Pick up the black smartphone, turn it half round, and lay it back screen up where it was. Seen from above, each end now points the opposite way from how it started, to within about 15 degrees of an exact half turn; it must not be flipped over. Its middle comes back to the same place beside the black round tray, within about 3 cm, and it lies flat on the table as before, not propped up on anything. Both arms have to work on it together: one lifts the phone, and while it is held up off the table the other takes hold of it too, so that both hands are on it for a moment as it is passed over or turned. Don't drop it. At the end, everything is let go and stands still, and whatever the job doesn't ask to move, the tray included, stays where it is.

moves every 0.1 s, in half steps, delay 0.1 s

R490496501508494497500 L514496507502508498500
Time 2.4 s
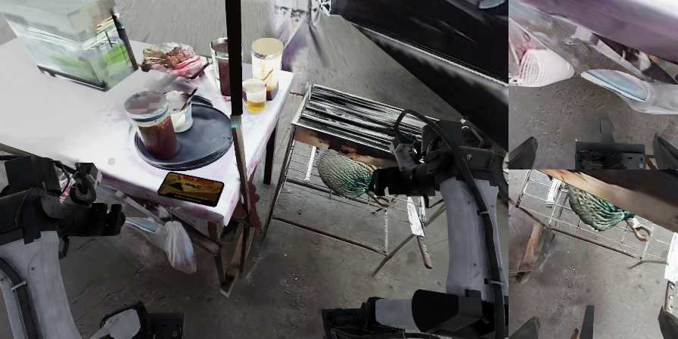C550 R592639354496589546600502504092 L415637325496588548600503504092

R480490501514490495500 L525490514504518496500
R464480500527480492500 L545482521508532493500
R452466495537474488500 L560474528513542491500
R444464493539470486500 L572464531517550489500
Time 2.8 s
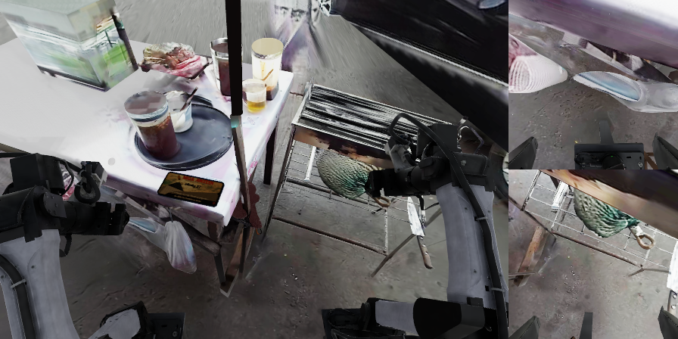C550 R588639355495585553599500510092 L419636326501588548600501496092

R444466493539468486500 L578462529519552489500
R446470495537468486500 L579460523519552489500
R446470493535468486500 L579460521519552487500
R446468491535468486500 L579458519521552487500
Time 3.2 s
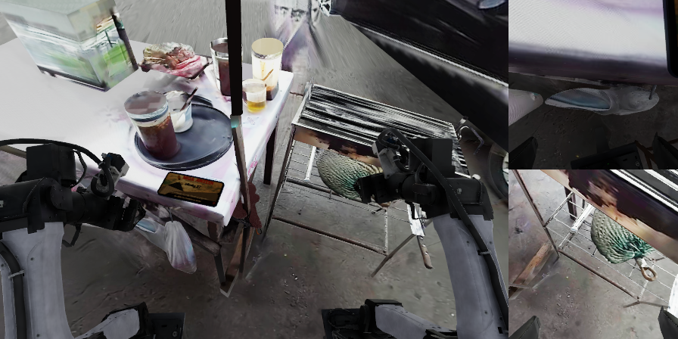C550 R579634355489572569596490526092 L429633331518585550596497472092

R446466491537468486500 L581458515521554487500
R444466491537468486500 L581458513521554487500
R443466488537468488500 L581458511521554487500
R443466488537468488500 L582458509521554487500
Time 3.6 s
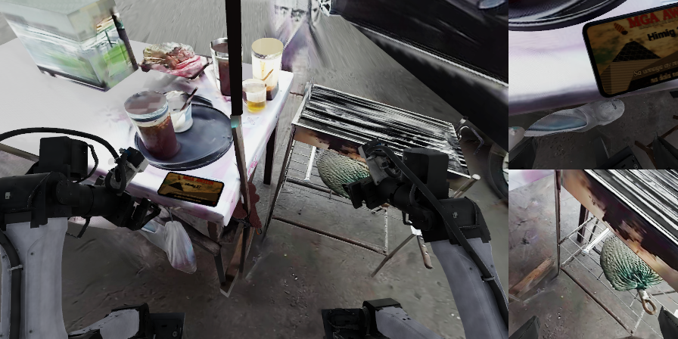C550 R569629355479557579589478539092 L440630333535580548585494448092

R443466486537468488500 L580458507521554487500
R443464484537468486500 L580458505523554485500
R441464484537468486500 L580460503523554485500
R445464485535472488500 L578462501521552485500
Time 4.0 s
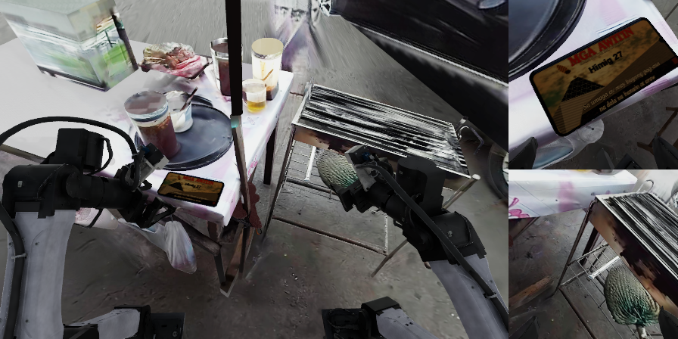C550 R559624354466541585580465549092 L452626334550575542569494428092

R451468485531476490500 L570464500519548485500
R461472486527480490500 L560468500517540487500
R479482489516488493500 L540472498513528489500
R483482489514490495500 L534472498513524489500
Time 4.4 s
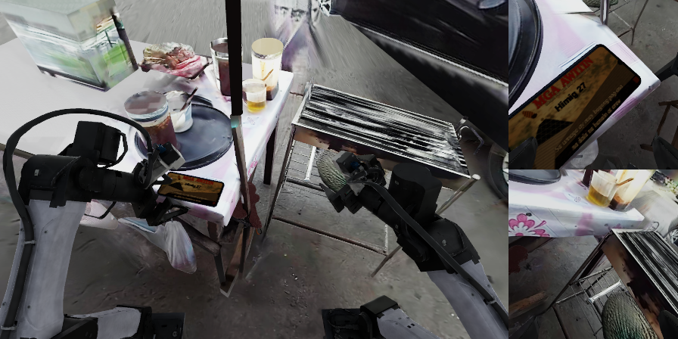C550 R551620352456530585571454553092 L461624335562571534552495415092

R481480489516490497500 L532474498513522489500
R479478489516488497500 L534476496511522491500
R481480489514490497500 L532476498511520491500
R481482489514490497500 L530476500511520491500
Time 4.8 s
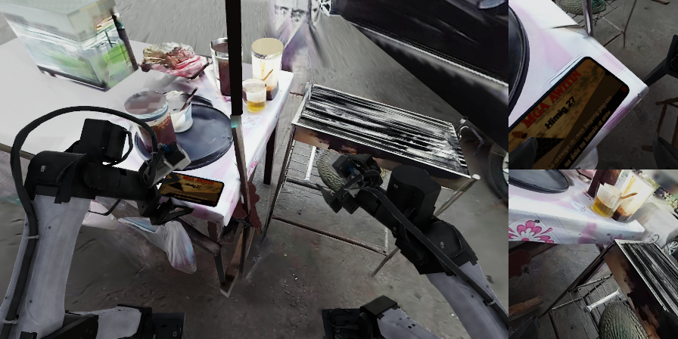C550 R548618352453526584567449553092 L464623334566568530545496411092

R481482489512490497500 L528476500511520491500
R483482489512492497500 L528476498511518491500
R487482491512494499500 L526478498511516491500
R492484494510496501500 L520478497508512493500
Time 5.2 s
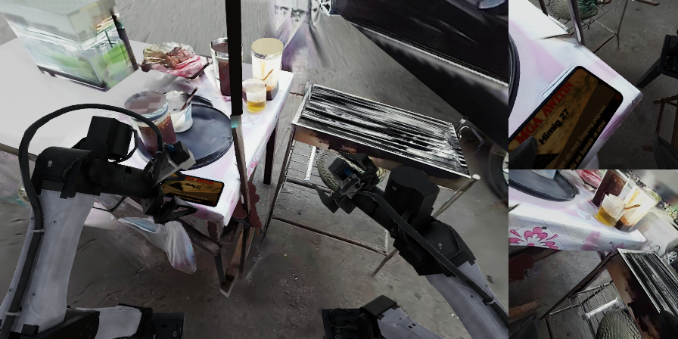C550 R545617351449523583564445554092 L467623335569567527539497408092

R498490494506498500500 L514480497506510492500
R498488494 L512482499506508494500
R498488494 L510482497506508494500
R498488494 L510482497506506494500
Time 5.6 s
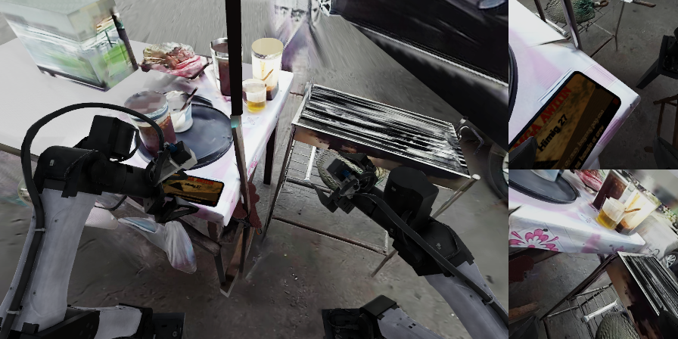C550 R545617351449522583563444554092 L468622335570566526537498407092

R498490494 L508486497504506494500
R498494496 L506492498
L504494500
hold
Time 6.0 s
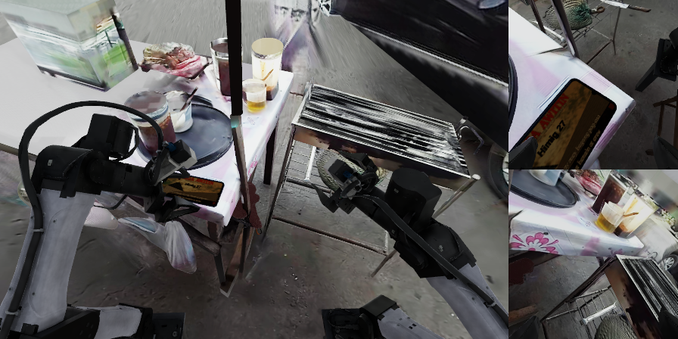C550 R545616350448520583563444553092 L469620334573564526534499406092

hold
hold
L510502507500502500500
L517502513500508500500
L531506524500514500500
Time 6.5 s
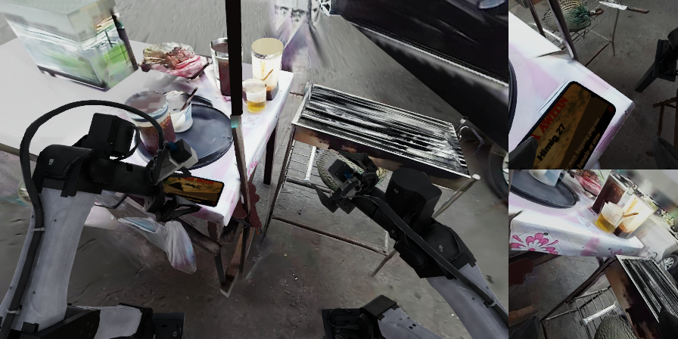C550 R545615350448520583563444553092 L470620335573563525533499406092

L538512530500520500500
L540518531500528498500
L536520526502532498500
L523514513502524498500
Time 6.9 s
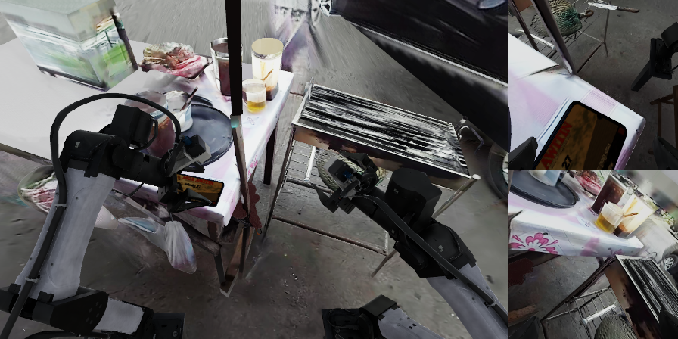C550 R545615350448520583563444553092 L476623340576563516522498403092

L516516503504526494500
L510516497504528492500
L506514496504524494500
L504516500502520492500
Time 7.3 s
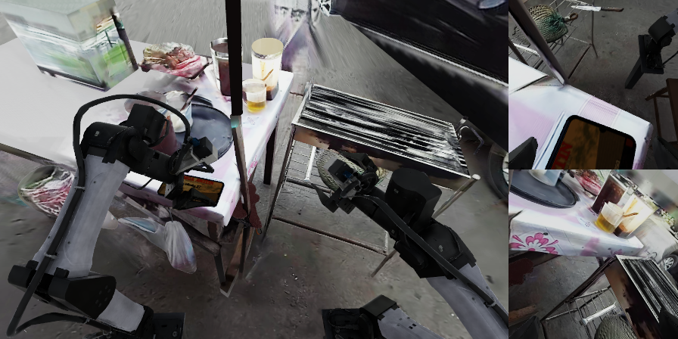C550 R545615350448520583563444553092 L479626341578562505508497400092

L500514500505516490500
L498512498502510492500
L496520500498504500500
L494526500496500506500
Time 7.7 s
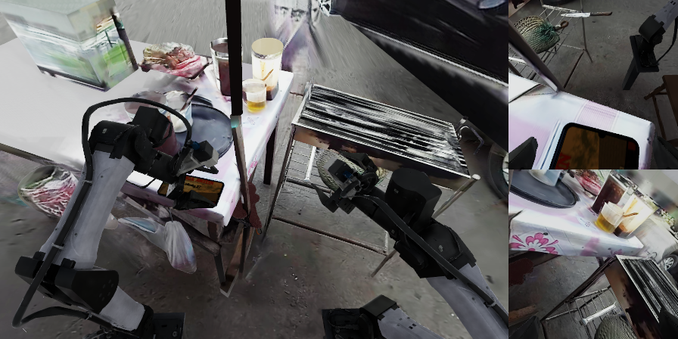C550 R545615350448520583563444553092 L480627341581559500500501400092

L494526502496500508500
L494528502496498508500
L492530501496498508500
L492530501496498508500
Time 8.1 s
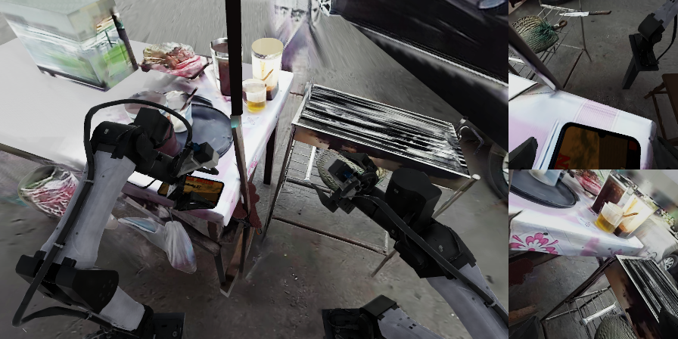C550 R545615350448520583563444553092 L480628341581559499499500400092

L492522501496498506500
L492518501498498506500
L492516500498496506500
L492518500498496506500
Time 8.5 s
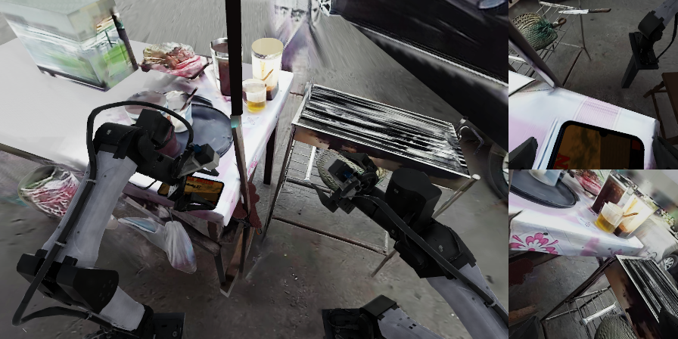C550 R545615350448520583563444553092 L480629341580560499499500400092

L490516499496496506500
L492510498498498504500
L494508498
L494508498
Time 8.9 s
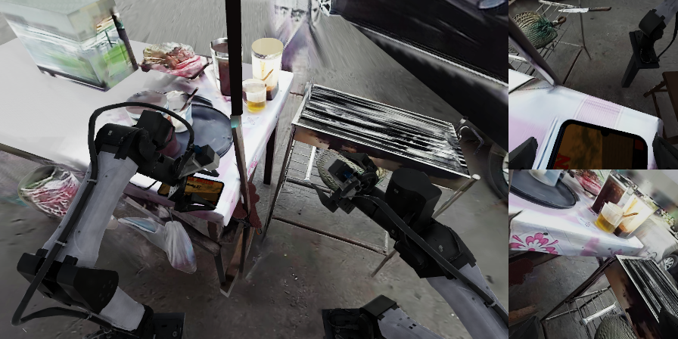C550 R545615350448520583563444553092 L480630341580560499499500400092

L496508498
L496506500
L496506500
L498506502
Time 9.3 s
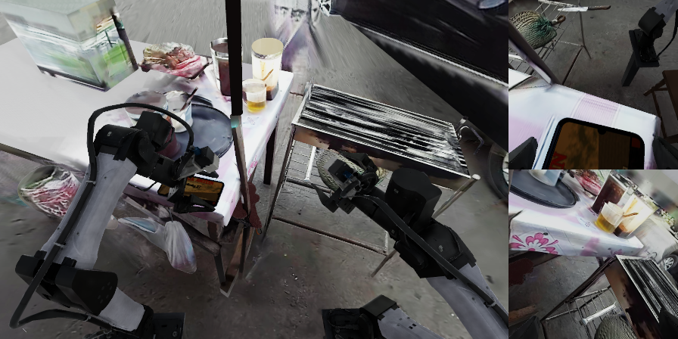C550 R545615350448520583563444553092 L480631341580560499498500400092

L498506502
L498504502
L498504502
L498504504
L498504504
L498504504
L500504504
L500504504
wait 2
L500502502496498502500
L500500502494498502500
L500500502494498500460
L500500504496498500460
L500500500496498502460
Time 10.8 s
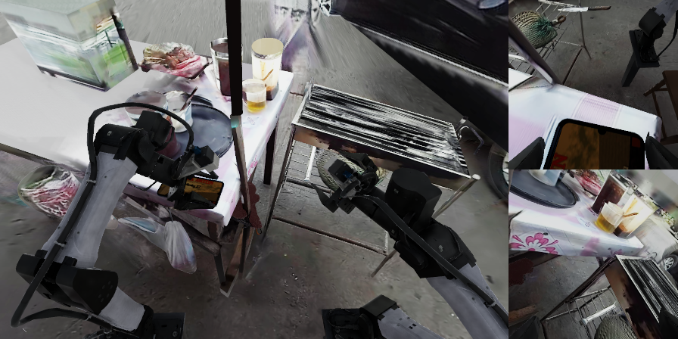C550 R545615350448520583563444553092 L480630341580560499498500400079

L500500500496498502460
L500500500496498502460
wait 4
R488496497508496499500 L496486500494494500490
R476490497514490497500 L492470498492488498490
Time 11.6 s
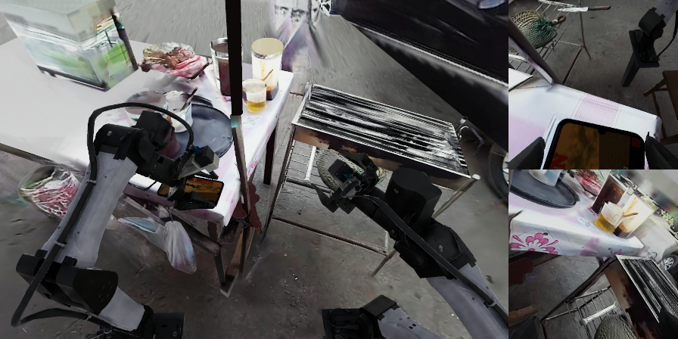C550 R544615350448519583563443553092 L480630341580560499499500400079

R458492491522484493500 L488452499489478491490
R447496489529480490500 L486438503489472487490
R439496484533478486500 L486424501487466477490
R439498482535480484500 L490412499488466469490
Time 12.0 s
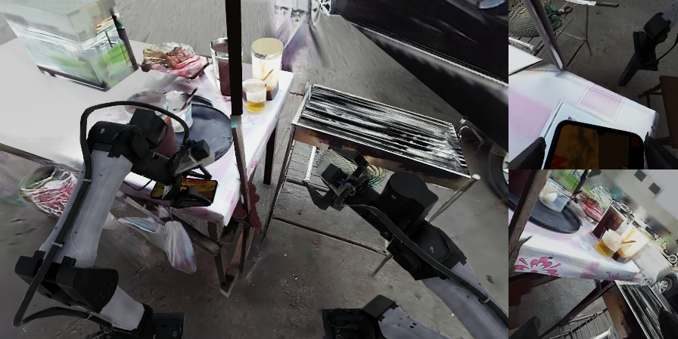C550 R537610348439506579559436549092 L476629342578562502511489401078

R437498480535480484500 L490402493490466463490
R437498480535480482500 L495390482493468457490
R435496480535482482500 L496384474493470453490
R429500480535480482500 L496388468489470453490
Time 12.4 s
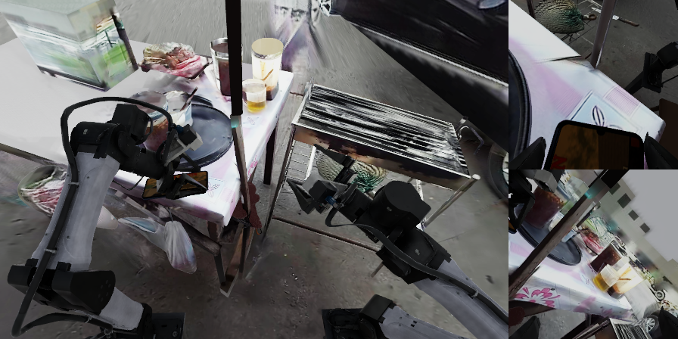C550 R527604343430490570551424540092 L472624347581557515533478408078

R423502477537480482500 L494396466485472453490
R421502475537480480500 L492404465483474453490
R417504475539480480500 L490406463483476453490
R420498471541480483500 L488406461483476453490
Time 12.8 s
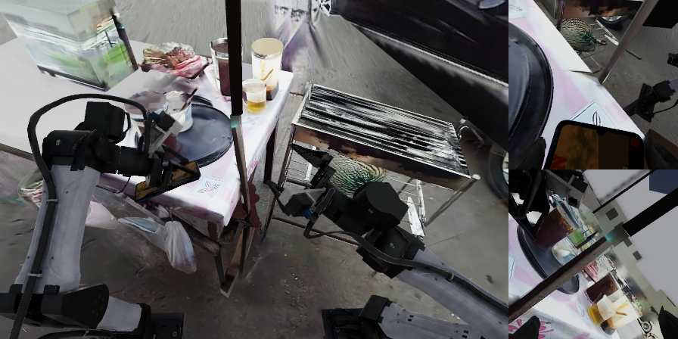C550 R514601340422481559543415529092 L467616347583547528548464420078

R418496471543480483500 L489406455485478453490
R414494469545480483500 L487406453485478455490
R414486467547482487500 L487408449485478455490
R416476465551482491500 L487410449487478457490
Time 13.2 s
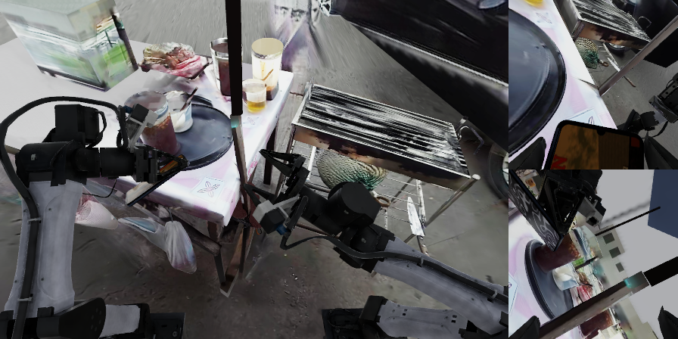C550 R500601336414475546535407515092 L461608347583538541556447436078

R418472465551482493500 L489416447487478457490
R416478467551484493500 L491418447487480457490
R441482474538488494500 L501434452492490467490
R441486474538490494500 L503436452492492467490
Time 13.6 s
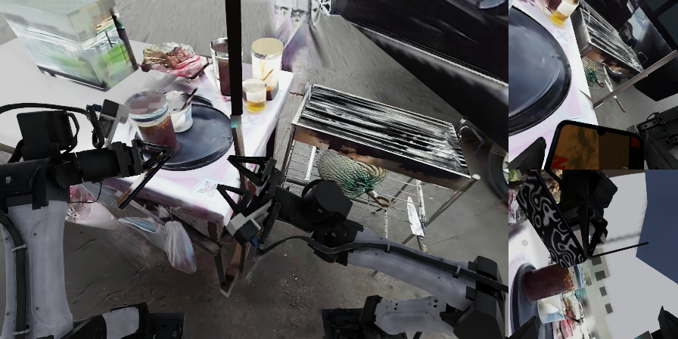C550 R486600331410469531531405497092 L456601345578529555558432454078

R436480472542490499500 L499436458494490468490
R445480477534490500500 L503440458498494474490
R437494478534492498500 L505438452498494472490
R437490478536492500500 L505438454502492472490
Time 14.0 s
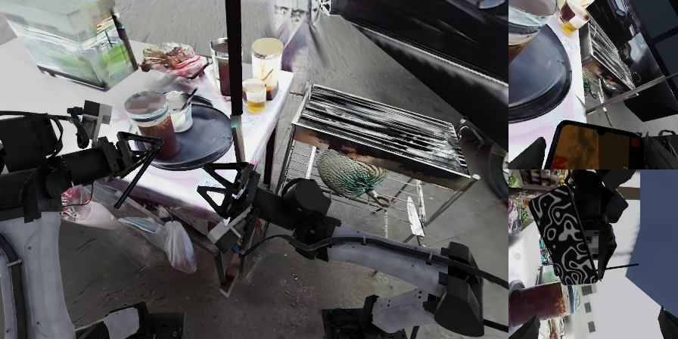C550 R476599328408466520531406482092 L452597345574525562554422468077

R437488476536492500500 L505440454502492474490
R443492482530496498500 L511446453499498476490
R451484487526498500500 L513450459503500480490
R459480487522498503500 L512454463505502484490
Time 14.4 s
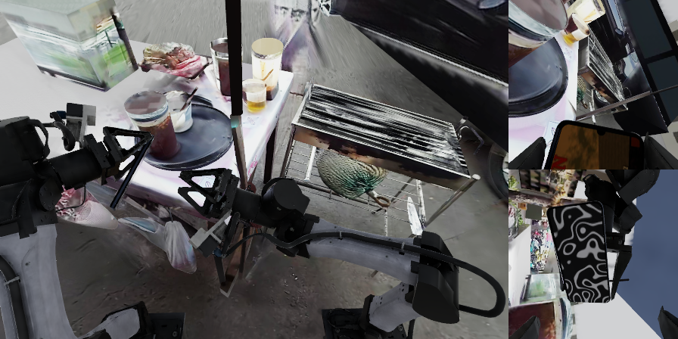C550 R466600325407465512530410470092 L449593344570520569547415476077

R466482492518498503500 L516458461507504486490
R472488494514498501500 L516458461509504491490
R476488495512498501500 L518460461510506493490
R476488493512498501500 L518462461512506495490
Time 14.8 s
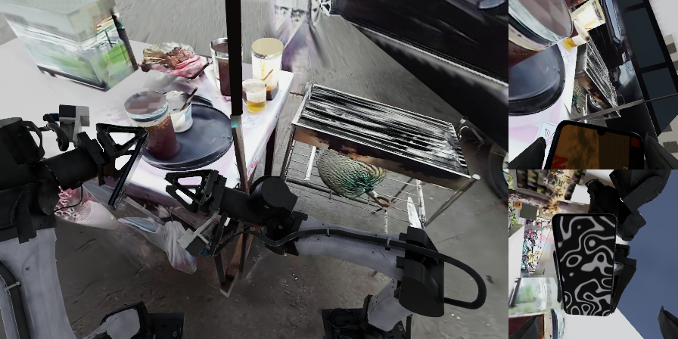C550 R461599324407463509531412464092 L448591344568517572542411482077

R476488493510498501500 L518462463512506497490
R476492495510500501500 L518462463512506497490
R478492497510500501500 L518462463512506499490
R484494497508500500500 L518462463514508499490
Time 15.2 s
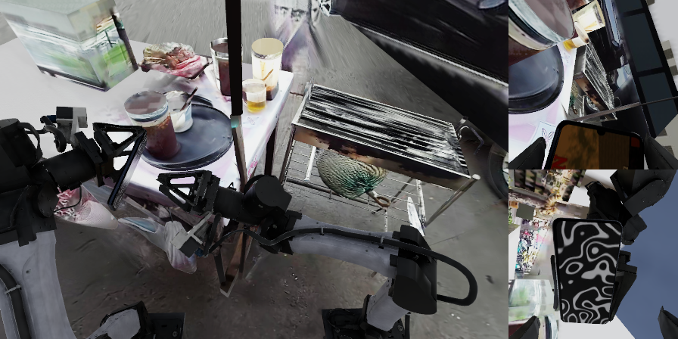C550 R458598324408462507532414460092 L447591343567516573540410484077

R490494499 L520462463516508501490
R494494498 L522464463516510503490
R494492498 L522464463516510503490
R494492498 L522464463518510503490
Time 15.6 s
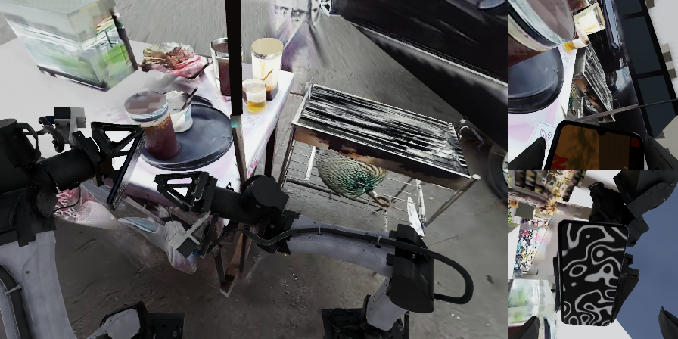C550 R457598323408463507532414459092 L447590343566516573538409485077

R494492500 L522466465516510503490
R494496500 L518474473512508503490
R496500500 L511484487506506500490
L504494496
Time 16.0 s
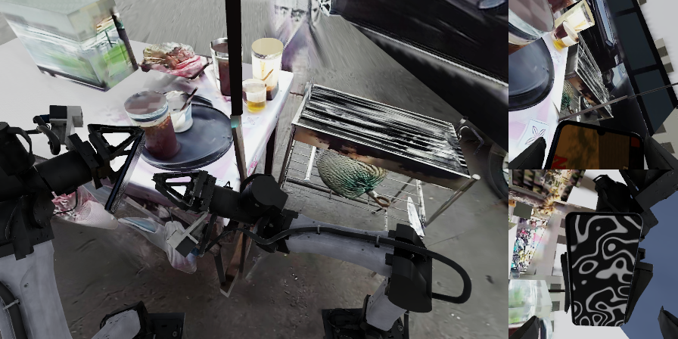C550 R457597323408462506532415458092 L449586339568512572539411478077

hold
hold
hold
hold
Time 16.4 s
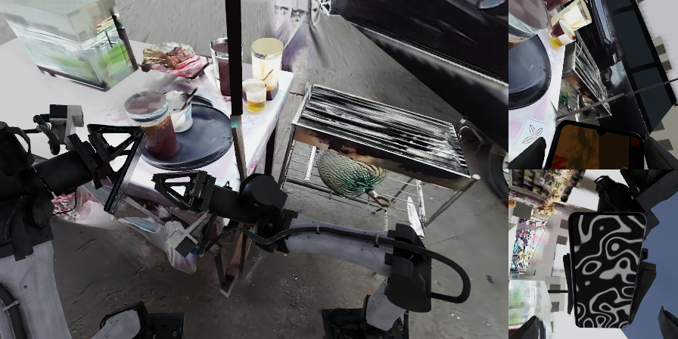C550 R457597323408462506532415458092 L449586339569511571539411477077

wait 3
R486488503496500500500
R470476504494502502500
R462468506494502504500
R459466509492504503500
R469476512492506503500
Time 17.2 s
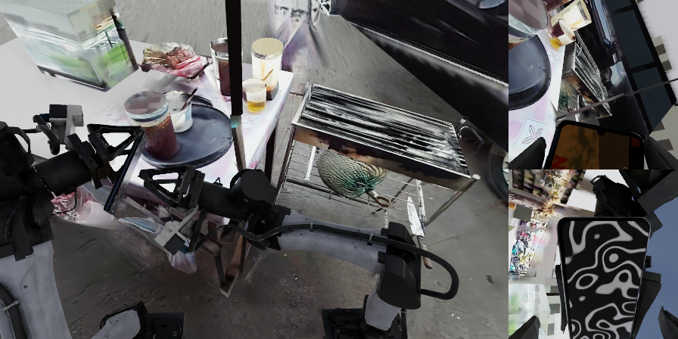C550 R451593323408462505532415459092 L449586339569511571539411477077

R479482511494506504500
R485488511494504502500
R487492511494504502500
R487492509494504502500
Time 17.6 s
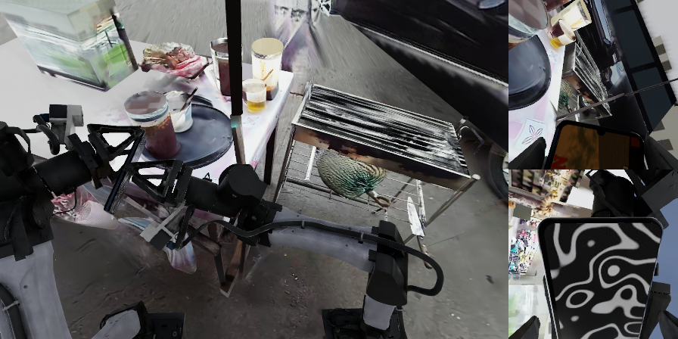C550 R447590324408462506533415459092 L449586339569511571539411477077

R487494509494504502500
R492496507494504502500
R496498508496504502500
R500500508
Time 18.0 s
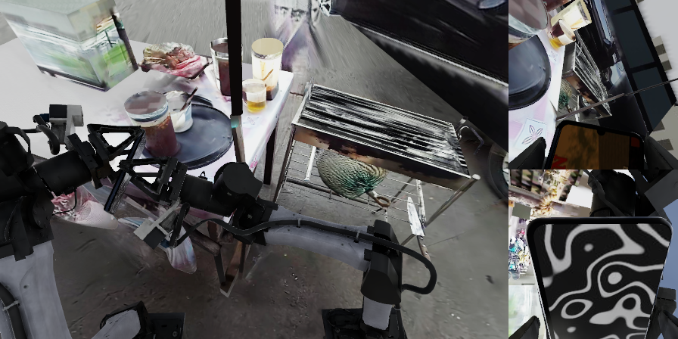C550 R445589324408461507533415459092 L449586339569511571539411477077

R500500508
R500502506
R500502506
R500500506
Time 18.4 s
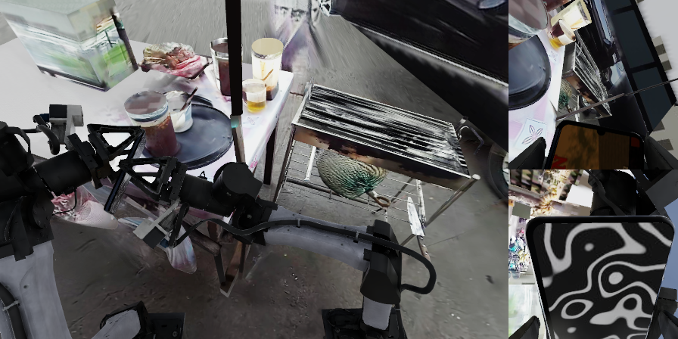C550 R445589324408461508533415459092 L449586339569511571539411477077

R500502504
hold
hold
hold
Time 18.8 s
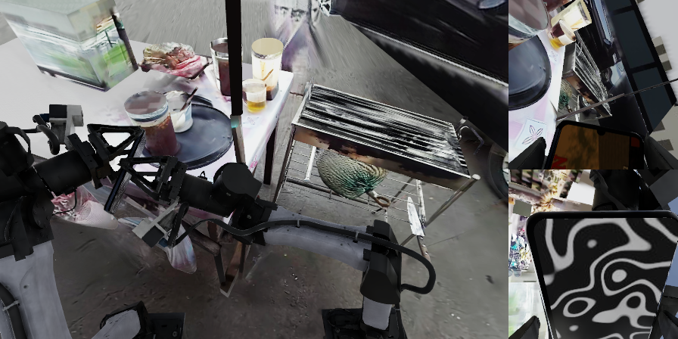C550 R445589325408461509532414460092 L449586339569511571539411477077

hold
R500500498500498500460
R500500500500498500460
R500500500500500500460
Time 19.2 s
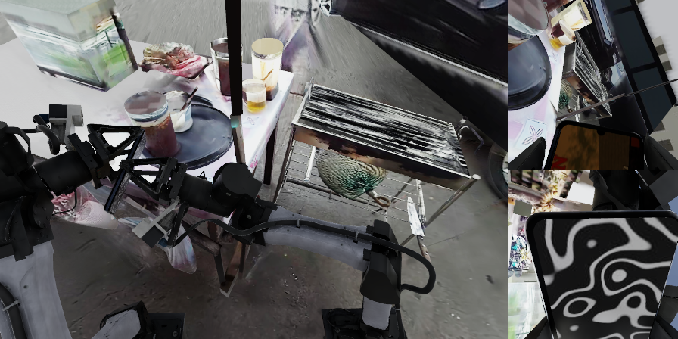C550 R445589325408461509532414460072 L449586339569511571539411477077

R500500500500500500460
R500500500500500500460
hold
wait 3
L500500500500500500516
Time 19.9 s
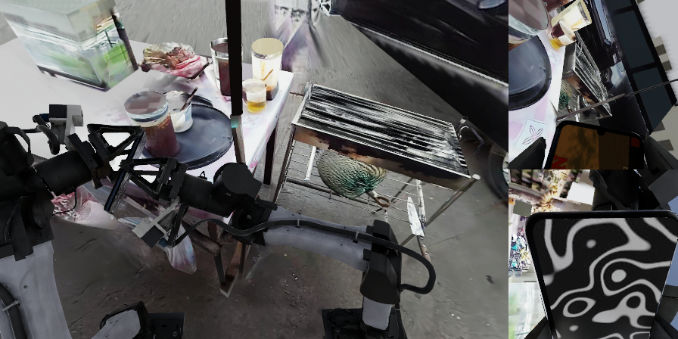C550 R445589325408461509532414460073 L449586339569511571539411477077

L500500500500500500516
L500500500500500500514
R504494498
R506490496
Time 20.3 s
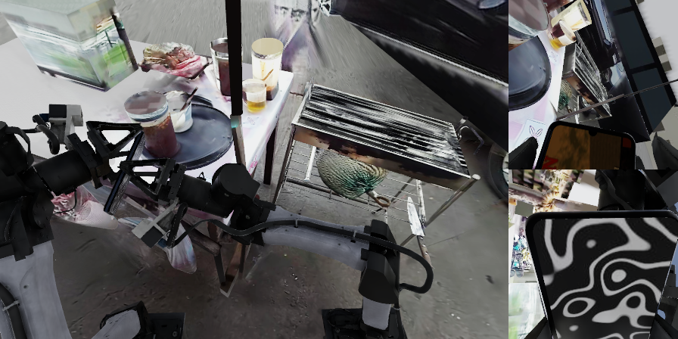C550 R444591325408462509532414461073 L449586339569511572539411477091

R506490496
R506490496 L492498500
R506490496 L486496501
R506492496 L484494499
R506492498 L486496499
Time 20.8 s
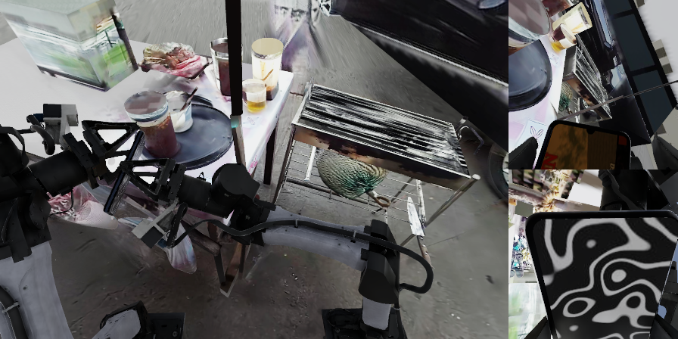C550 R444591325408462509532414461073 L448584338567511573539411477091

R506492498 L490500501
R506492498 L490502499502504500500
R506492498 L490504497
R506492498 L488506495502502498500
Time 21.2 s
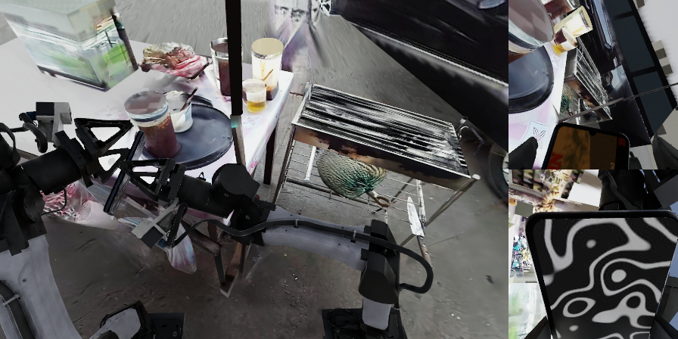C550 R444591325408462509532414461073 L445584339567511574539411477091

R506492498480490503490 L494506496
R506492498462482506490 L498508498
R506492498425466509490 L500510502
R506492498397454512490 L498512504
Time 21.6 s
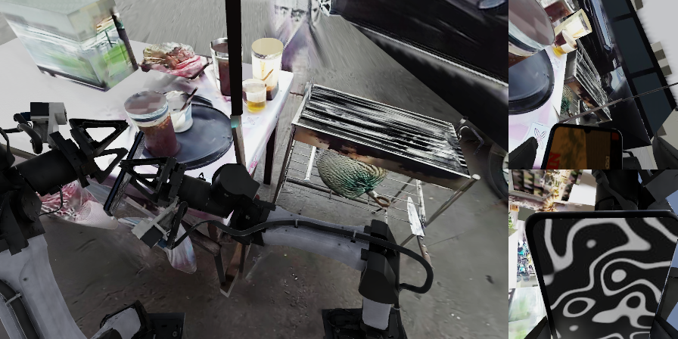C550 R444591325408462509534410472073 L444583338567510574539411477091

R506492498379446514490 L498512504
R506492498369440514490 L498510502
R506492498363438515490 L498506502
R506490500361438515490
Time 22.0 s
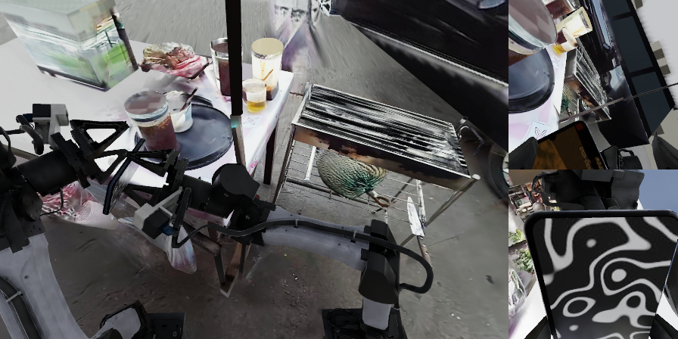C550 R444591325408462509539414532073 L444585338568510573538410477091

R506490500359436515490
R506490500359436515490
R506490500359436515490
R506490500359436515490
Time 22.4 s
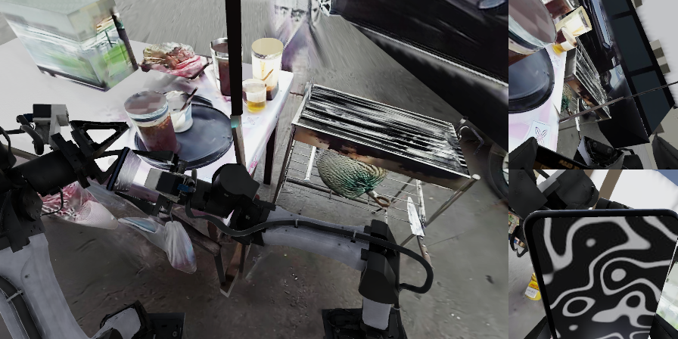C550 R444591325408462510526460588073 L444585338568510573538411476091

R506490502359436515490
R506490502361438515490
R506490502361438515490
R506490502361438515490
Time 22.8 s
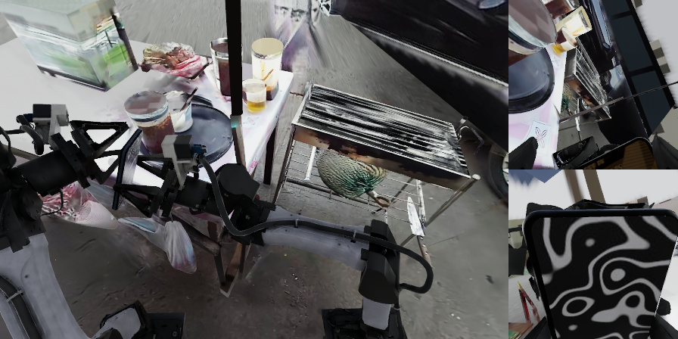C550 R444591325408462510499528596073 L444585338568510573538411476091

R506492502359436515490
R506492502359436515490
R506492502399454512490
R506492502439472508490
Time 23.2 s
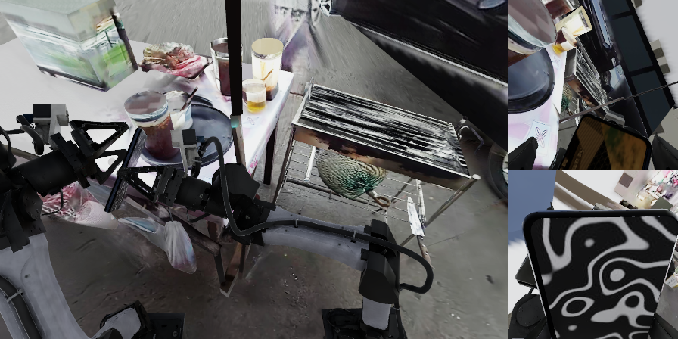C550 R444591326408462510473580553073 L444585338568510573538411476091

R506494502472486504490
R506494502488494503490
R506494502
R506494502
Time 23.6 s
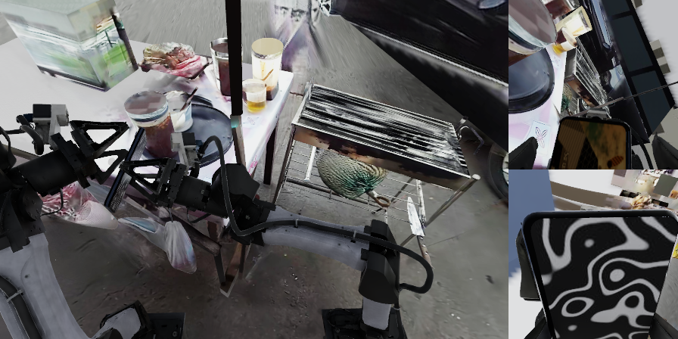C550 R444591326408462510468588534073 L444585338568510573538411476091

R504494502
R506494502
R504494502
R504496500
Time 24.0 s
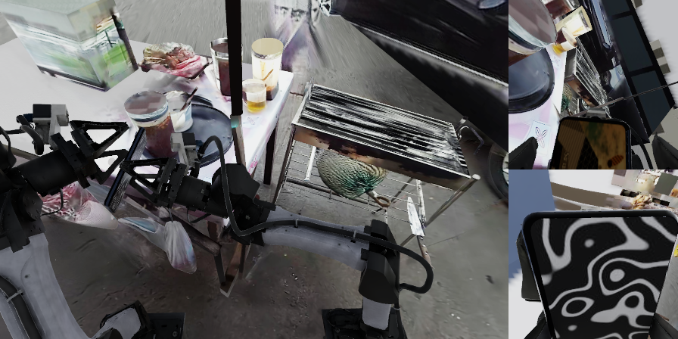C550 R444591325408462510467589533073 L444585338568510573538411476091

R502496500
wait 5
L510504503
L516506507496498500500
L517508509494496500500
L514502503
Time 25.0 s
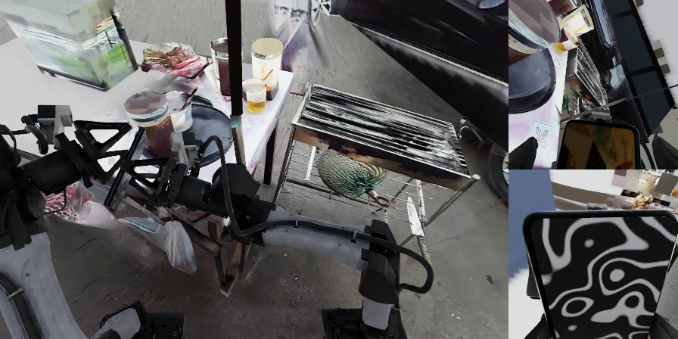C550 R444591325408462510467588533073 L445586340568511572537410478091

L512502503
L514502501
L514502501
L512500499
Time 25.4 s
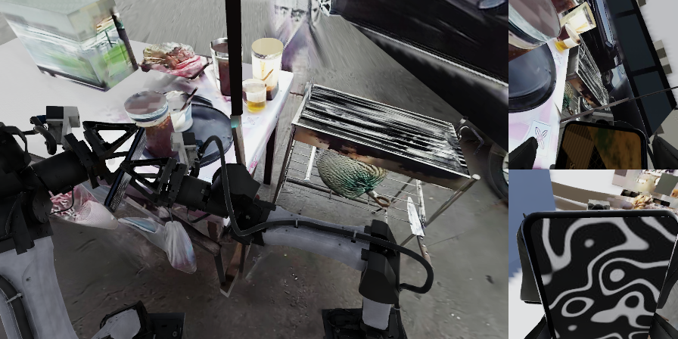C550 R444591325408462510467588533073 L447587340568512572538410479091

L512500499
L508498499
L506496498
L504496500
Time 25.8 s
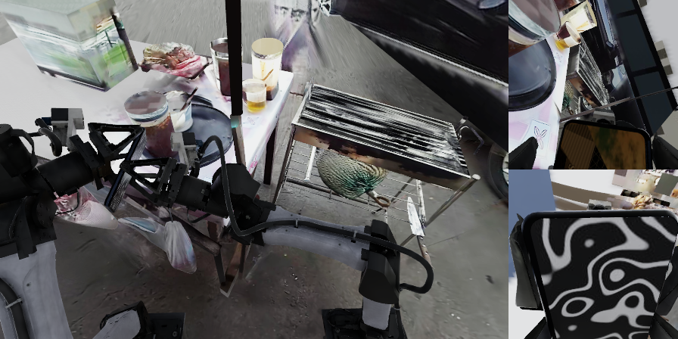C550 R444591325408462510467588533073 L448588340567512573538410480091

L504494498
L504494498
L504494496
L504494496
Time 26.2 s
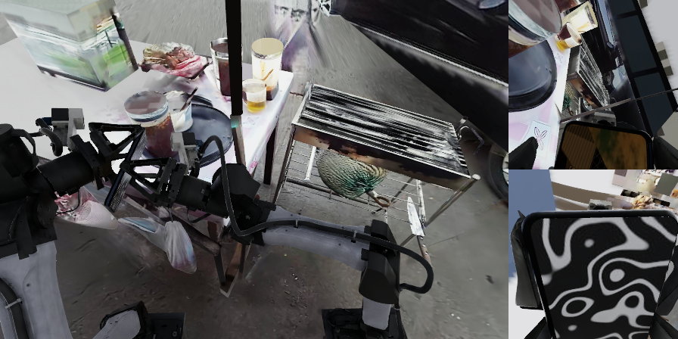C550 R444591325408462510467588533073 L448588340567512573538410480091

L502496498
hold
hold
hold
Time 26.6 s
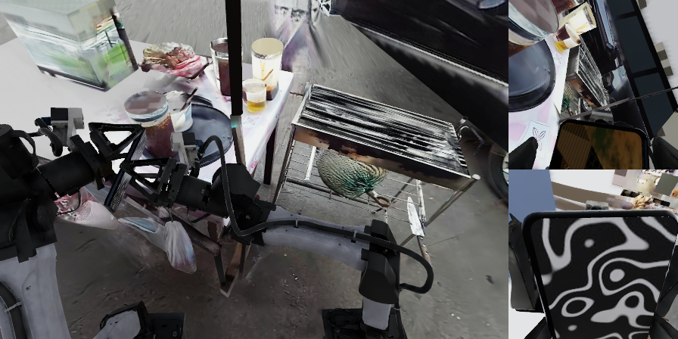C550 R444591325408462510467588533073 L449588340567512574538410480091

L500500500498500500460
L500500500500500500460
R502496498 L500500500498500500460
R502496498 L500502500498500500460
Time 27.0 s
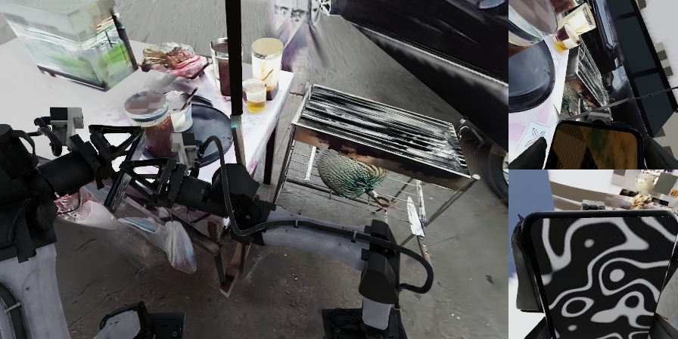C550 R444591325408463510467589533073 L449587340567512574539410479076

R502496500 L500500500500500500460
R502496500
R502496500
R502496500
R502496500
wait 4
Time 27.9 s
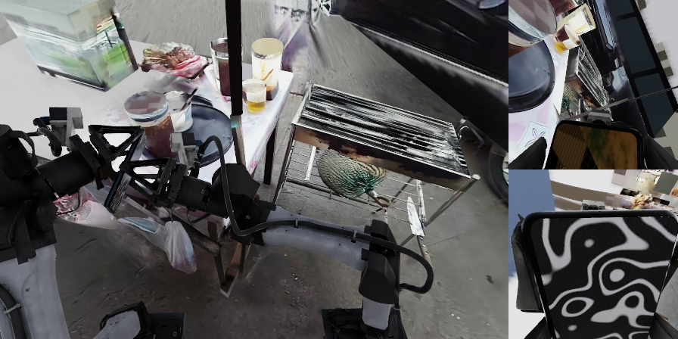C550 R444591325408462509467588533073 L449587340566511574539410479076

hold
R500498500500500500520
R502498500500500500520
R502498500500500500517
R494512504
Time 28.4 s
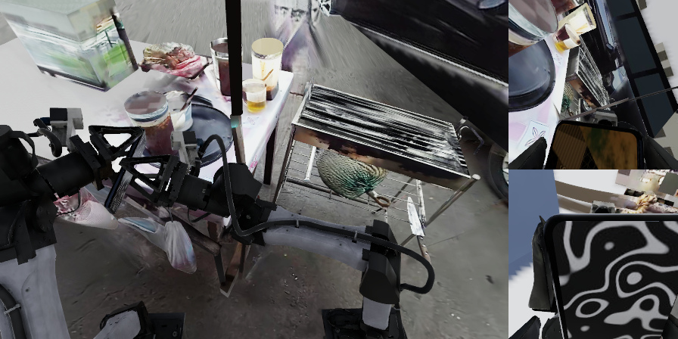C550 R445589325409460509465587534091 L449587340566512574539410480076

R494512502
R494512502
R508518497 L502502500504506506490
R523526491 L504502500507512512490
R542540477 L514506499515520519490
R554548463496502494500 L520504505522524525490
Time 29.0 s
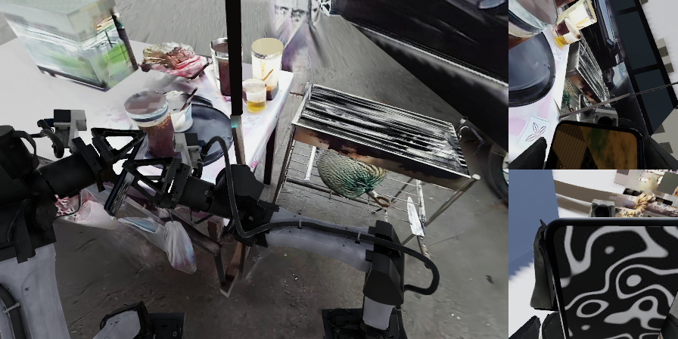C550 R447590324409461509466588534091 L450588338570513571539410478076

R544546469496502494500 L515506509522518525490
R538556462495502490500 L520506507524520526490
R527590460491500481500 L528502500528524526490
R506606468490500475500 L527496492527522524490
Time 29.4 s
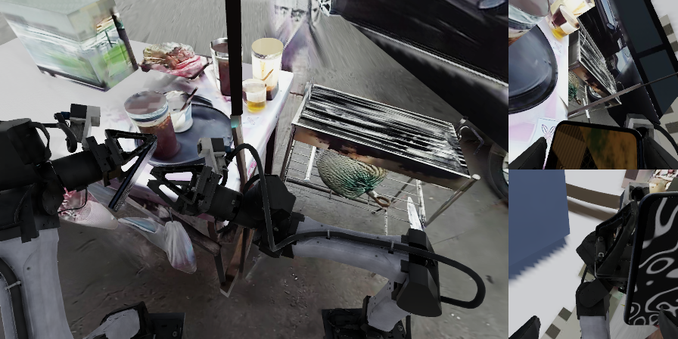C550 R460588318410457510462585536091 L452593342575517564545416470076

R514600471488502475500 L529496490531524524490
R526598468488502475500 L531496492533526524490
R520592471490502475500 L529496492529524520490
R526590474490504475500 L529498492531526520490
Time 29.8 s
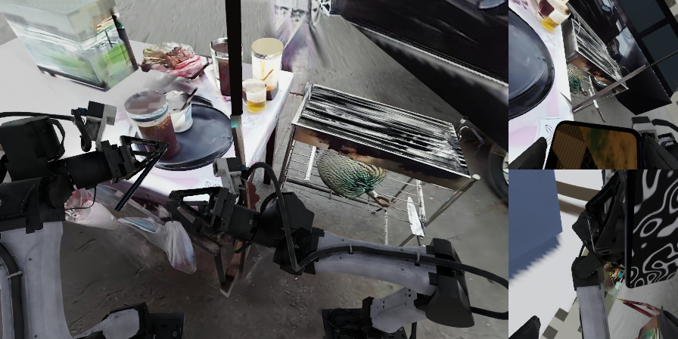C550 R468594311408462511467588533091 L457596341580520556549424457076

R530600474488504471500 L533502490533528522490
R521600479488504471500 L529498490529524518490
R519588483488504475500 L531500492533526520490
R517590485488502473500 L535506490535530522490
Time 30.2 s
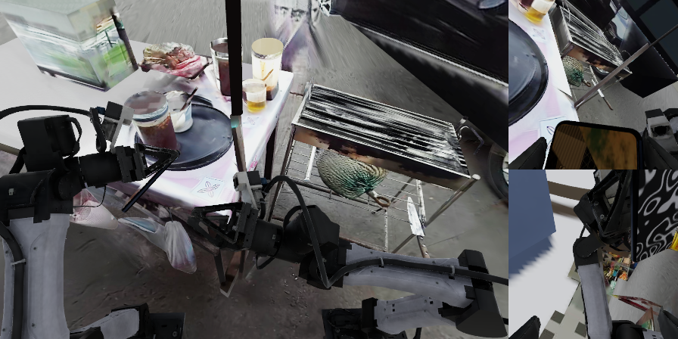C550 R477597306406468514473591531091 L462599341585523548550433444076

R503590490490502475500 L541514493537534524490
R488578497491500479500 L538518496540534527490
R474578500491500481500 L536520498542534527490
R470582502491500479500 L534522500544534527490
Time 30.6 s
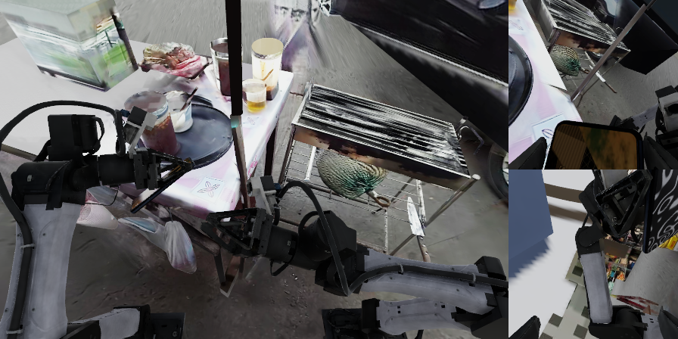C550 R482598305406470515476592530091 L468604340589529535545445430076

R470580502491498479500 L530526502544534527490
R470580500493498480500 L528528502544534527490
R472566500493498484500 L526528504544534527490
R478546501495498490500 L524528503544534527490
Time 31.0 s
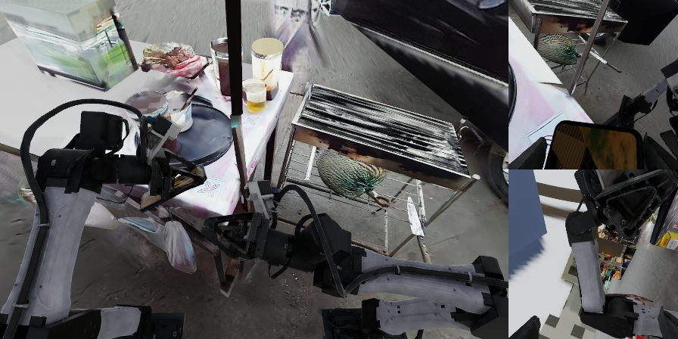C550 R480604305404475516480594529091 L474612340590537523537461416076

R488524501496500494500 L522528503544536527490
R496508500 L518526505543536525490
L512514507537526516490
L508510506533526514490
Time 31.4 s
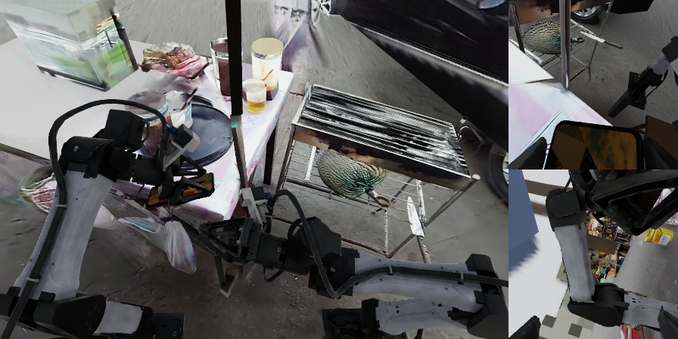C550 R478609305404479516484595527091 L477619340587547512526477406076

L506508500529524512490
L508508502527524512490
L506504504524520507490
L506500504522518507490
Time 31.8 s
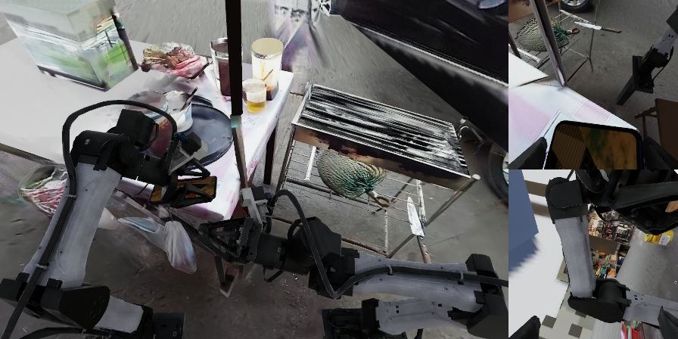C550 R478609305404479516484595527091 L478623340585553507516488402076

L506500504522518505490
L506502502522520507490
L506504502520522507490
L506498504518518505490
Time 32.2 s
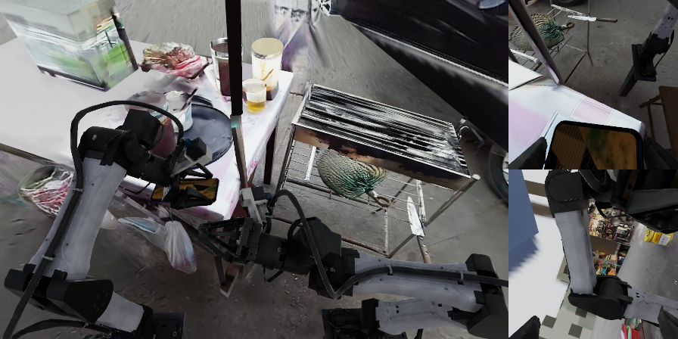C550 R478609305404479516484595527091 L478625339582557503508494401076

L504494506516512501490
L504488502512506499490
L504486500508504497490
L504486500506504496490
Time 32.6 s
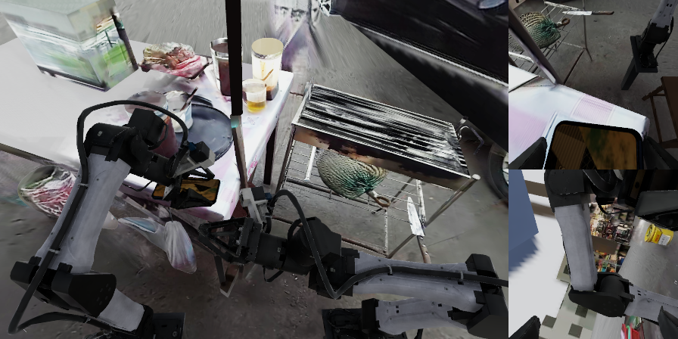C550 R478609305404479516484595527091 L479627340581559501503498400076

L502486500506502496490
L502486500506502496490
L502492500
L502492500
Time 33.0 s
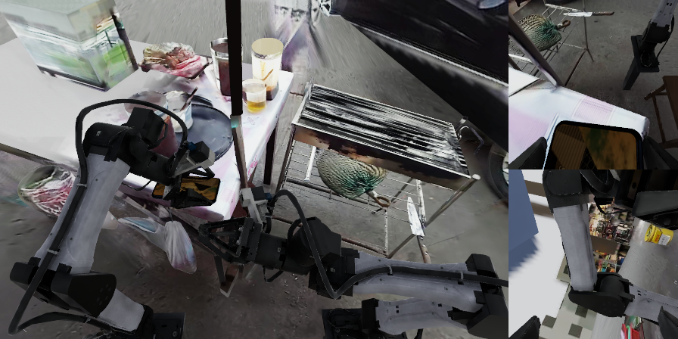C550 R478609305404479516484595527091 L479626340581559502502501400076

L502494500
L502494500
L502496500
hold
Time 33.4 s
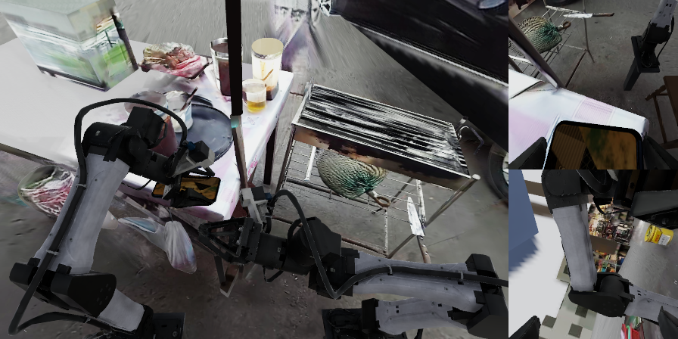C550 R478609305404479516484595527091 L479625340581558502502501400076

hold
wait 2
L502506502498502500490
L502512504
L502514504
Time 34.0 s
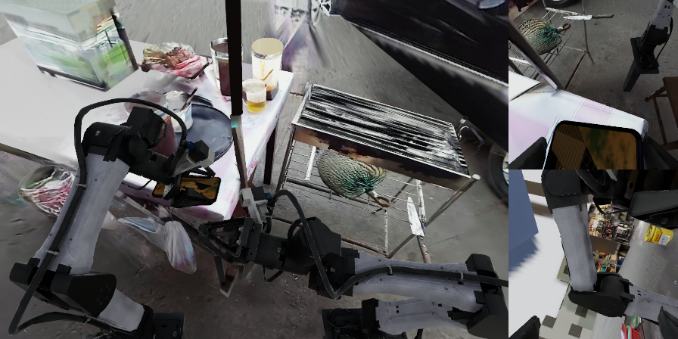C550 R478609305404479516484595527091 L479625340582558502501502400076

L504520506496504502490
L504526506494504504490
L504528506492504503490
L502528502492504503490
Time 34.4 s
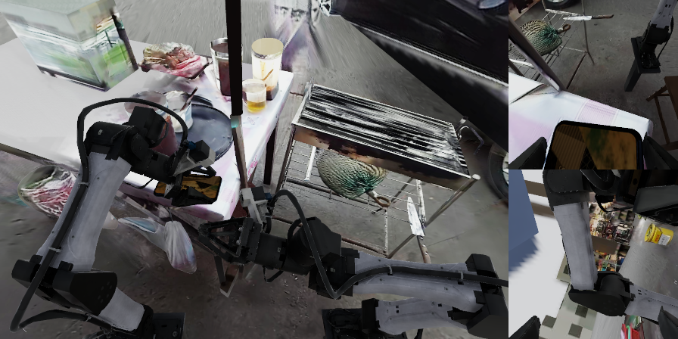C550 R478609305404479516484595527091 L479626341582557502500502400076

L502530500494504504490
L502530500494504504490
L502532498492502503490
L502534498494502502490
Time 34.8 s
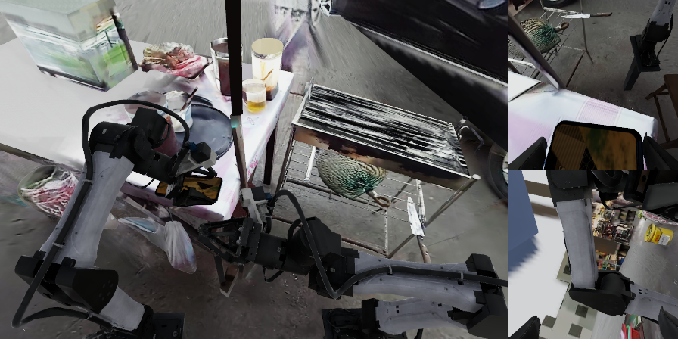C550 R478609305404479516484595527091 L480628342582558500499502400076

L502536498492502501490
L500532494494502502490
L500500500500500500490
L500500500500500500490
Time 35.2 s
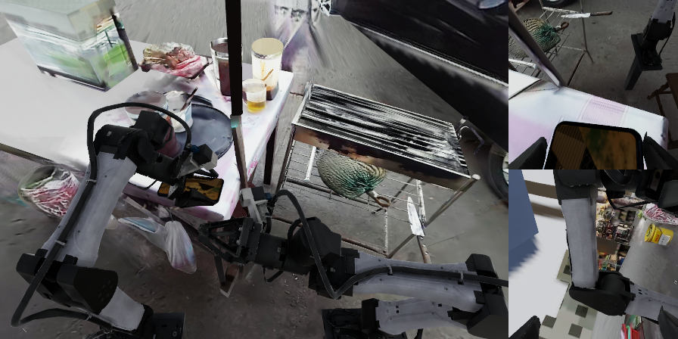C550 R478609305404479516484595527091 L480630343582557500498503400076

hold
hold
hold
L500504500498500500517
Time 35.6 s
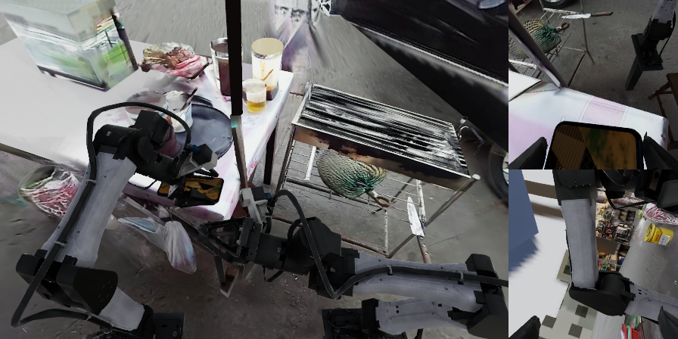C550 R478609305404479516484595527091 L480630343582557500498504400076

L500504500498500500517
L500504500498500500515
L498506500
L498506502
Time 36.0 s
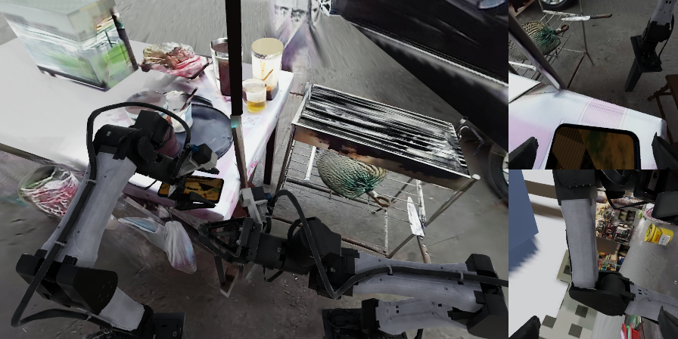C550 R478609305404479516484595527091 L480629343583556500498503400091

L498506500
L504494500498500496500
L508482500499500490500
L514472499499500484500
L516464499499500480500
L495458486497488488500
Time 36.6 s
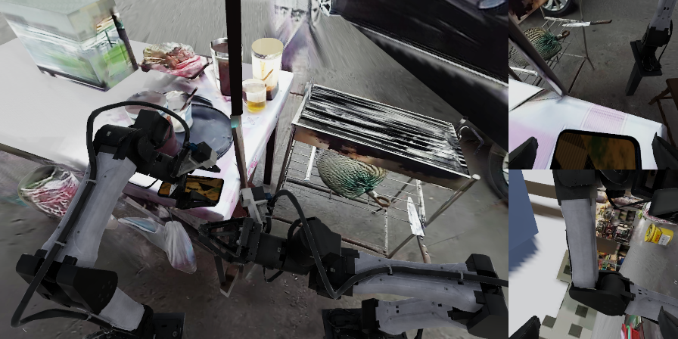C550 R478609305404479516484595527091 L482627343585553500497505400091

L474454470494476498500
L462454464498468504500
L458462469500466508500
L459480481495466512500
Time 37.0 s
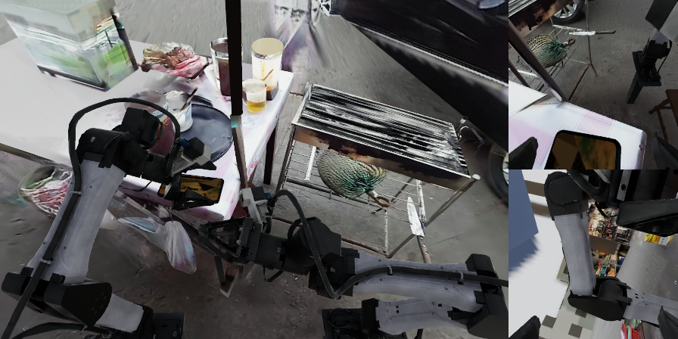C550 R478609305404479516484595527091 L480620339587550507505505400091

L470500496491472511500
L472506502491474511500
L472504500493476510500
L470498496497476510500
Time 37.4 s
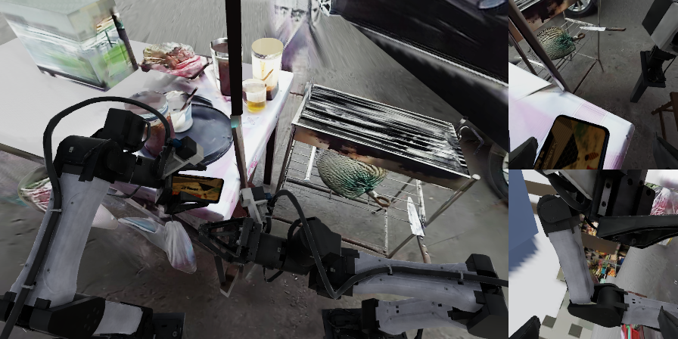C550 R478609305404479516484595527091 L476618337584553515516503401091

L472498494497478510500
L472498496497478510500
L472500498497478510500
L478500499498482508500
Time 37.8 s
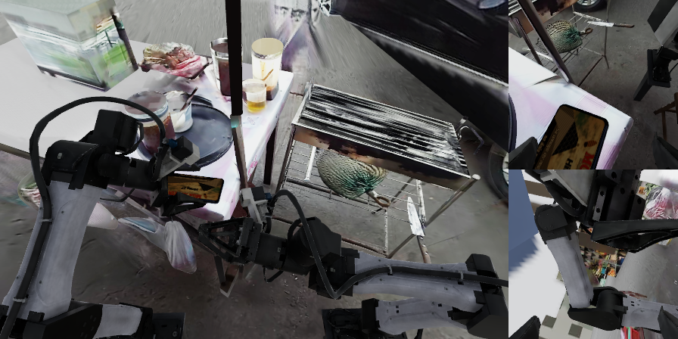C550 R478609305404479516484595527091 L474617336581555521523503403091

L482498497500486506500
L486500499500488506500
L486500499500490504500
L488500499500492504500
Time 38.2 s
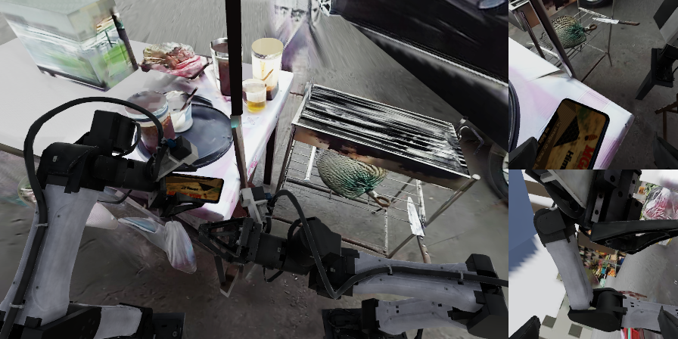C550 R478609305404479516484595527091 L473617336579557523526502404091

L488500499502492504500
L490500499502494504500
L494500500
L496502502
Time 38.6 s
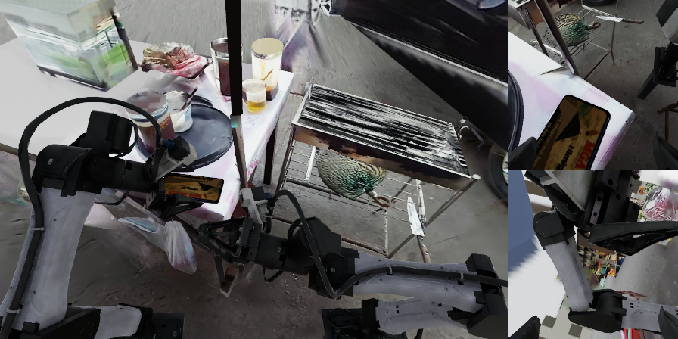C550 R478609305404479516484595527091 L471617336578557526529504404091

hold
hold
hold
hold
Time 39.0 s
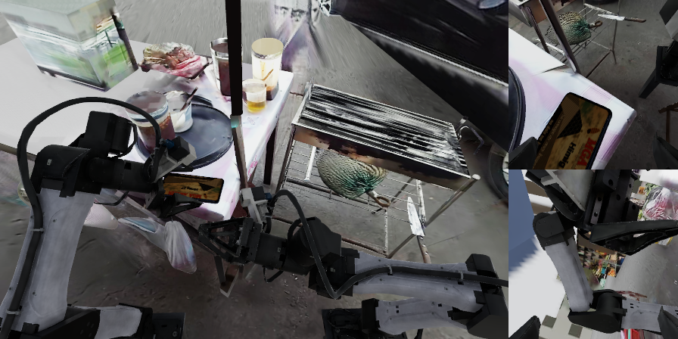C550 R478609305404479516484595527091 L471617336577558527530504405091

hold
hold
hold
hold
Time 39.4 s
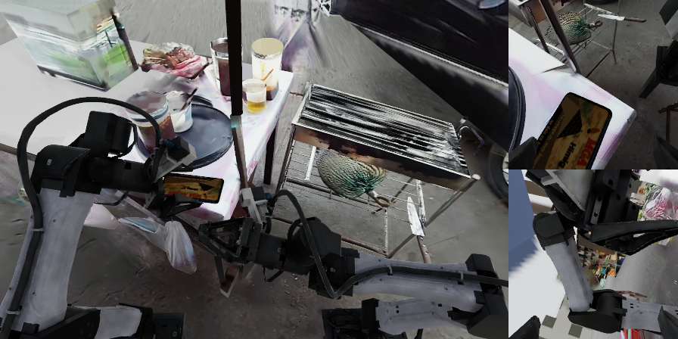C550 R478609305404479516484595527091 L471617336577558527530504405091

hold
hold
hold
hold
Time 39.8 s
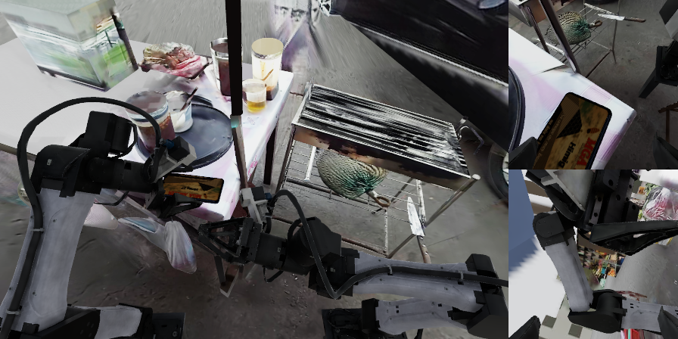C550 R478609305404479516484595527091 L471617336577558526530504405091

hold
hold
hold
hold
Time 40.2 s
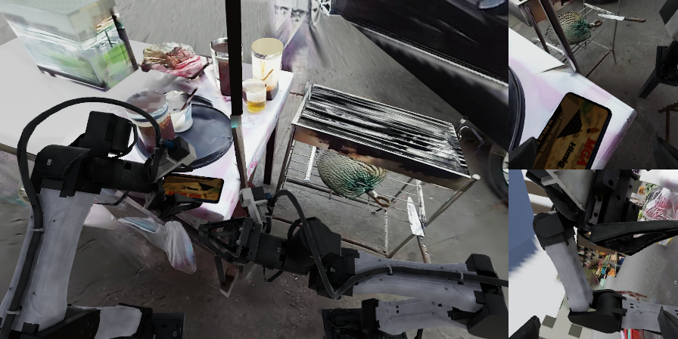C550 R478609305404479516484595527091 L471617336577558526530504405091

done
